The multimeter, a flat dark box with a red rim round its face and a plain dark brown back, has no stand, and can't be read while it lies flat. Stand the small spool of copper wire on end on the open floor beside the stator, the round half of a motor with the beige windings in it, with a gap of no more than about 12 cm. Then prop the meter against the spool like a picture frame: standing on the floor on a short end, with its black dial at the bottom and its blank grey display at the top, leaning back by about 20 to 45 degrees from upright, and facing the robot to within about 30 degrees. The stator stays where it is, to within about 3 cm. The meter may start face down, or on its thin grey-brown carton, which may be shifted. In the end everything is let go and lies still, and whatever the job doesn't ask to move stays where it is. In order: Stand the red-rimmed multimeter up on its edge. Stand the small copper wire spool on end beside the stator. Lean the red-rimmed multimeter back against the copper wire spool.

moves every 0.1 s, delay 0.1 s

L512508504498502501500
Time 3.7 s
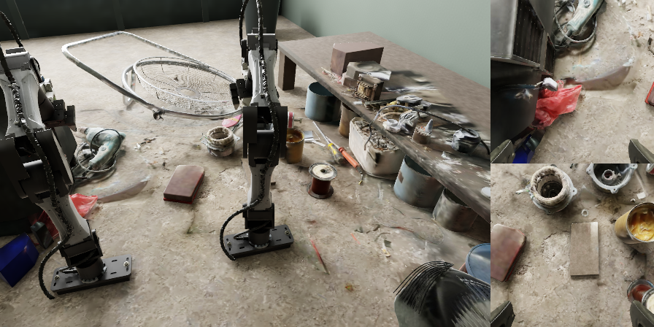C538 R510627481489588545597500525093 L376628446489590542596500527093

L524516509497503502500
L529521511496504503500
L528520512498502505500
L525517513500500506500
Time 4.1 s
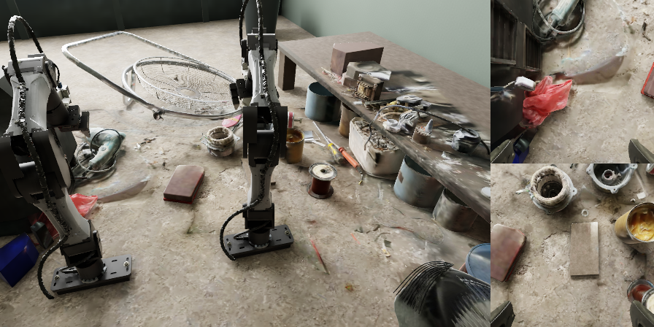C538 R510627481489588545597500525093 L386636448492593535598502519093

L524515514500500506500
L524515515500499506500
L525517516500499506500
L524520516499499505500
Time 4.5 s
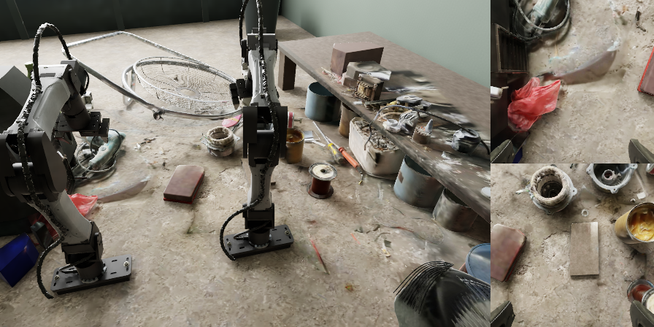C538 R510627481489588545597500525093 L396641452489594534599507513093

L525523517498499505500
L525523518498499505500
L525522517498500505500
L526523517498500505500
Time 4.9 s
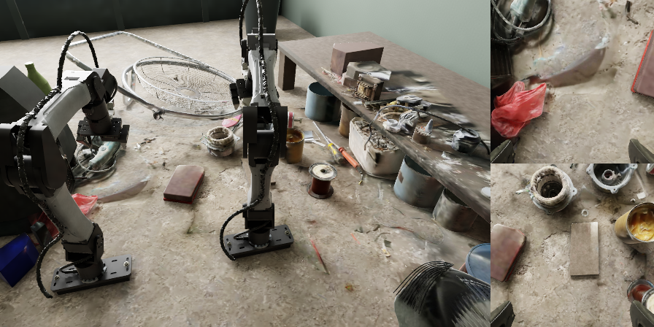C538 R510627481489588545597500525093 L405648455487595530599511509093

L527524516498500505500
L526522515498500505500
L527523515497501505500
L527524516497501505500
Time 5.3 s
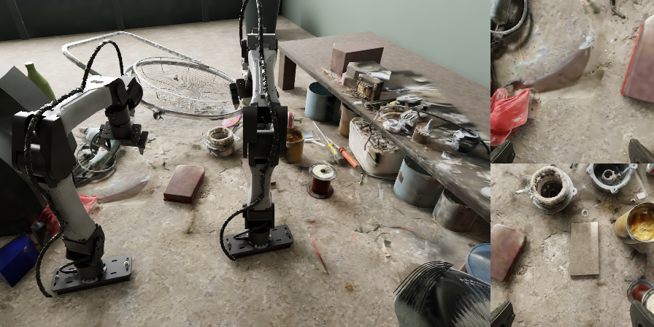C538 R510627481489588545597500525093 L416656459485595526599515504093

L527521516498501505500
L529518518499501504500
L530516519500501504500
L529516518500501504500
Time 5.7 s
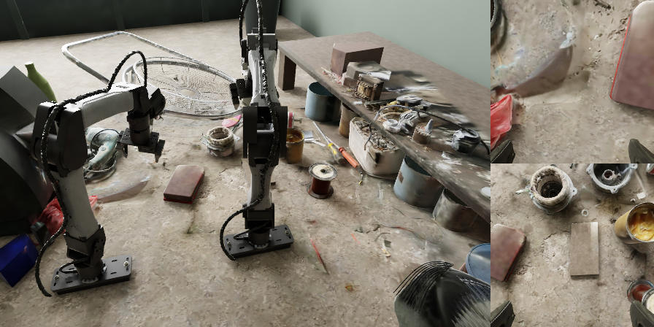C538 R510627481489588545597500525093 L427665464482596520598519498093

L529519517499502505500
L530520517499502505500
L529518517499502505500
L530519516498503505500
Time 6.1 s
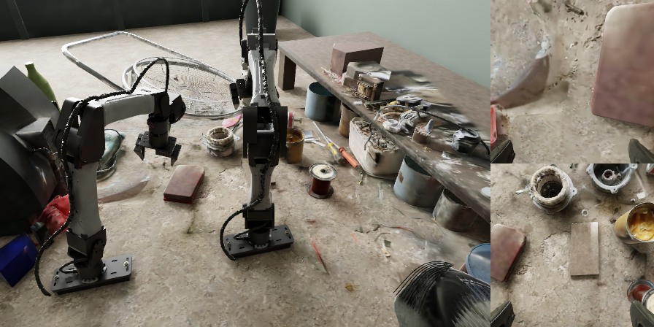C538 R510627481489588545597500525093 L436672467479596517597522493093

L528519515498503505500
L526518513497502505500
L515513507498501505500
L511510504498501505500
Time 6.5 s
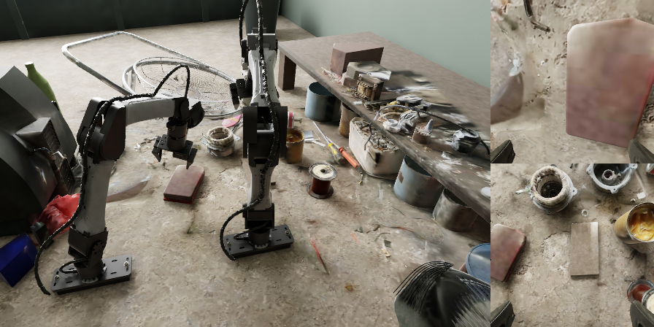C538 R510627481489588545597500525093 L447678473478596517596524488093

L509508503498501505500
L510509505498501505500
L509510503497501505500
L506509501497501505500
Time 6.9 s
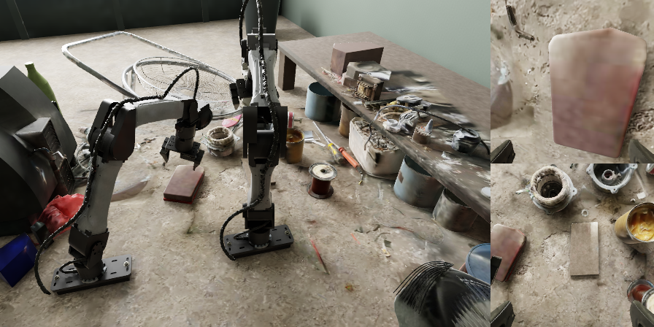C538 R510627481489588545597500525093 L452682475477596516596525486093

L504507500497500505500
L503506500498500505500
L503506499498500505500
L502507499497500505500
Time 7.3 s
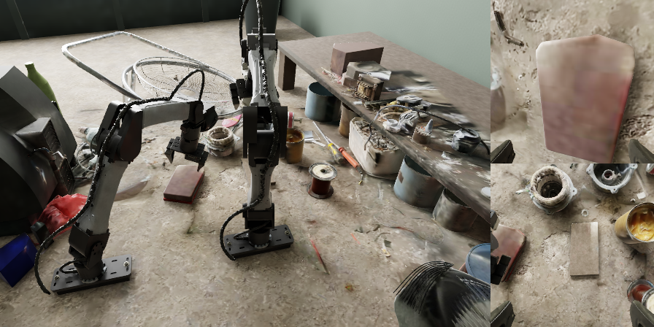C538 R510627481489588545597500525093 L455683476477596515595525485093

L501506499498500505500
L499504499498500504500
L497503497498500504500
L496502497498500504500
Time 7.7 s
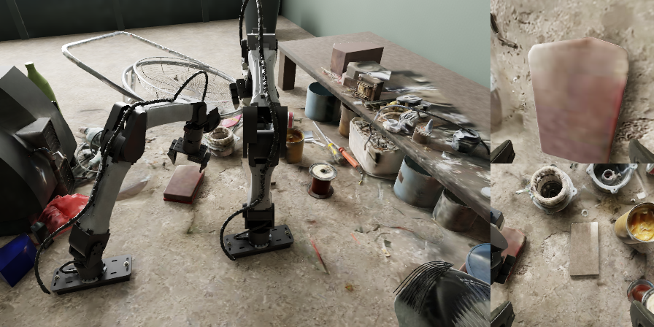C538 R510627481489588545597500525093 L456684477476596514595526484093

L497502498499500504500
L497502498499500504500
L497502498499500503500
L497501498
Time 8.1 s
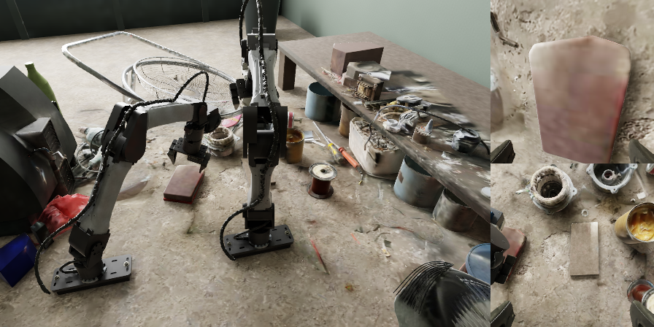C538 R510627481489588545597500525093 L456685477474596514595528483093

L498500499
hold
hold
hold
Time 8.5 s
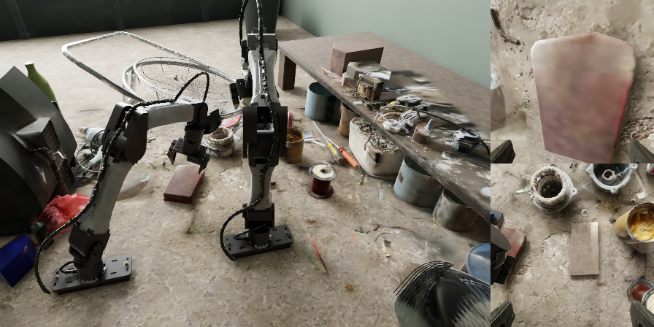C538 R510627481489588545597500525093 L455685476473595513594529484093

hold
L502513497
L503523494500501500500
L503526493
L504525496
L504521502502501498500
L503521502
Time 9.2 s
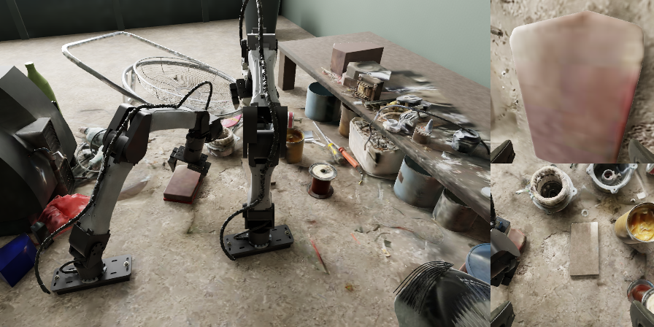C538 R510627481489588545597500525093 L455692473472595512594530482093

L502517502
L502515501
L502514501
L501514500
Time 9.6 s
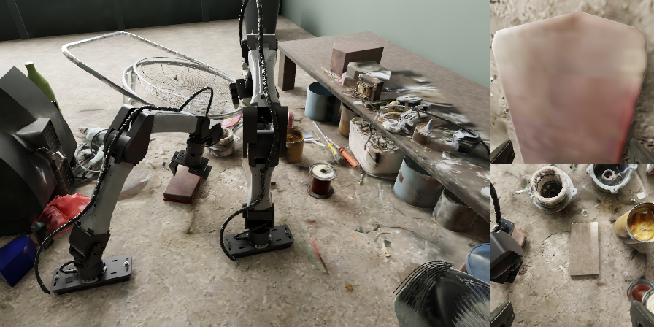C538 R510627481489588545597500525093 L456695474472595512594530482093

L500515500
L500512499
L500511499
L500511499
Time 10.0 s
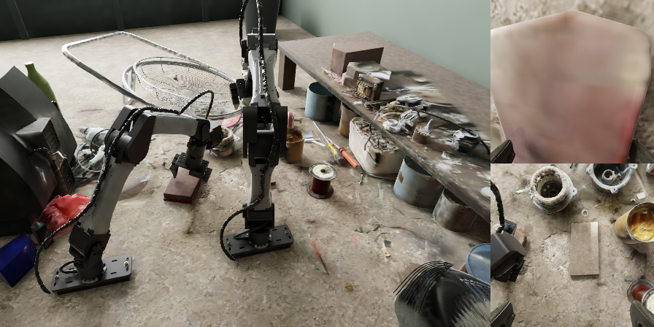C538 R510627481489588545597500525093 L456698474472595513594530482093

L500510499500500500495
L500509499500500500495
L500507499500500500492
L499506499500501500492
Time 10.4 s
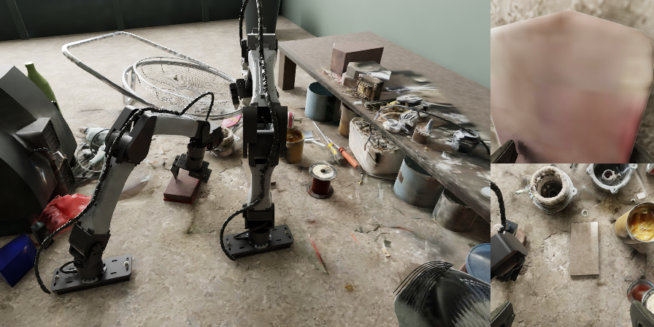C538 R510627481489588545597500525093 L456699474472595513594529482088

L499506498500501500492
L499506498500501500492
L499505498499500499492
L499505497498500498492
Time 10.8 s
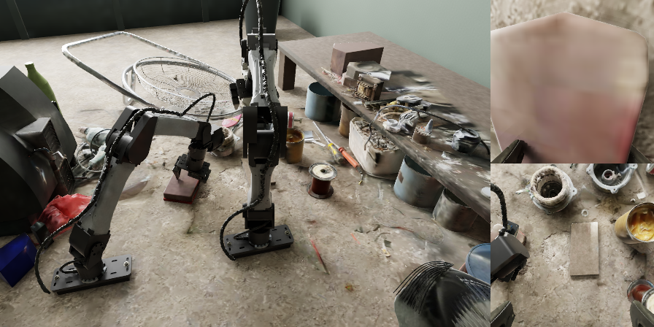C538 R510627481489588545597500525093 L456699474471594515593532481077

L499505498498499498492
L499505498497499498495
L498506498497499498492
L498506498497499498495
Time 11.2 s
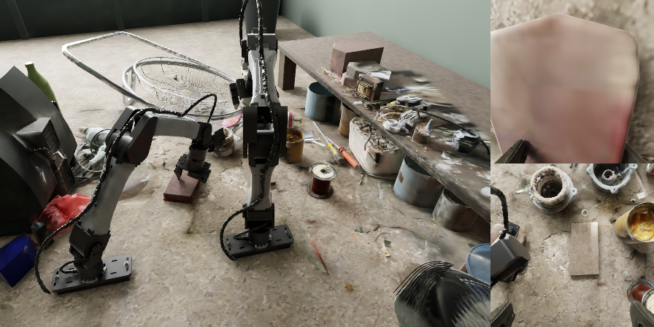C538 R510627481489588545597500525093 L457699474471594516593532481074

L498506498497499498495
L497506498497499499492
L497506498497499499495
L497507498497499499495
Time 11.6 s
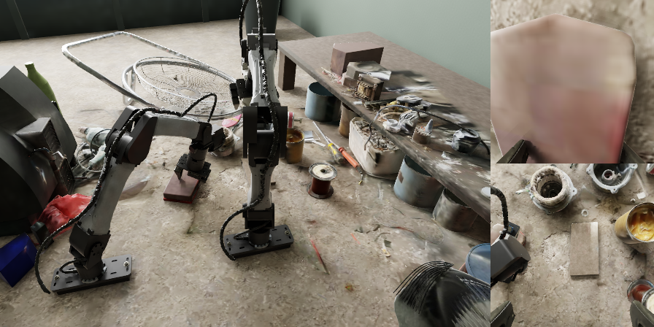C538 R510627481489588545597500525093 L457699474472594516593531481071

L496507498497498499492
L497507498497498499495
L496507498497498499495
L496508498497498499492
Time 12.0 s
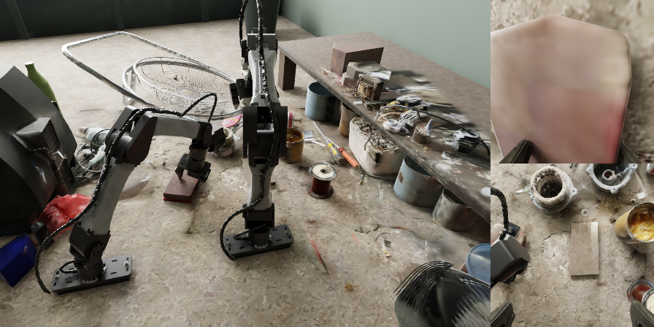C538 R510627481489588545597500525093 L457699474472595517593531480069

L496508498497498499495
L496508498497498499495
L495508498497498499492
L495508498497498499495
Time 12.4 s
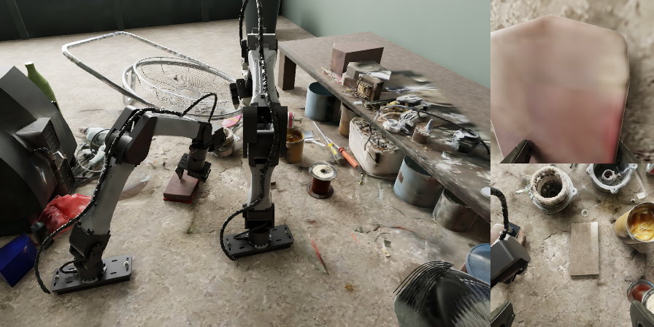C538 R510627481489588545597500525093 L457699474472595517593531480068

L495507498496498497495
L494506498496498495492
L494505498495498493495
L494504498494498491495
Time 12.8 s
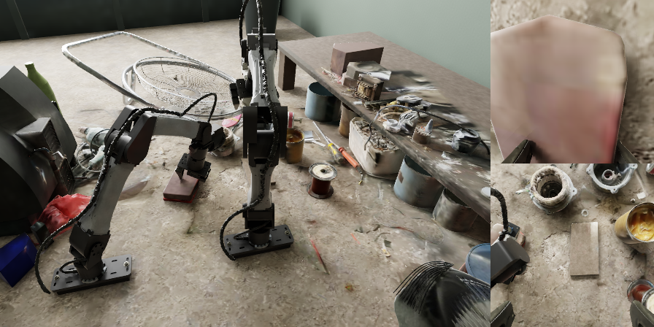C538 R510627481489588545597500525093 L458698474473595517593530480065

L493504498494497491492
L493504499494497491495
L493505498494498490495
L493505498494498490492
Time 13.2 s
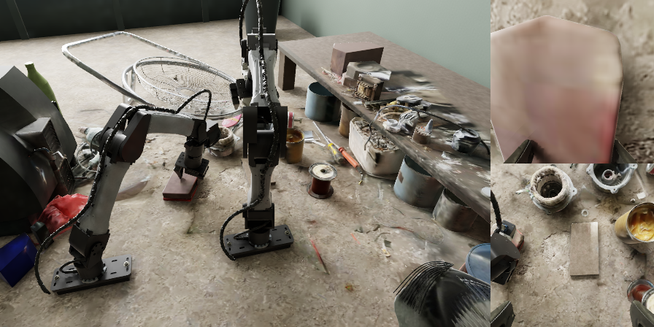C538 R510627481489588545597500525093 L457697474481597516595522479064

L493505498494498490495
L493506498494498491495
L493507498493498491506
L493507498493498491500
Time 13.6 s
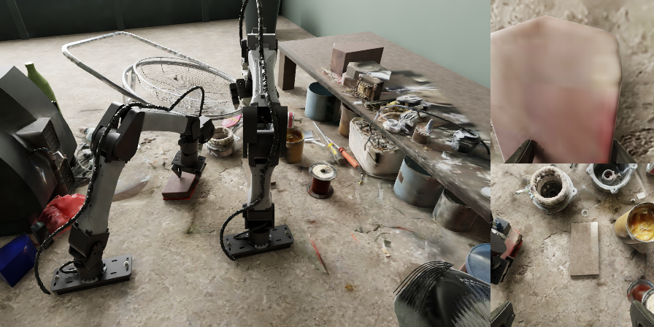C538 R510627481489588545597500525093 L457695474489598514597514479062

L493507498493498491500
L494507498494498491500
L494508498494498491500
L494508498494498491500
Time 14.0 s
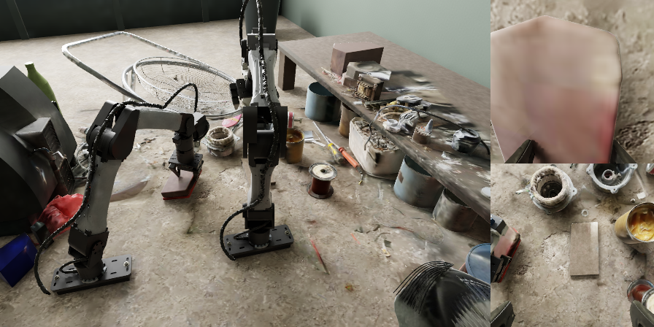C538 R510627481489588545597500525093 L456694474497599512598506479062

L494508498494498491500
L494508498494498491500
L495510498495498494500
L496511498495499496500
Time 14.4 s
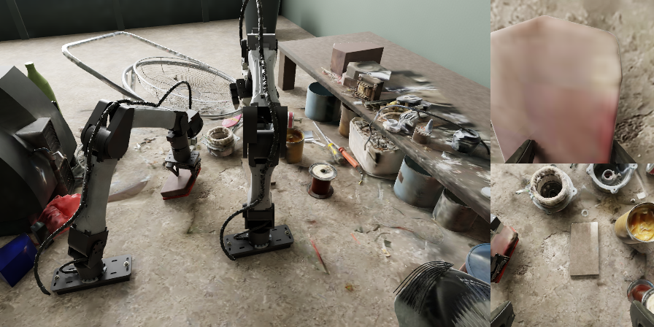C538 R510627481489588545597500525093 L455692475504599511598498479062

L496512498495498498500
L497512498496498498500
L496512498496498498500
L496512498496499498500
L497512498495499498500
L497512498496498498500
L497512498496498498500
L496512498496498498500
L497512497496498498500
L497512498496498498500
L497512498496498498500
L497512498495499499500
L497507499497499496500
L496501501498500493500
L495499501498500489500
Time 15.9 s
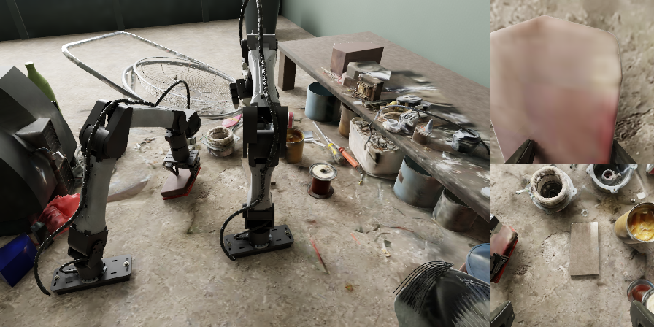C538 R510627481489588545597500525093 L455692475507599511598496479062

L494498501497500487500
L493498502496500485500
L492498502496500485500
L492498502496500484500
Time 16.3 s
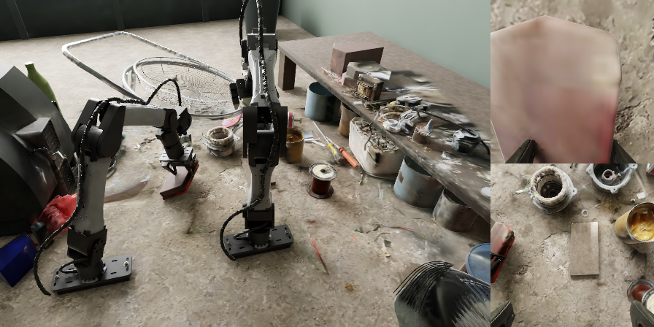C538 R510627481489588545597500525093 L453690475518598509597484480062

L492499502496500485500
L492499502496500485500
L492500502496500485500
L492501502496500485500
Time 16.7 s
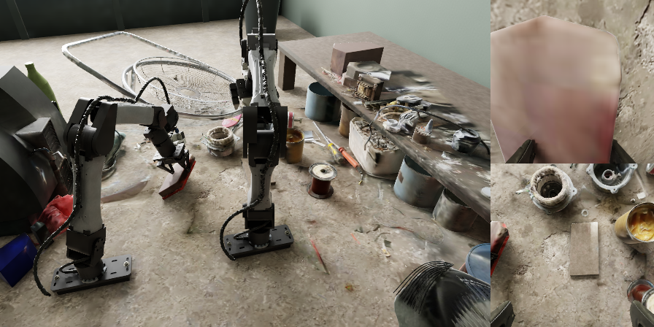C538 R510627481489588545597500525093 L450688476536593505592465481061

L491501502497500485500
L491502502497500486500
L492502502497500486500
L492503501496501486500
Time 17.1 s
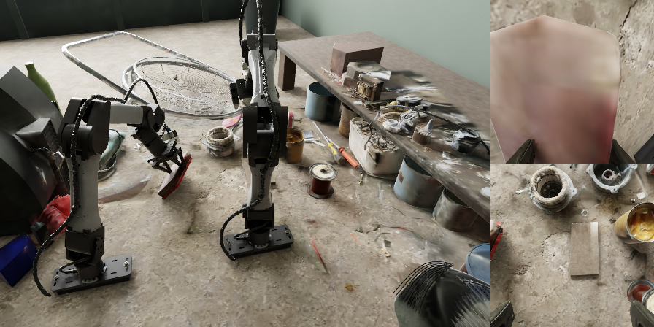C538 R510627481489588545597500525093 L448686476549587503586452482061

L492504502496501486506
L491504502496501486500
L492505502496501486500
L492506502496501487500
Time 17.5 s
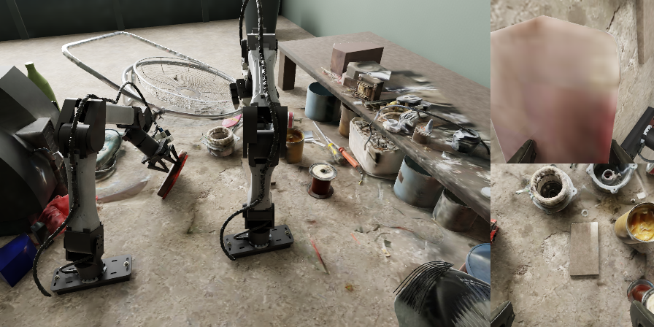C538 R510627481489588545597500525093 L445685477563578501577438485060

L492506502496501487500
L492507502496502487500
L492507502496502487500
R511509495503502500500 L493508501497502488500
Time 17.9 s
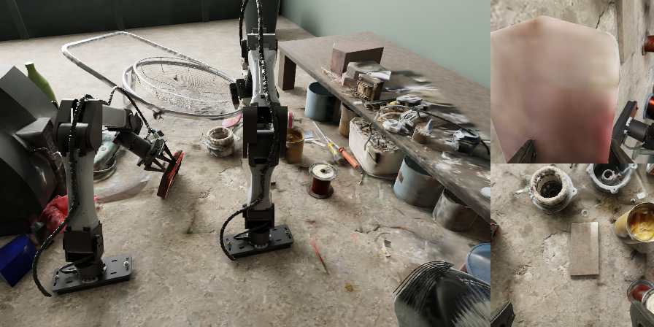C538 R510627481489588545597500525093 L441684477576565499564424488059

R522518490507504500500 L494508501497502489506
R524518488509504501500 L496508501498502492500
R523512491513502501500 L496508501498503493500
R523510496516500501500 L495508501498502493500
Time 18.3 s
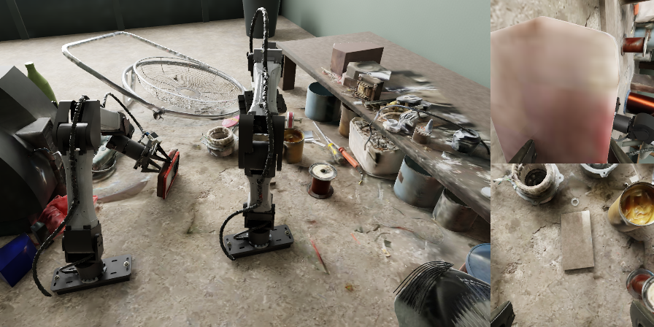C538 R518635476492587549599500516093 L439684478584554499553416490058

R520512498513500500500 L495508502498502494500
R520513497514499500500 L495508502498503494500
R521512497515499500500 L495508502498503493506
R520512497514499500500 L495508501498503494500
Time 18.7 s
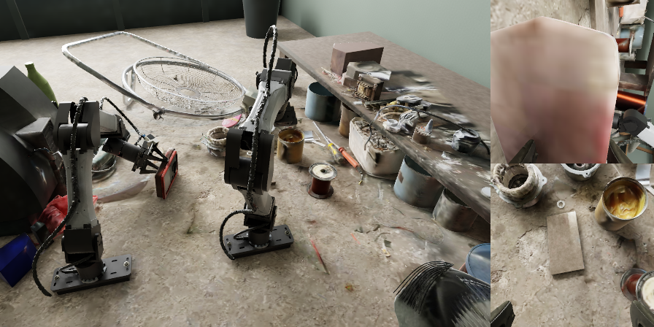C538 R526642473495583556599499510093 L437684478589546497545411492057

R521511497515498499500 L496508501499503494500
R521512498516497499500 L495508501499503493500
R520511497514498499500 L495508501499502494506
R519511497515497498500 L498508501500502497500
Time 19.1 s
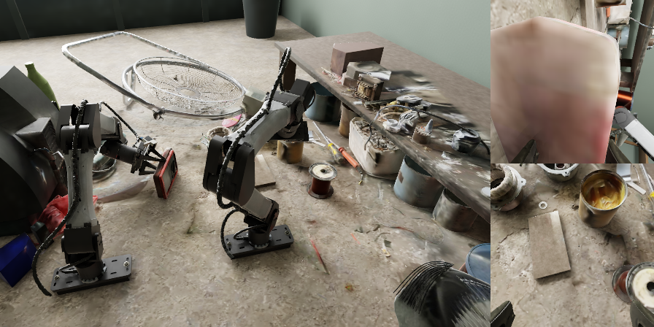C538 R537651467499576565600500501093 L435684479593535496535406494055

R521511497516496498500 L499508501
R519510497514497498500 L500508501501503501500
R520510497515496498500 L500508502502503502500
R520511497516496497500 L500508502502503502500
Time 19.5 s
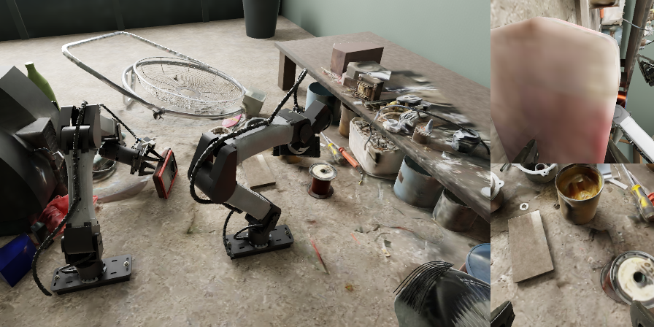C538 R545657464502569572600500497093 L435684479594533496533406495055

R519511496515497498500 L500507501501502502500
R520512496514497497500 L500507501501502502531
R522511497515497497500 L500507501501502502531
R521511497514497497500 L500503501501501501517
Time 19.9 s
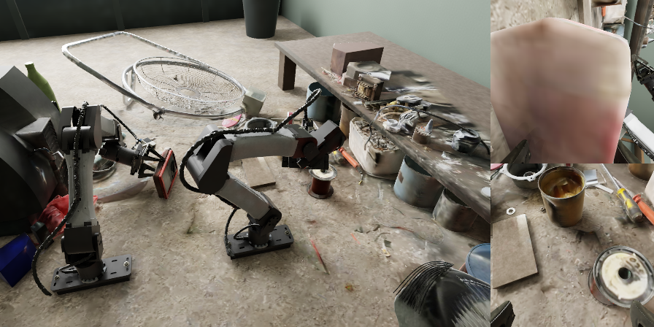C538 R552663461506562578600500492093 L435687479594534495534406494076

R521513496514497497500 L495486503503500501509
R521511496515497496500 L491480503502500501508
R521509496515498496500 L490474502501500500505
R512503500512497496500 L492475500
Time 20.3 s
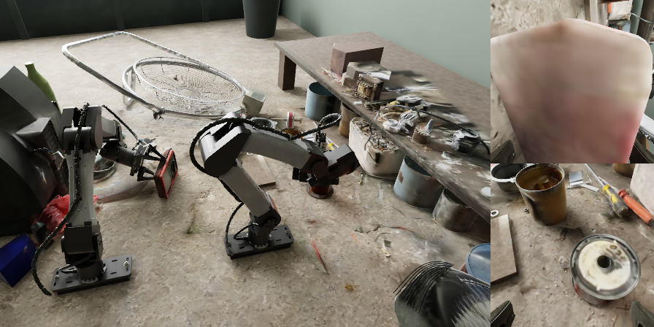C538 R561671457508554583599503488093 L434687479593537494536407491092

R510499501511497495500 L492474497498499497500
R509499501510497496500 L493475496498499497500
R509502499509498498500 L493474497499498497500
R506504499508498499500 L494475498499498497500
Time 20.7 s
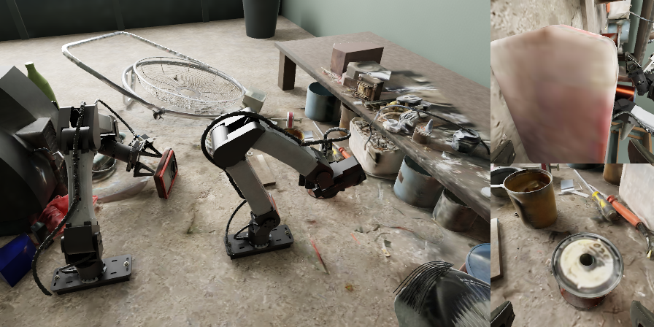C538 R566674455511548587599502487093 L431684480592538494537408489092

R504501500507498499500 L495475498499498497500
R504500500507498499500 L496474499499498497500
R503500500506498499500 L496475499499498497500
R503501499506498500500 L496475498499498497500
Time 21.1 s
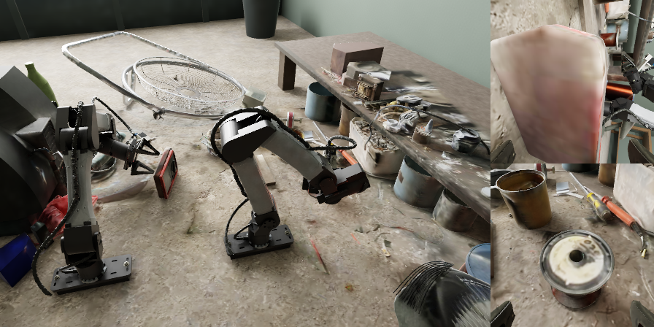C538 R569675455512545589599501486093 L429682480592538493537408490092

R502502499506498500500 L496475498500498497500
R500500501506498501500 L497477498499498497500
R497498502505498500500 L498478498499498497500
R496496503504498501500 L499479499500498497500
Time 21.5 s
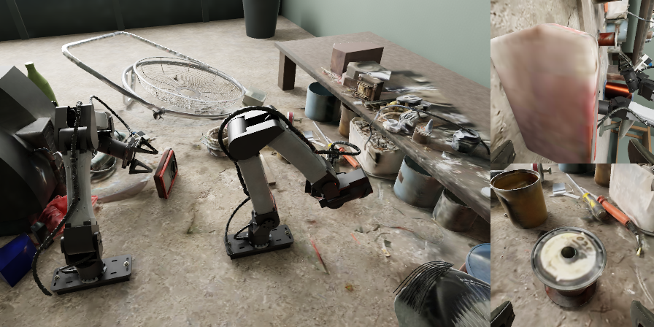C538 R571677454513543589599500486093 L428681480592538493537408489092

R495497502504498501500 L500480499500498497500
R495496502504498502500 L500481499499497497500
R495496502504498502500 L500481499499497497500
R496497502503498502500 L500482500500497497500
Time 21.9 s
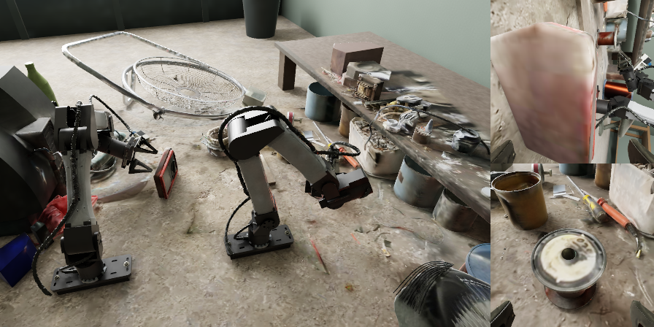C538 R571676454512541590599500486093 L428680479592538493537408490092

R496499501 L500483500501498497500
R497500500 L501486501501498497500
L502492501
L501497502
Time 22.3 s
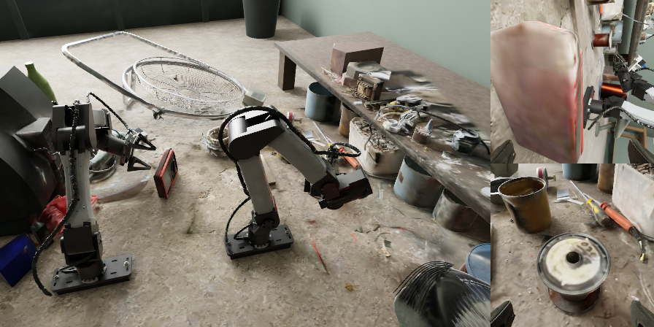C538 R570676454511540591599502488093 L428676479593536494535407491093

hold
hold
hold
R502500500
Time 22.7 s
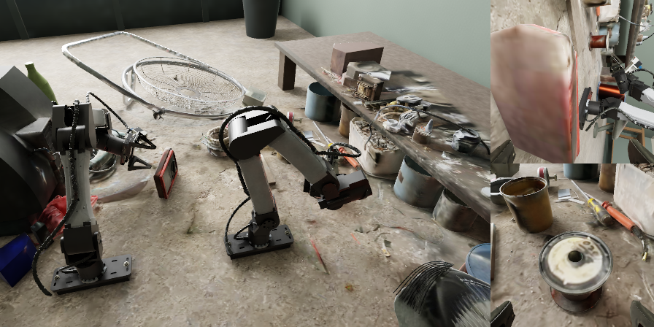C538 R569676454510540591599503488093 L428675479593535495535407490093

R502499500
R502499500
R502499500
R502499500
R502499500
R502499500
R503512506 L498487498504500503500
R505525513500501499500 L495473496509501506500
R504529513 L494469495510501507500
R503532518 L486472489508501513500
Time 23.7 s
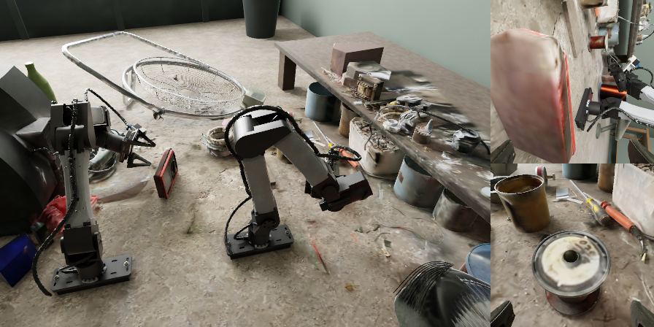C538 R569682457509539592599504489093 L427669479593537498537408483093

R509529521499504498500 L478482482504501519500
R510526525499504497500 L472489477500500523500
R511521526499504497500 L469491474499499526500
R515512528500505495500 L469493474497497526500
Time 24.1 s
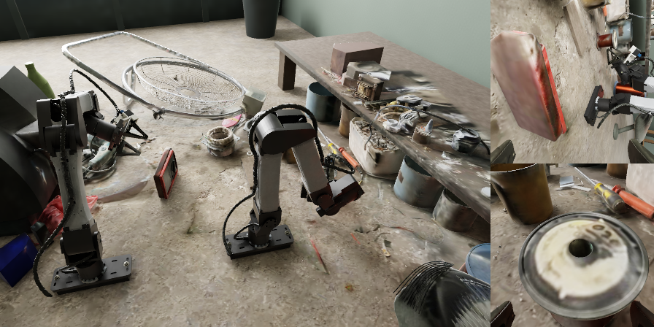C538 R569691464507540591599506490093 L420660475585553503552418476093

R514510529500505495500 L470494474496496526500
R511506521500505496484 L470495474497494526500
R510502513500505497484 L469496475498493527500
R510498506501505497474 L468496476500491527500
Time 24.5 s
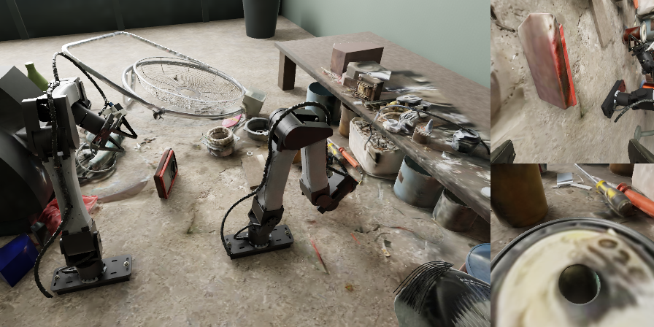C538 R571694471508541591599504490082 L414655469572569507568431477093

R507500503500504498482 L467495480502490527500
R505501503500503499465 L466496483504488526500
R503500503500503500471 L466496485505487526500
R503500503500503500460 L466496487505486525500
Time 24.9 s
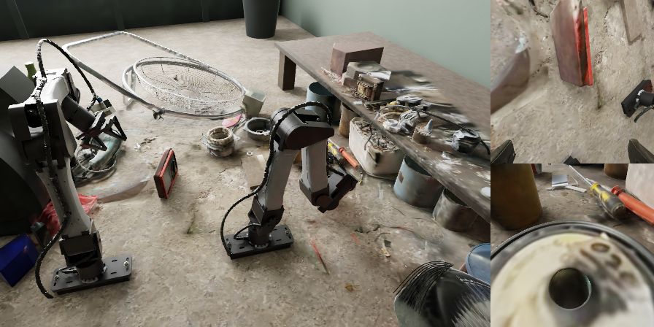C538 R572694472510540591599502488064 L406649461554583515584449481093

R503500503500503500460 L465495489506485525500
R503491505501503500460 L464495490507483525500
R503482505 L464494491508482524500
R503473505502502499490 L465494493508483522500
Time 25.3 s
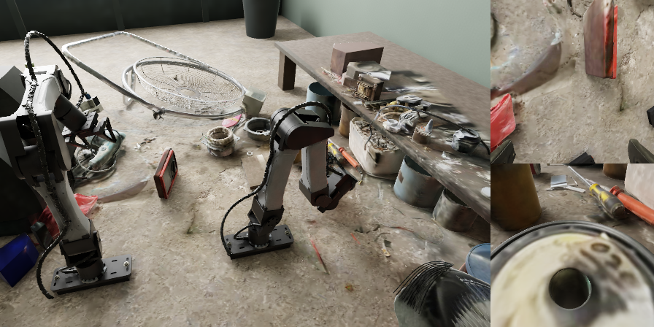C538 R573694472511540591599502487064 L399645454533591526594469488093

R503467505503501498490 L468495497507484519500
R503463505506499497490 L471497500506485516500
R504462507508497495490 L476500503505488513500
R505463509509496492490 L477500504505489512500
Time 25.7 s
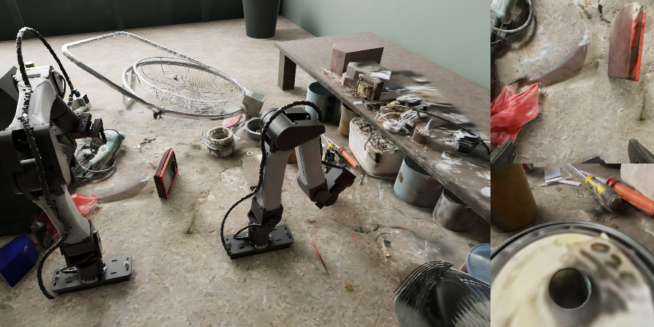C538 R572693471513546588598508481063 L393641450514593535599485499093

R506464510510495490490 L479499505505489511500
R506464510510495489490 L480498505505490510500
R506464510510494489490 L481497505506490510500
R506464510510494489490 L481497504506490510500
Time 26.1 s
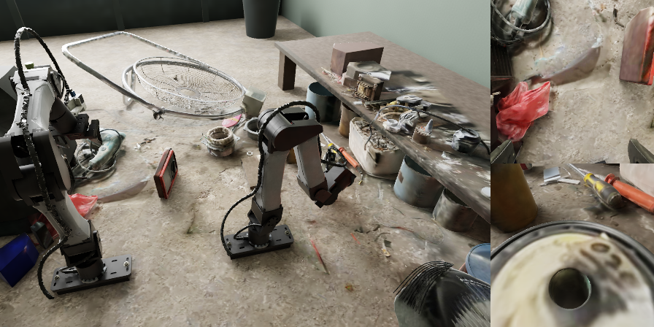C538 R572693471513547587598510480063 L390640448506592538600491504093

R506464511510494489490 L481497504506490510500
R507465511510494488490 L483498506505491508500
R508466511511494488490 L485500508504493507500
R509467511511494487490 L487501509503494505500
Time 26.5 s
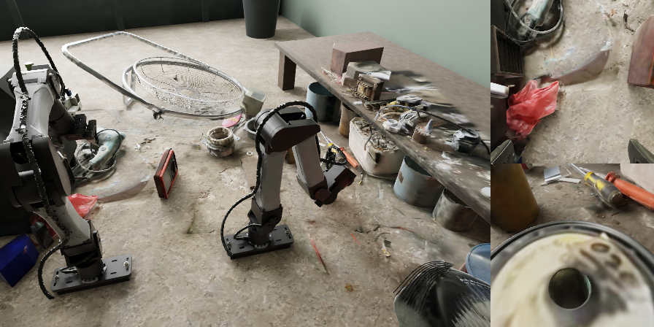C538 R571692471513547587597511480063 L388639447500591541600496509093

R507471511510494488490 L488502509503495505500
R505475510509494490490 L489501509503495505500
R503481508507495492490 L489501510503496504500
R502487505505497494490 L491500509503496504500
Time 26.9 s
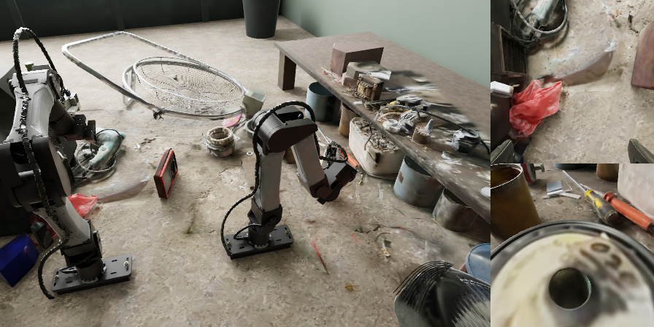C538 R573687472513542590598506483063 L387640447498591541599497510093

R502492502503498495490 L494499507503498503500
R502496501501500497490 L496500505
L499500502
hold
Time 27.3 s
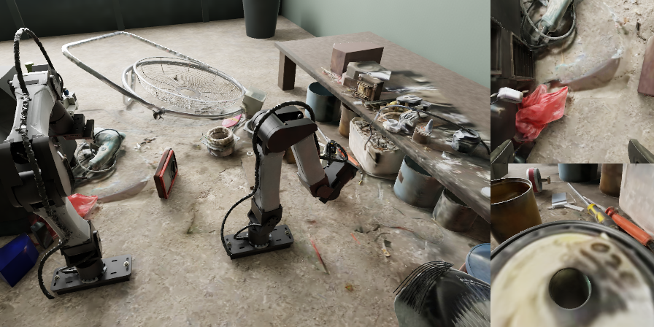C538 R573684474512537592599503486063 L385639449494590543599500513093

R502502499
R501503499
R501502499
R501503499
R501502499
R501503499
R501503499
R501502499
R486502503499496500490
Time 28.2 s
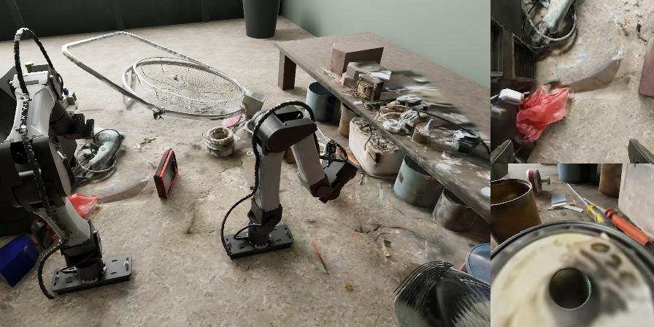C538 R573684474512537592599503486063 L385639449494590543599500513093

R471501507499490500490
R466502508500489501490
R455505508499486503490
R449509506498485506490
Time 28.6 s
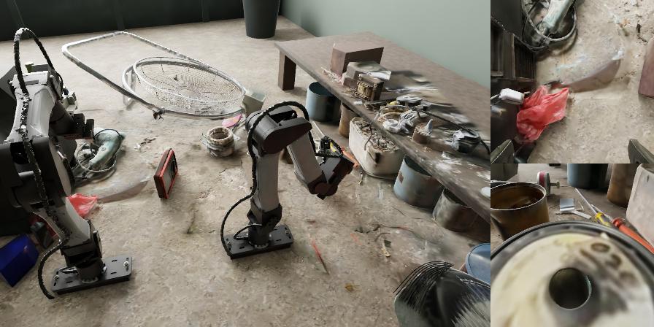C538 R568681477507536593600496493063 L385639449494590543599500513093

R453509505498485507490
R451508505498484507490
R449508505498483507490
R444508505498482507490
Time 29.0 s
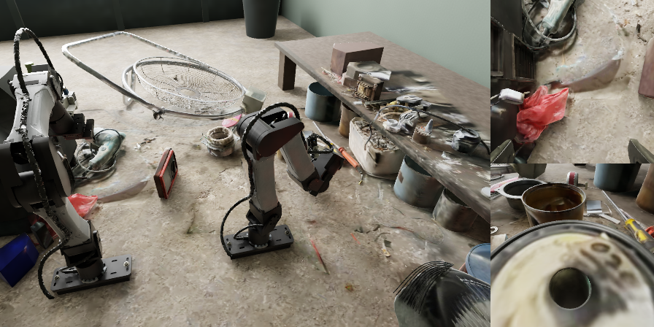C538 R557681480496537593600496506063 L385639449494590543599500513093

R441508505498481507490
R441509504497481508490
R442509503497481508490
R443508501497481508490
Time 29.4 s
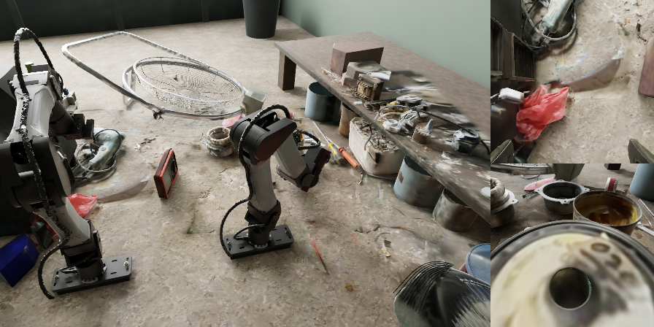C538 R542681484480537591597495523063 L385639449494590543599500513093

R444509500497482507490
R445508499496482507490
R446508499496482507490
R448507499496483507490
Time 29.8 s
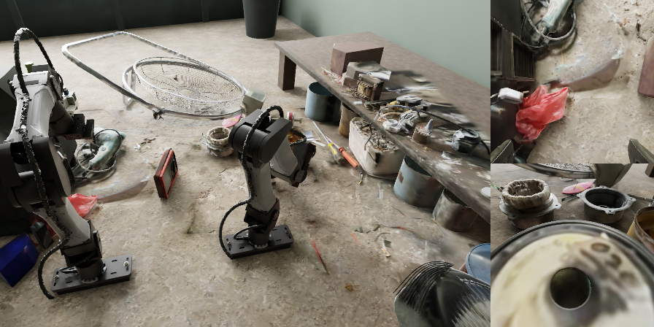C538 R526681486462537585591495542063 L385639449494590543599500513093

R450508499495484506490
R451508499495485506490
R453509499495485505490
R456510500495486504490
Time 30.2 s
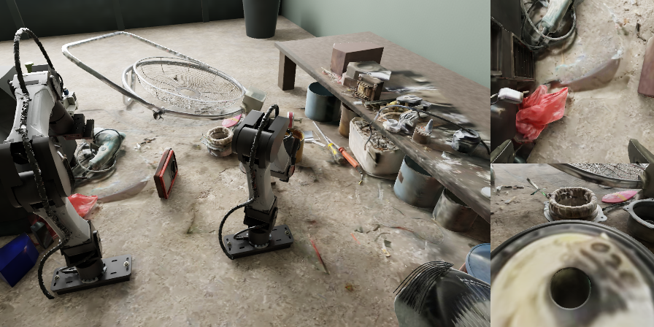C538 R509681487445536575580497560063 L385639449494590543599500513093

R458511501495487503490
R458511502495488503490
R459508505496488502490
R460505507497488501490
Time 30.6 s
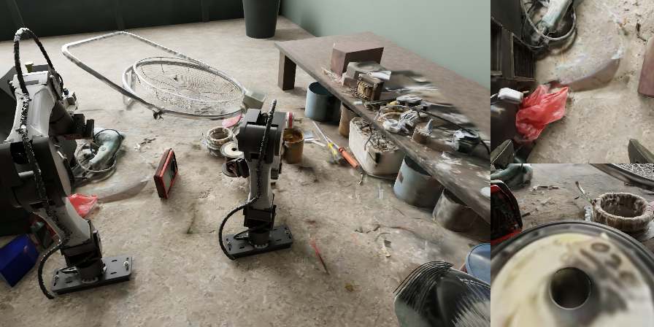C538 R492683485430537561566500575063 L385639449494590543599500513093

R460503510498488501490
R460502510499488501490
R460503509499488501490
R459504507498488501490
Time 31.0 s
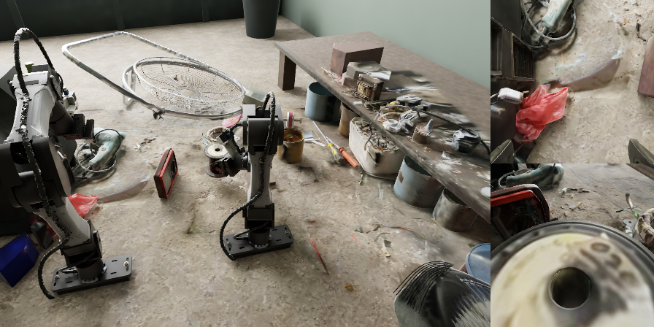C538 R479683486422537550554500584063 L385639449494590543599500513093

R468505507498491501490
R469505507498491500490
R469506507498491500490
R471511506498492500490
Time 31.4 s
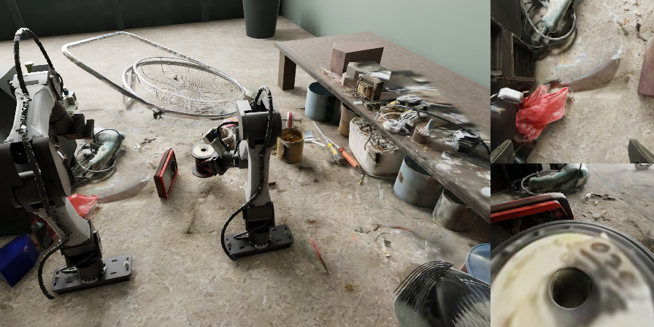C538 R466683486415537537540500592063 L385639449494590543599500513093

R475517504497493500490
R487526502497497499490
R496530503497499499490
R500526504498500498490
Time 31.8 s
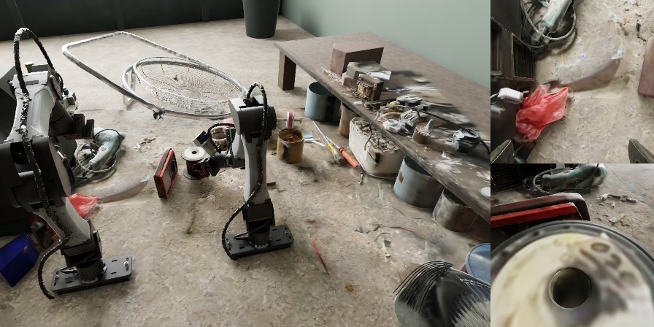C538 R460689486413538530534502594063 L385639449494590543599500513093

R502521504499501498490
R502517504
R502516504
R502517503
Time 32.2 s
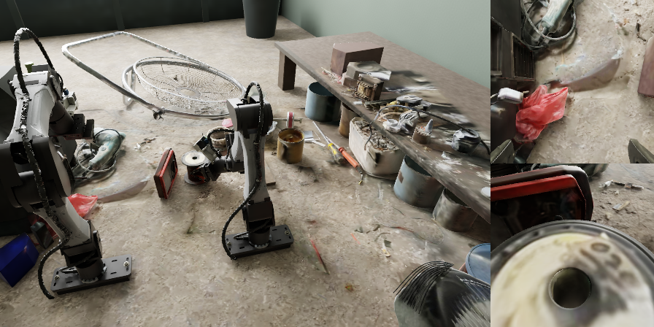C538 R460694486413540530534502594063 L385639449494590543599500513093

R502516501
R502513501
R502513500498501498490
R502512499497501498490
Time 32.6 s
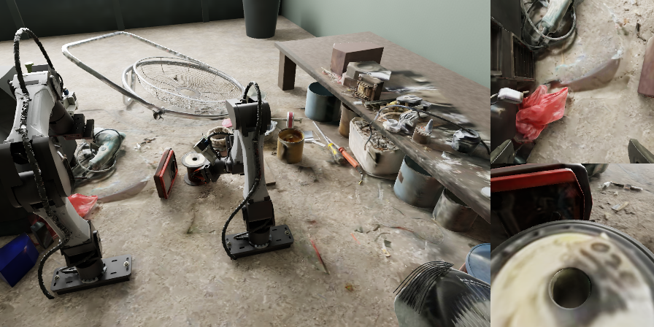C538 R460695487413539531533500594063 L385639449494590543599500513093

R503512499497501498490
R503512499497501498490
R503513499497501498514
R502512499497501498508
R502512498497501498507
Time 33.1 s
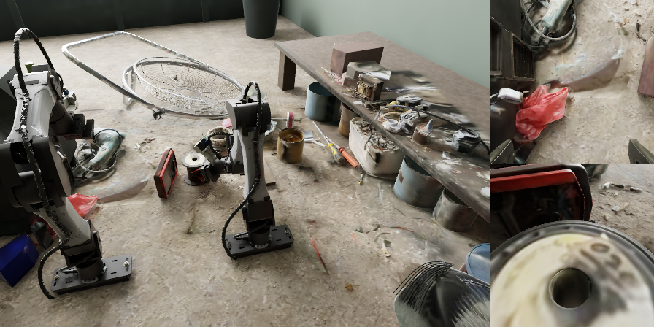C538 R460693488412537531533497595069 L385639449494590543599500513093

R505522492490502496500
R506522492489503496500
R506522492489503495500
R506522492489503495520
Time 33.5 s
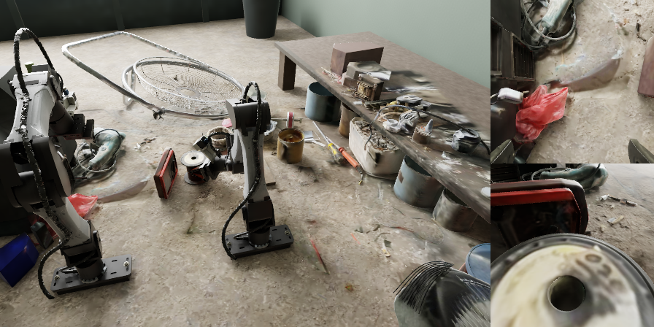C538 R459692489411534531531494595073 L385639449494590543599500513093

R506521492490503495521
R505518492490503496511
R505518491490502496500
R504517490490502497500
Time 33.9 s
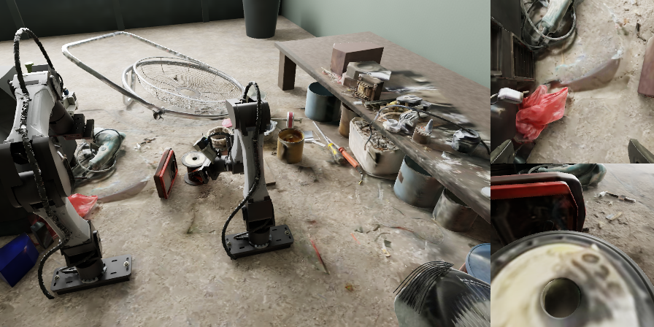C538 R460693490413536532533495594093 L385639449494590543599500513093

R503515490491501498500
R505511490493501498500
R507507491495500499500
R518500490
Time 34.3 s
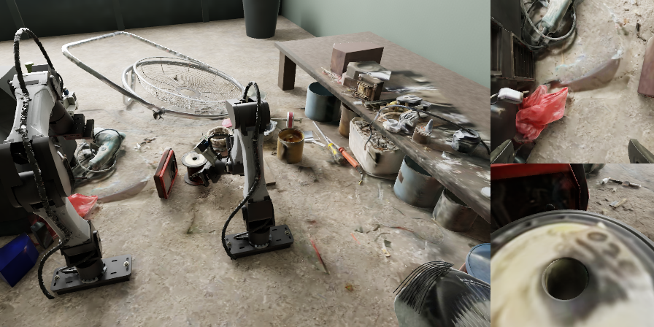C538 R461697488414540531534500594093 L385639449494590543599500513093

R527494488
R535484485
R536475483503497502500
R522477485503495503500
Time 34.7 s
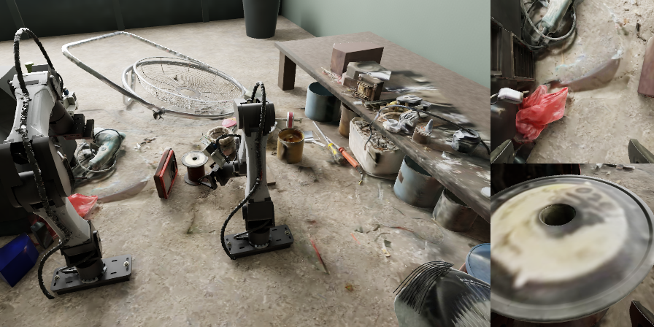C538 R472696485416543534538502592093 L385639449494590543599500513093

R517474482502494502500
R515470480500493502500
R512462481503490495500
R510459485505488489500
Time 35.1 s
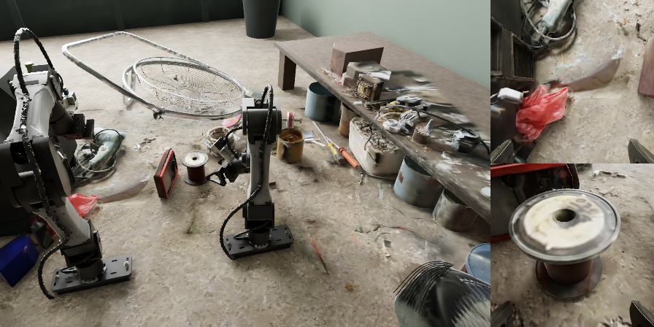C538 R479688483416543533536499593093 L385639449494590543599500513093

R503465483505484484494
R502474479503484480494
R498482475502484478494
R494483474503483478500
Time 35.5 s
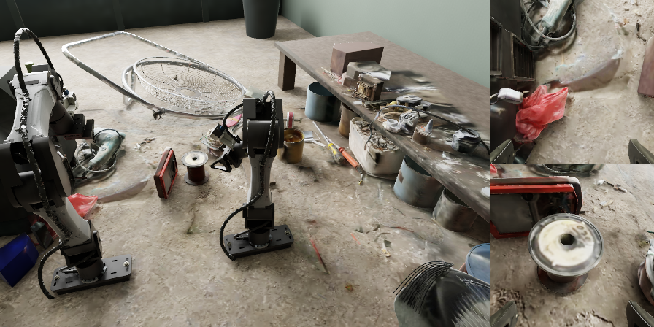C538 R479677482421555526522486597086 L385639449494590543599500513093

R496488479502488484500
R500494486501493491500
R502498490500497495500
R501496494501498498500
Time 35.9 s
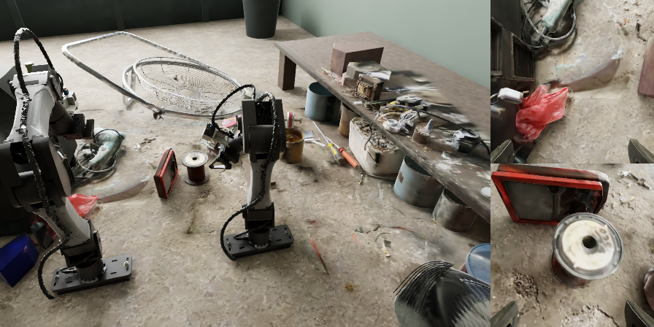C538 R478675478426565519511483598085 L385639449494590543599500513093

R499494496
R498492497
R498492498
R499494499
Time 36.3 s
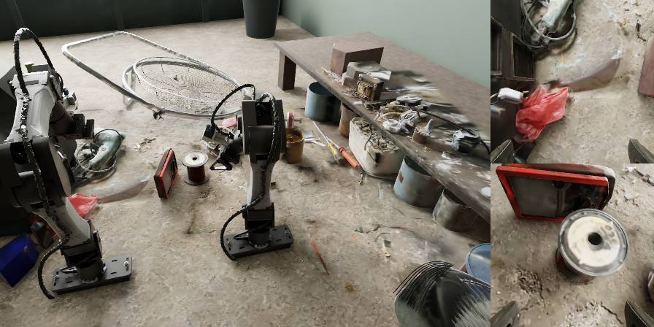C538 R478675477427566519510483598085 L385639449494590543599500513093

R499496500
R499497501
R499497501
R499498501
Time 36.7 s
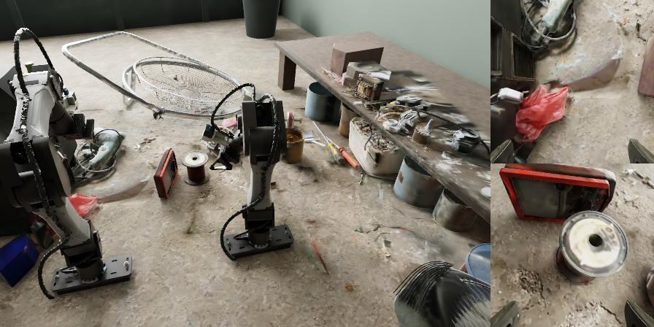C538 R478674476427565519509482598085 L385639449494590543599500513093

R499498501
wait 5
R492497498501494495500
R486494495503489489500
R482493493505485483495
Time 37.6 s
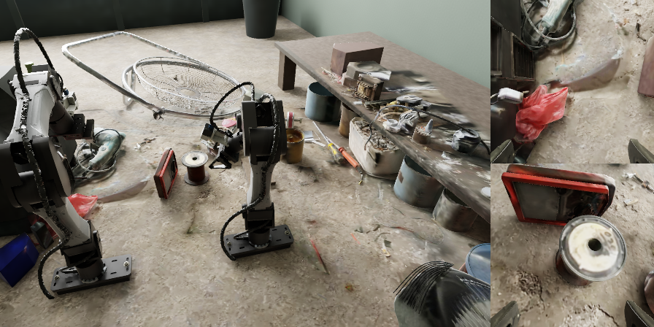C538 R476672476426565518505480598085 L385639449494590543599500513093

R485499492505486479495
R490504491504486477495
R492507491504486476500
R493509492504486475500
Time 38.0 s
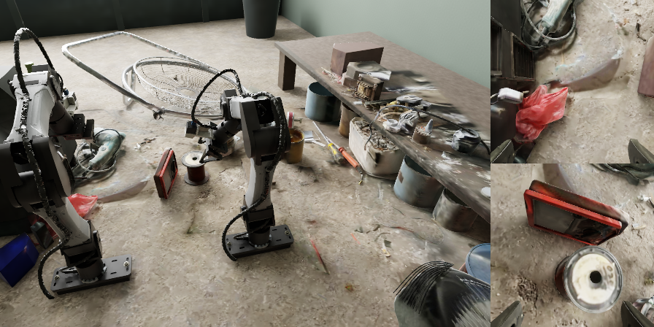C538 R466665474435575511481470593078 L385639449494590543599500513093

R494510492504486475500
R494511493505486475495
R495511494506486475495
R495512495507485476500
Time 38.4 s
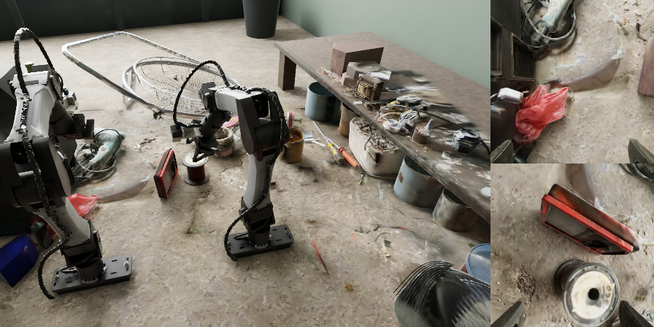C538 R459664471449586506458469585074 L385639449494590543599500513093

R495512496508485476500
R495513497509484476500
R494513498510484476500
R495513499510484477494
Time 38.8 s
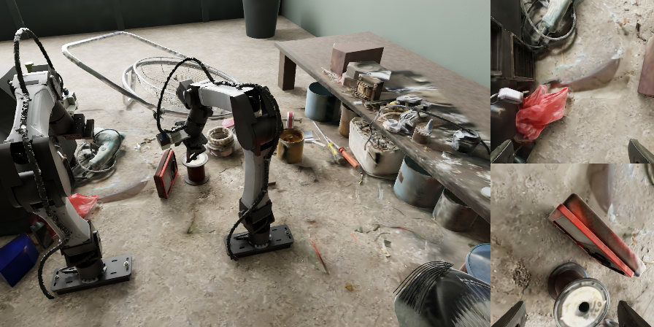C538 R454664469461592506440469574074 L385639449494590543599500513093

R495513500511484477494
R495514501511483477500
R495514501512483477500
R495515502512483478500
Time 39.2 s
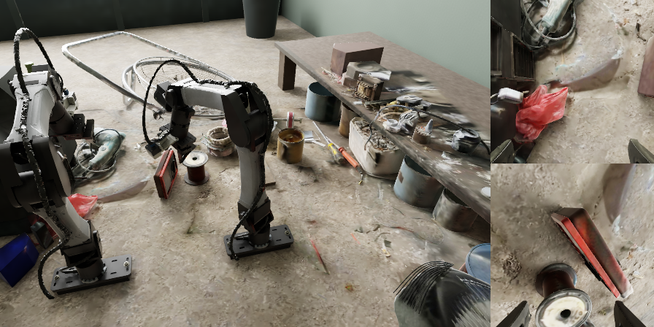C538 R446665467476596511420474555068 L385639449494590543599500513093

R495514502513482478500
R494514503513482479500
R494513503514482479500
R500512505510488483500
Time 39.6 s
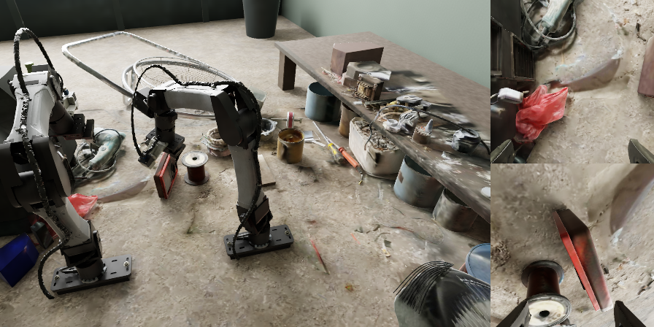C538 R441666465485597518409480537068 L385639449494590543599500513093

R502511506510489483500
R502510507510490484500
R499510505510489484500
R502511504508492487500
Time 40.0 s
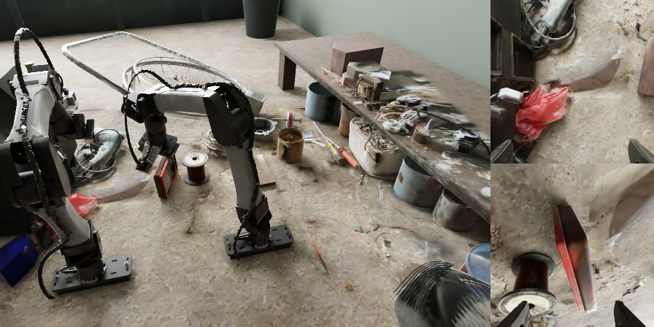C538 R437667464492596525403487521068 L385639449494590543599500513093

R504510506507493488500
R504510507508494488500
R501510506508492487500
R499511505508492487500
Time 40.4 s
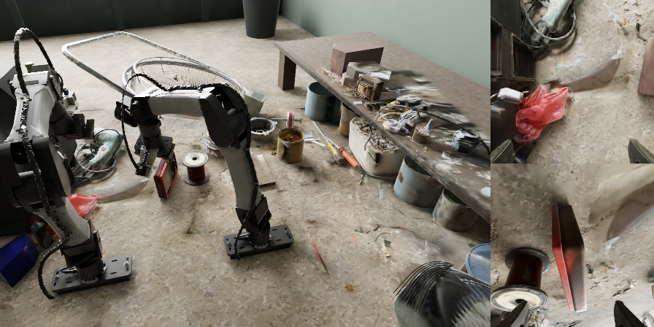C538 R435668463495595530401491513068 L385639449494590543599500513093

R501510506508493488500
R505509507506495489500
R507508508505498491500
R507508508504499492500
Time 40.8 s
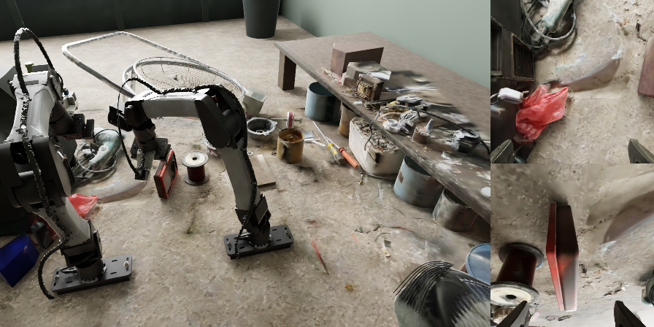C538 R433669463497594533400494507068 L385639449494590543599500513093

R508508507503500492500
R507508506503500493500
R507507505503500494500
R506504503502500496500
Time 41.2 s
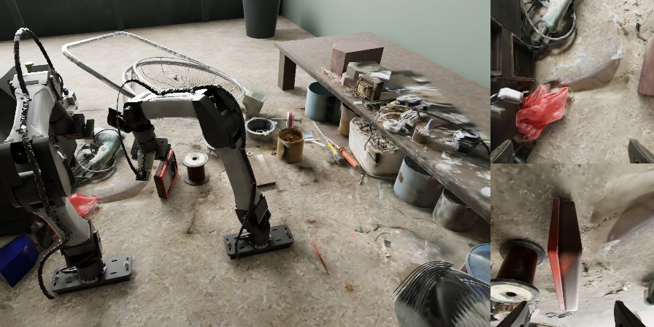C538 R434670464501594535400498507068 L385639449494590543599500513093

R504502501
R503503499
R502503499
R501503499
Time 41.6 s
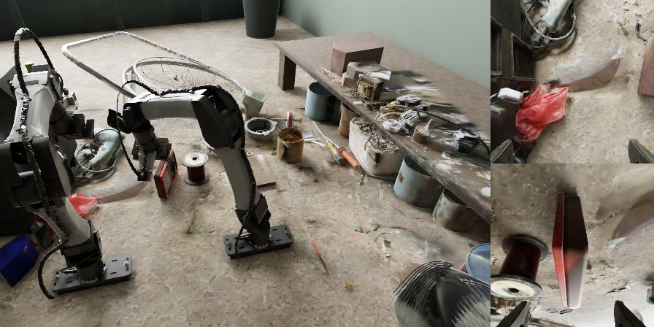C538 R435670465503593537400500507068 L385639449494590543599500513093

R501503498
R501502499
R501502499
hold
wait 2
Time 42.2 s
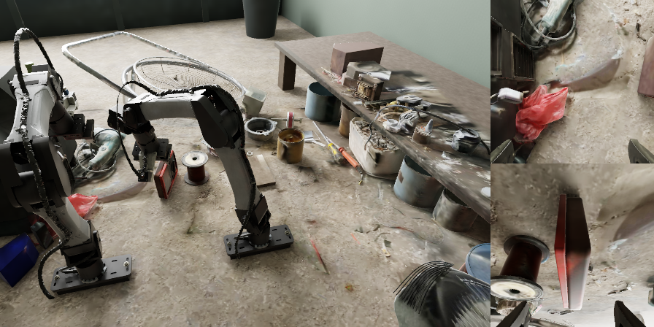C538 R435670465503593536400501507068 L385639449494590543599500513093

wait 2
R499515501
R499530502
R498528502
R494525506
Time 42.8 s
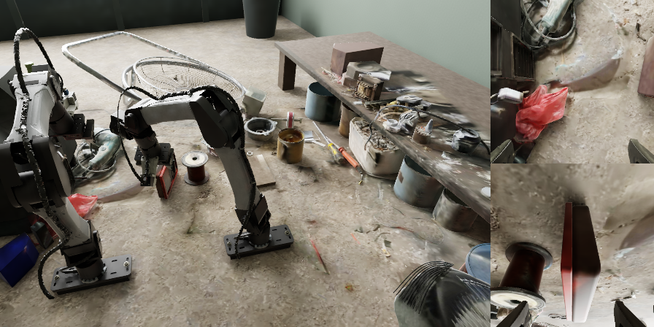C538 R437676464506594535400504506068 L385639449494590543599500513093

R491521510502500505500
R492519510502500504486
R493517509501500503486
R493509508501501504474
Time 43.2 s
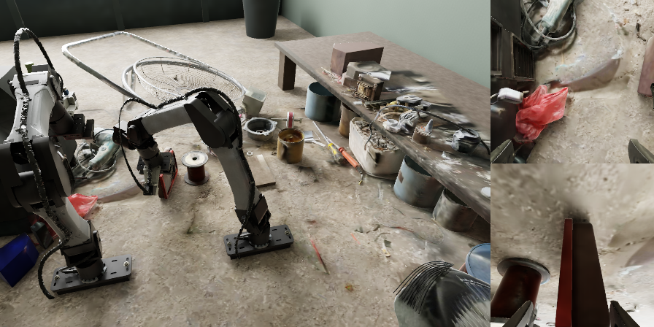C538 R437684464506593535400504505058 L385639449494590543599500513093

R495503507501501504480
R497500506501501503474
R498499506501501502484
R499499506501501502479
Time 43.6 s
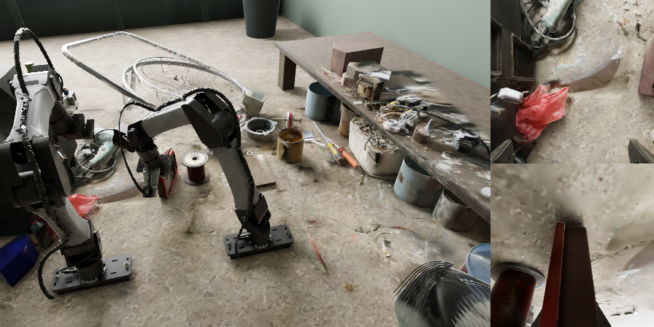C538 R435686465504593536400503505030 L385639449494590543599500513093

R499499505501501502479
R498492505501501502471
R499486505501501502471
R494474495497505504471
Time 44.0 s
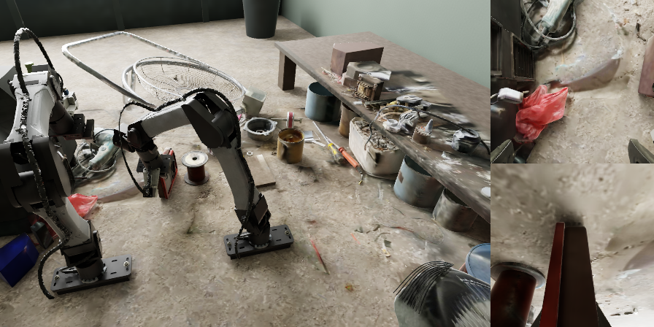C538 R436686465504593536400503505030 L385639449494590543599500513093

R489463485493509507490
R484455474490514509490
R483454470488518511490
R488458468486520510490
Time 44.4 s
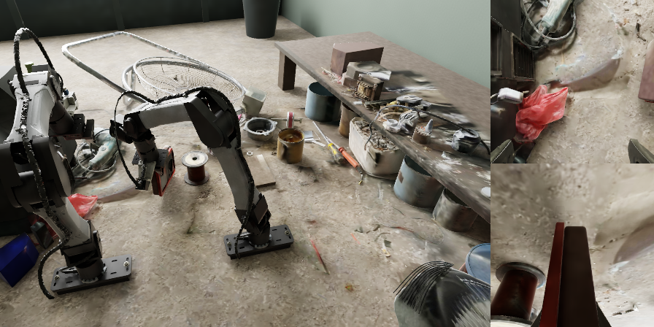C538 R431677461500597526401496515030 L385639449494590543599500513093

R493463469484521509490
R499469475484522509490
R501473479484522509490
R503475483484522510490
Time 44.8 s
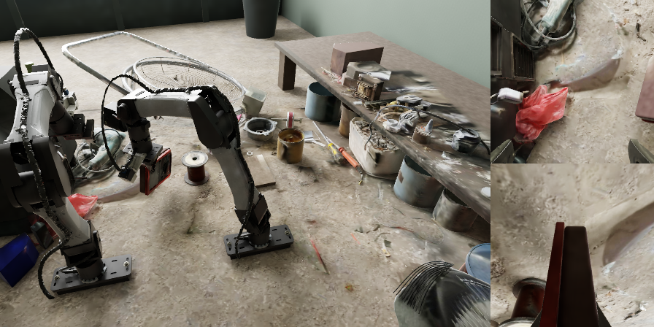C538 R429670454496599512405492531030 L385639449494590543599500513093

R503471488484522512490
R503468492485523514490
R503464493485522516490
R504462492486522517490
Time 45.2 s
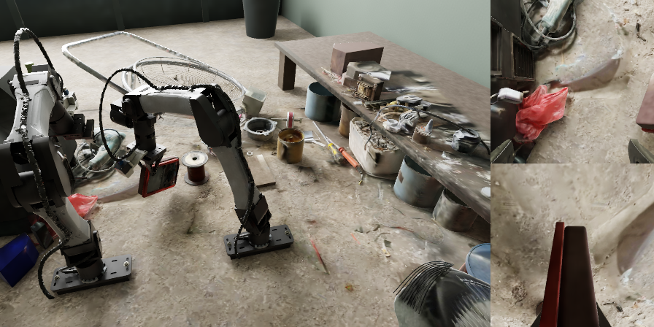C538 R431668452490599495416494554030 L385639449494590543599500513093

R506464491485521516490
R508469492484521516490
R507472494483520516490
R507472496483520516490
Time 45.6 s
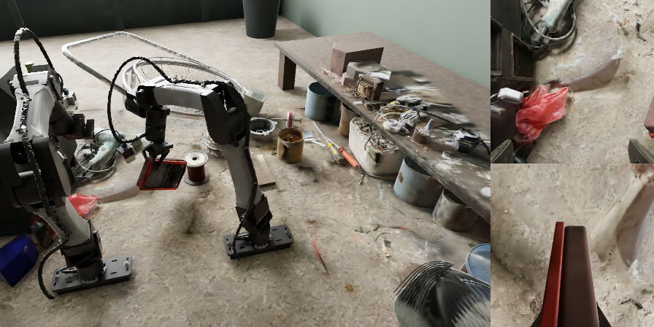C538 R436664452478596484430496571030 L385639449494590543599500513093

R506471498484520517490
R505471499484520518490
R505471499484520519490
R505471501484519519490
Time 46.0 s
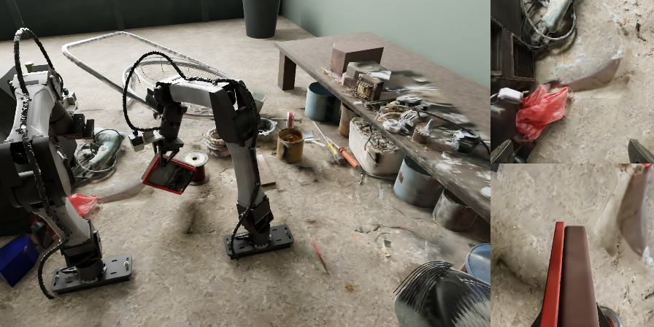C538 R441663455466591475447503585030 L385639449494590543599500513093

R505472502484519520490
R505473503484519520490
R505473503483518520490
R505473504483518521490
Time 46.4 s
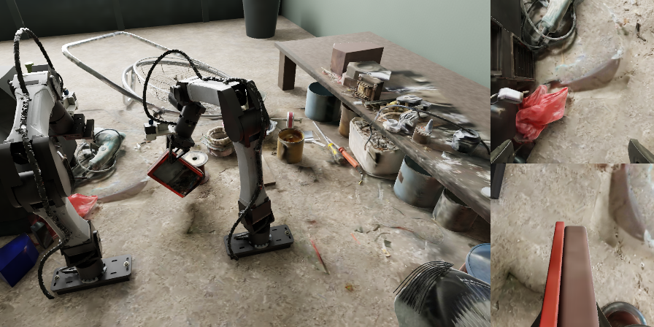C538 R448663459451582471466512593030 L385639449494590543599500513093

R505473505484518521490
R506474505484518521490
R506474506484518521490
R505475508484518522490
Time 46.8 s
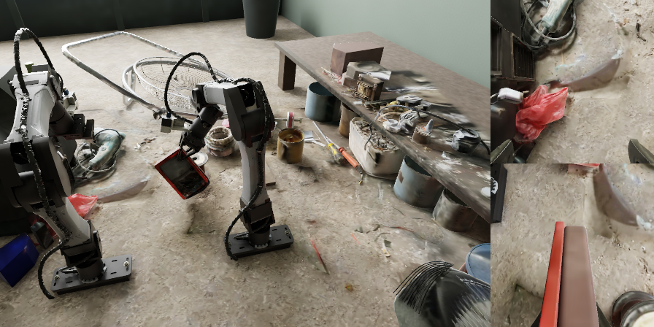C538 R454664464437572471484524596030 L385639449494590543599500513093

R506476509484518522490
R505476509485517522490
R502476507487515521490
R499476506488513519490
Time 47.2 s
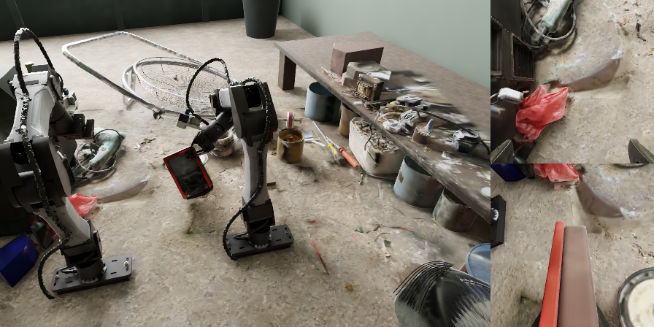C538 R460666468425561476499536593030 L385639449494590543599500513093

R497477504490510518490
R496477503491509516490
R495478502492508516490
R495479502492507515490
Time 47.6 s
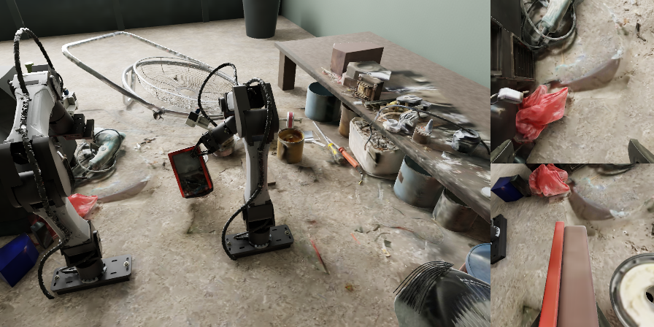C538 R463666470420556479505541591030 L385639449494590543599500513093

R495479503492506515490
R496479503492506514490
R495480502492505514490
R493481499493504513490
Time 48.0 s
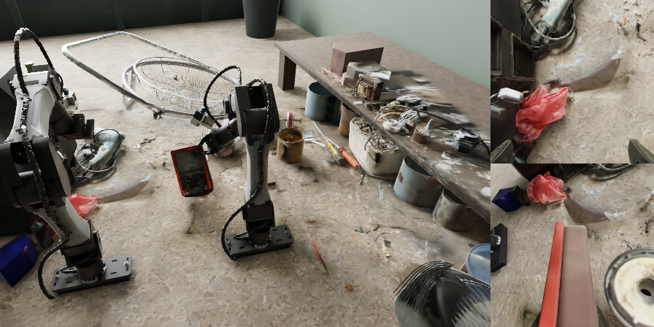C538 R465667472416552482509545589030 L385639449494590543599500513093

R491480498494503512490
R490479498495502511490
R490478498496502511490
R491477498496501511490
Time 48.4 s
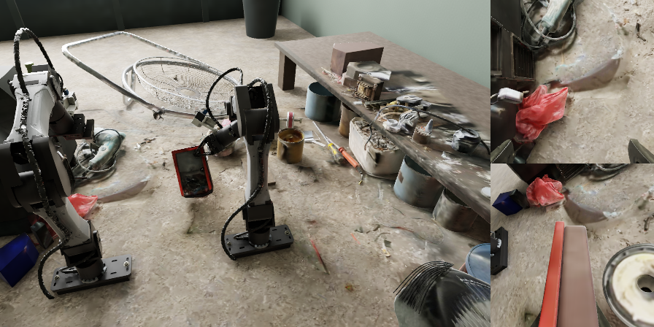C538 R465667472415550483510547588030 L385639449494590543599500513093

R491478498497501511490
R492481498498500509490
R494483498498500507490
R496487499499500505490
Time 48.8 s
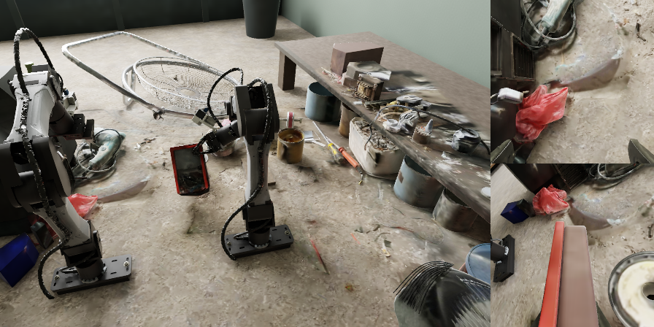C538 R463665472413545482509550586030 L385639449494590543599500513093

R498490500501500503490
R499493501
R500496500
R500498501
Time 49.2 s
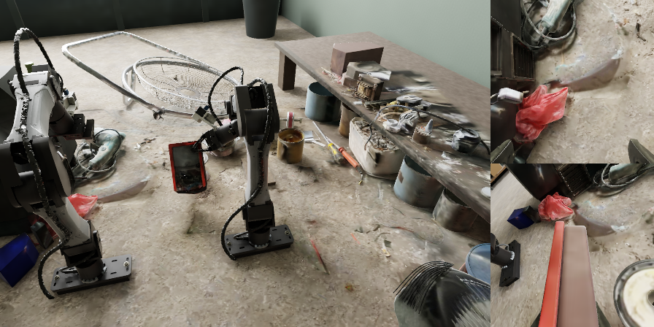C538 R463662472411542482507551586030 L385639449494590543599500513093

hold
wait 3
R500509504
R500516507501498499490
R499523510
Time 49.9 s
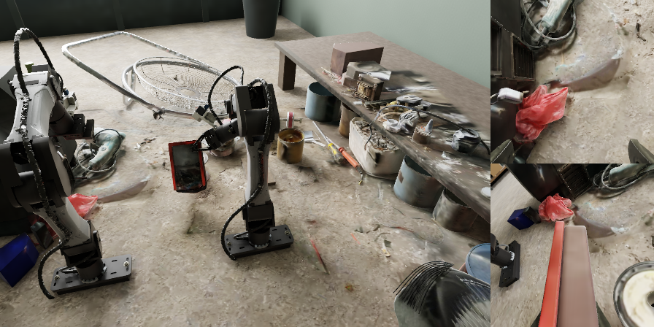C538 R462661472411542482507551586030 L385639449494590543599500513093

R499530512500497498490
R499530511500497498490
R500526510501498498490
R500521508502498499490
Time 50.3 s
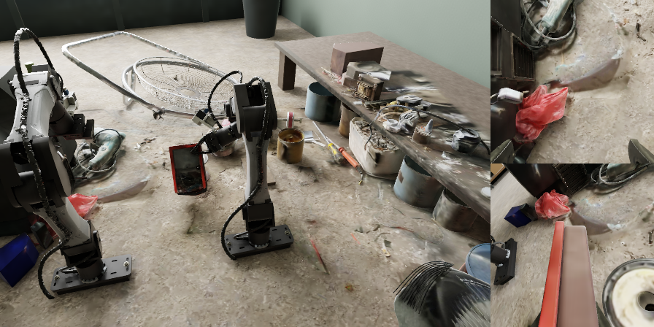C538 R462668475411542480505551586030 L385639449494590543599500513093

R501518507
R502519506502499497514
R503519505502499495511
R504519504503498494526
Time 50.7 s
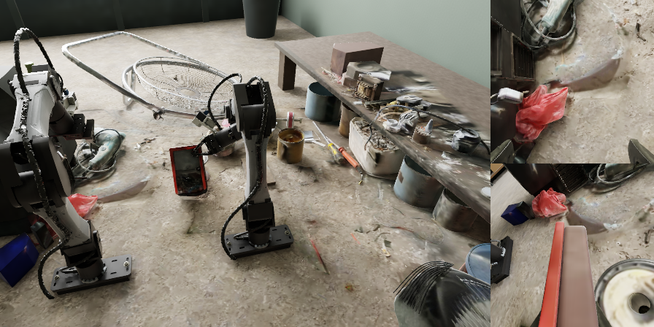C538 R462669476411541481504550587041 L385639449494590543599500513093

R506523504503498492516
R507525503503498490508
R508528502502498489500
R516525502501498489500
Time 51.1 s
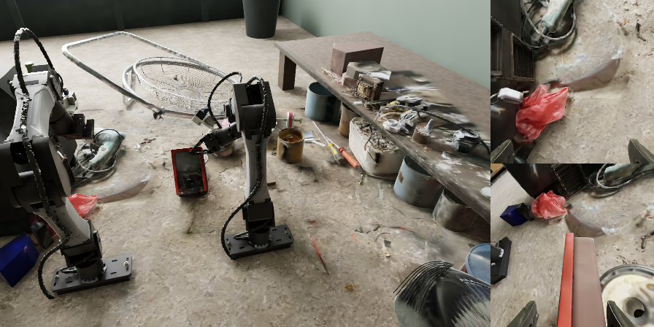C538 R461668477411541481504548588056 L385639449494590543599500513093

R524521502501497489500
R533516501499497489500
R539514497497496488500
R537508486495496490515
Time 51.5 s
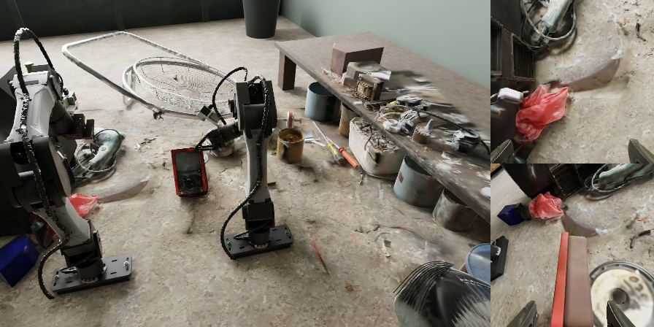C538 R468664481411542485505544590056 L385639449494590543599500513093

R533503475494495493515
R526496463493496495530
R521487457494496498523
R515492463495496497511
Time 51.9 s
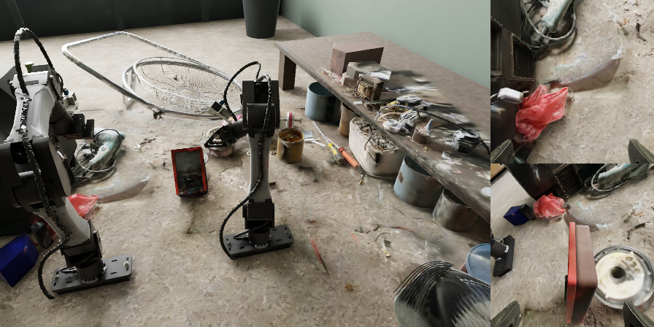C538 R475658477410540485506546589093 L385639449494590543599500513093

R510502472495496496500
R506514481494495495500
R506519485493496494500
R506519487494496494500
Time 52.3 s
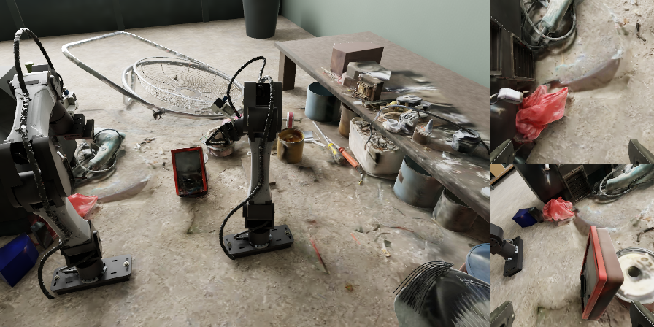C538 R476654473409539485505545589093 L385639449494590543599500513093

R506519488494496494500
R506517490495496494500
R505515494497497494500
R504512496497497495500
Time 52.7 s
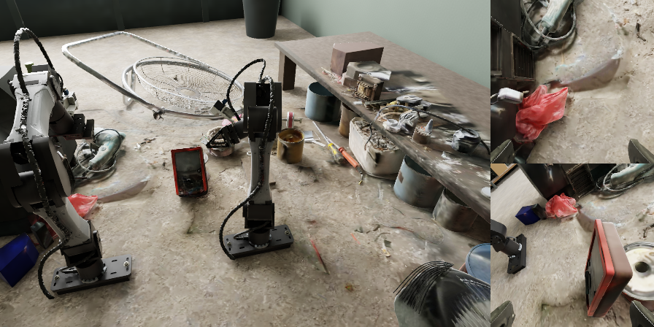C538 R477657470410540482504548588093 L385639449494590543599500513093

R503509498498498497500
R502505499
hold
hold
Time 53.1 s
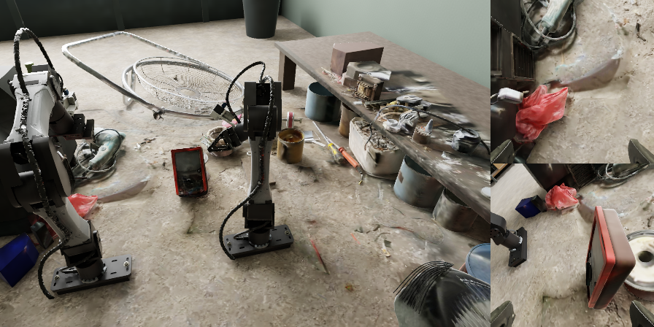C538 R478659470412543479504549587093 L385639449494590543599500513093

hold
hold
hold
hold
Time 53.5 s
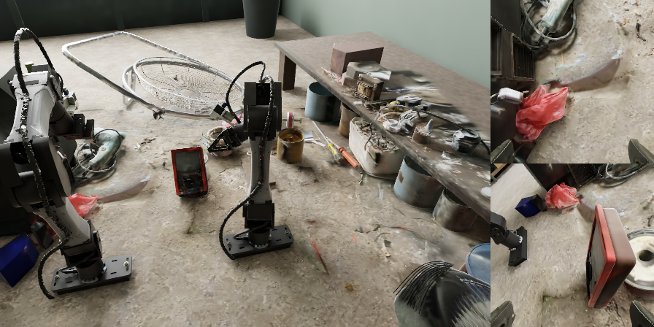C538 R478659469412543479504550587093 L385639449494590543599500513093

hold
hold
hold
hold
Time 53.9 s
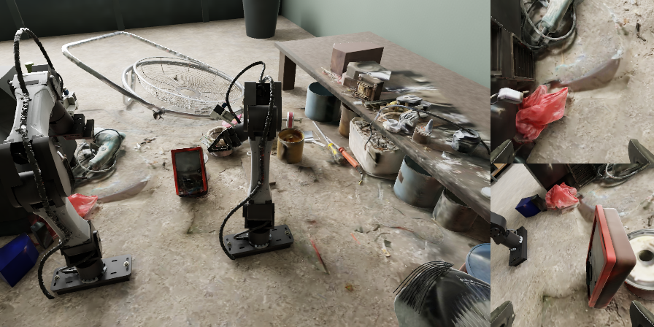C538 R478659469412543479504550587093 L385639449494590543599500513093

hold
hold
hold
hold
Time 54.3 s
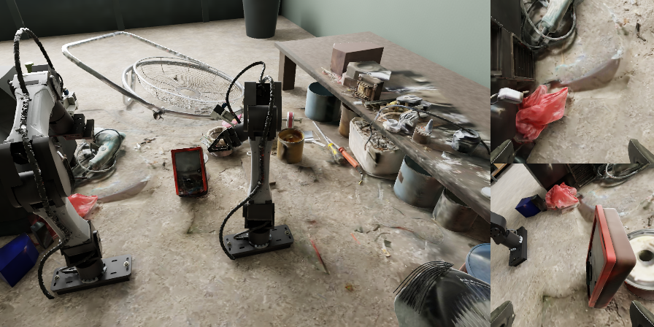C538 R478659469412543479504550587093 L385639449494590543599500513093

done
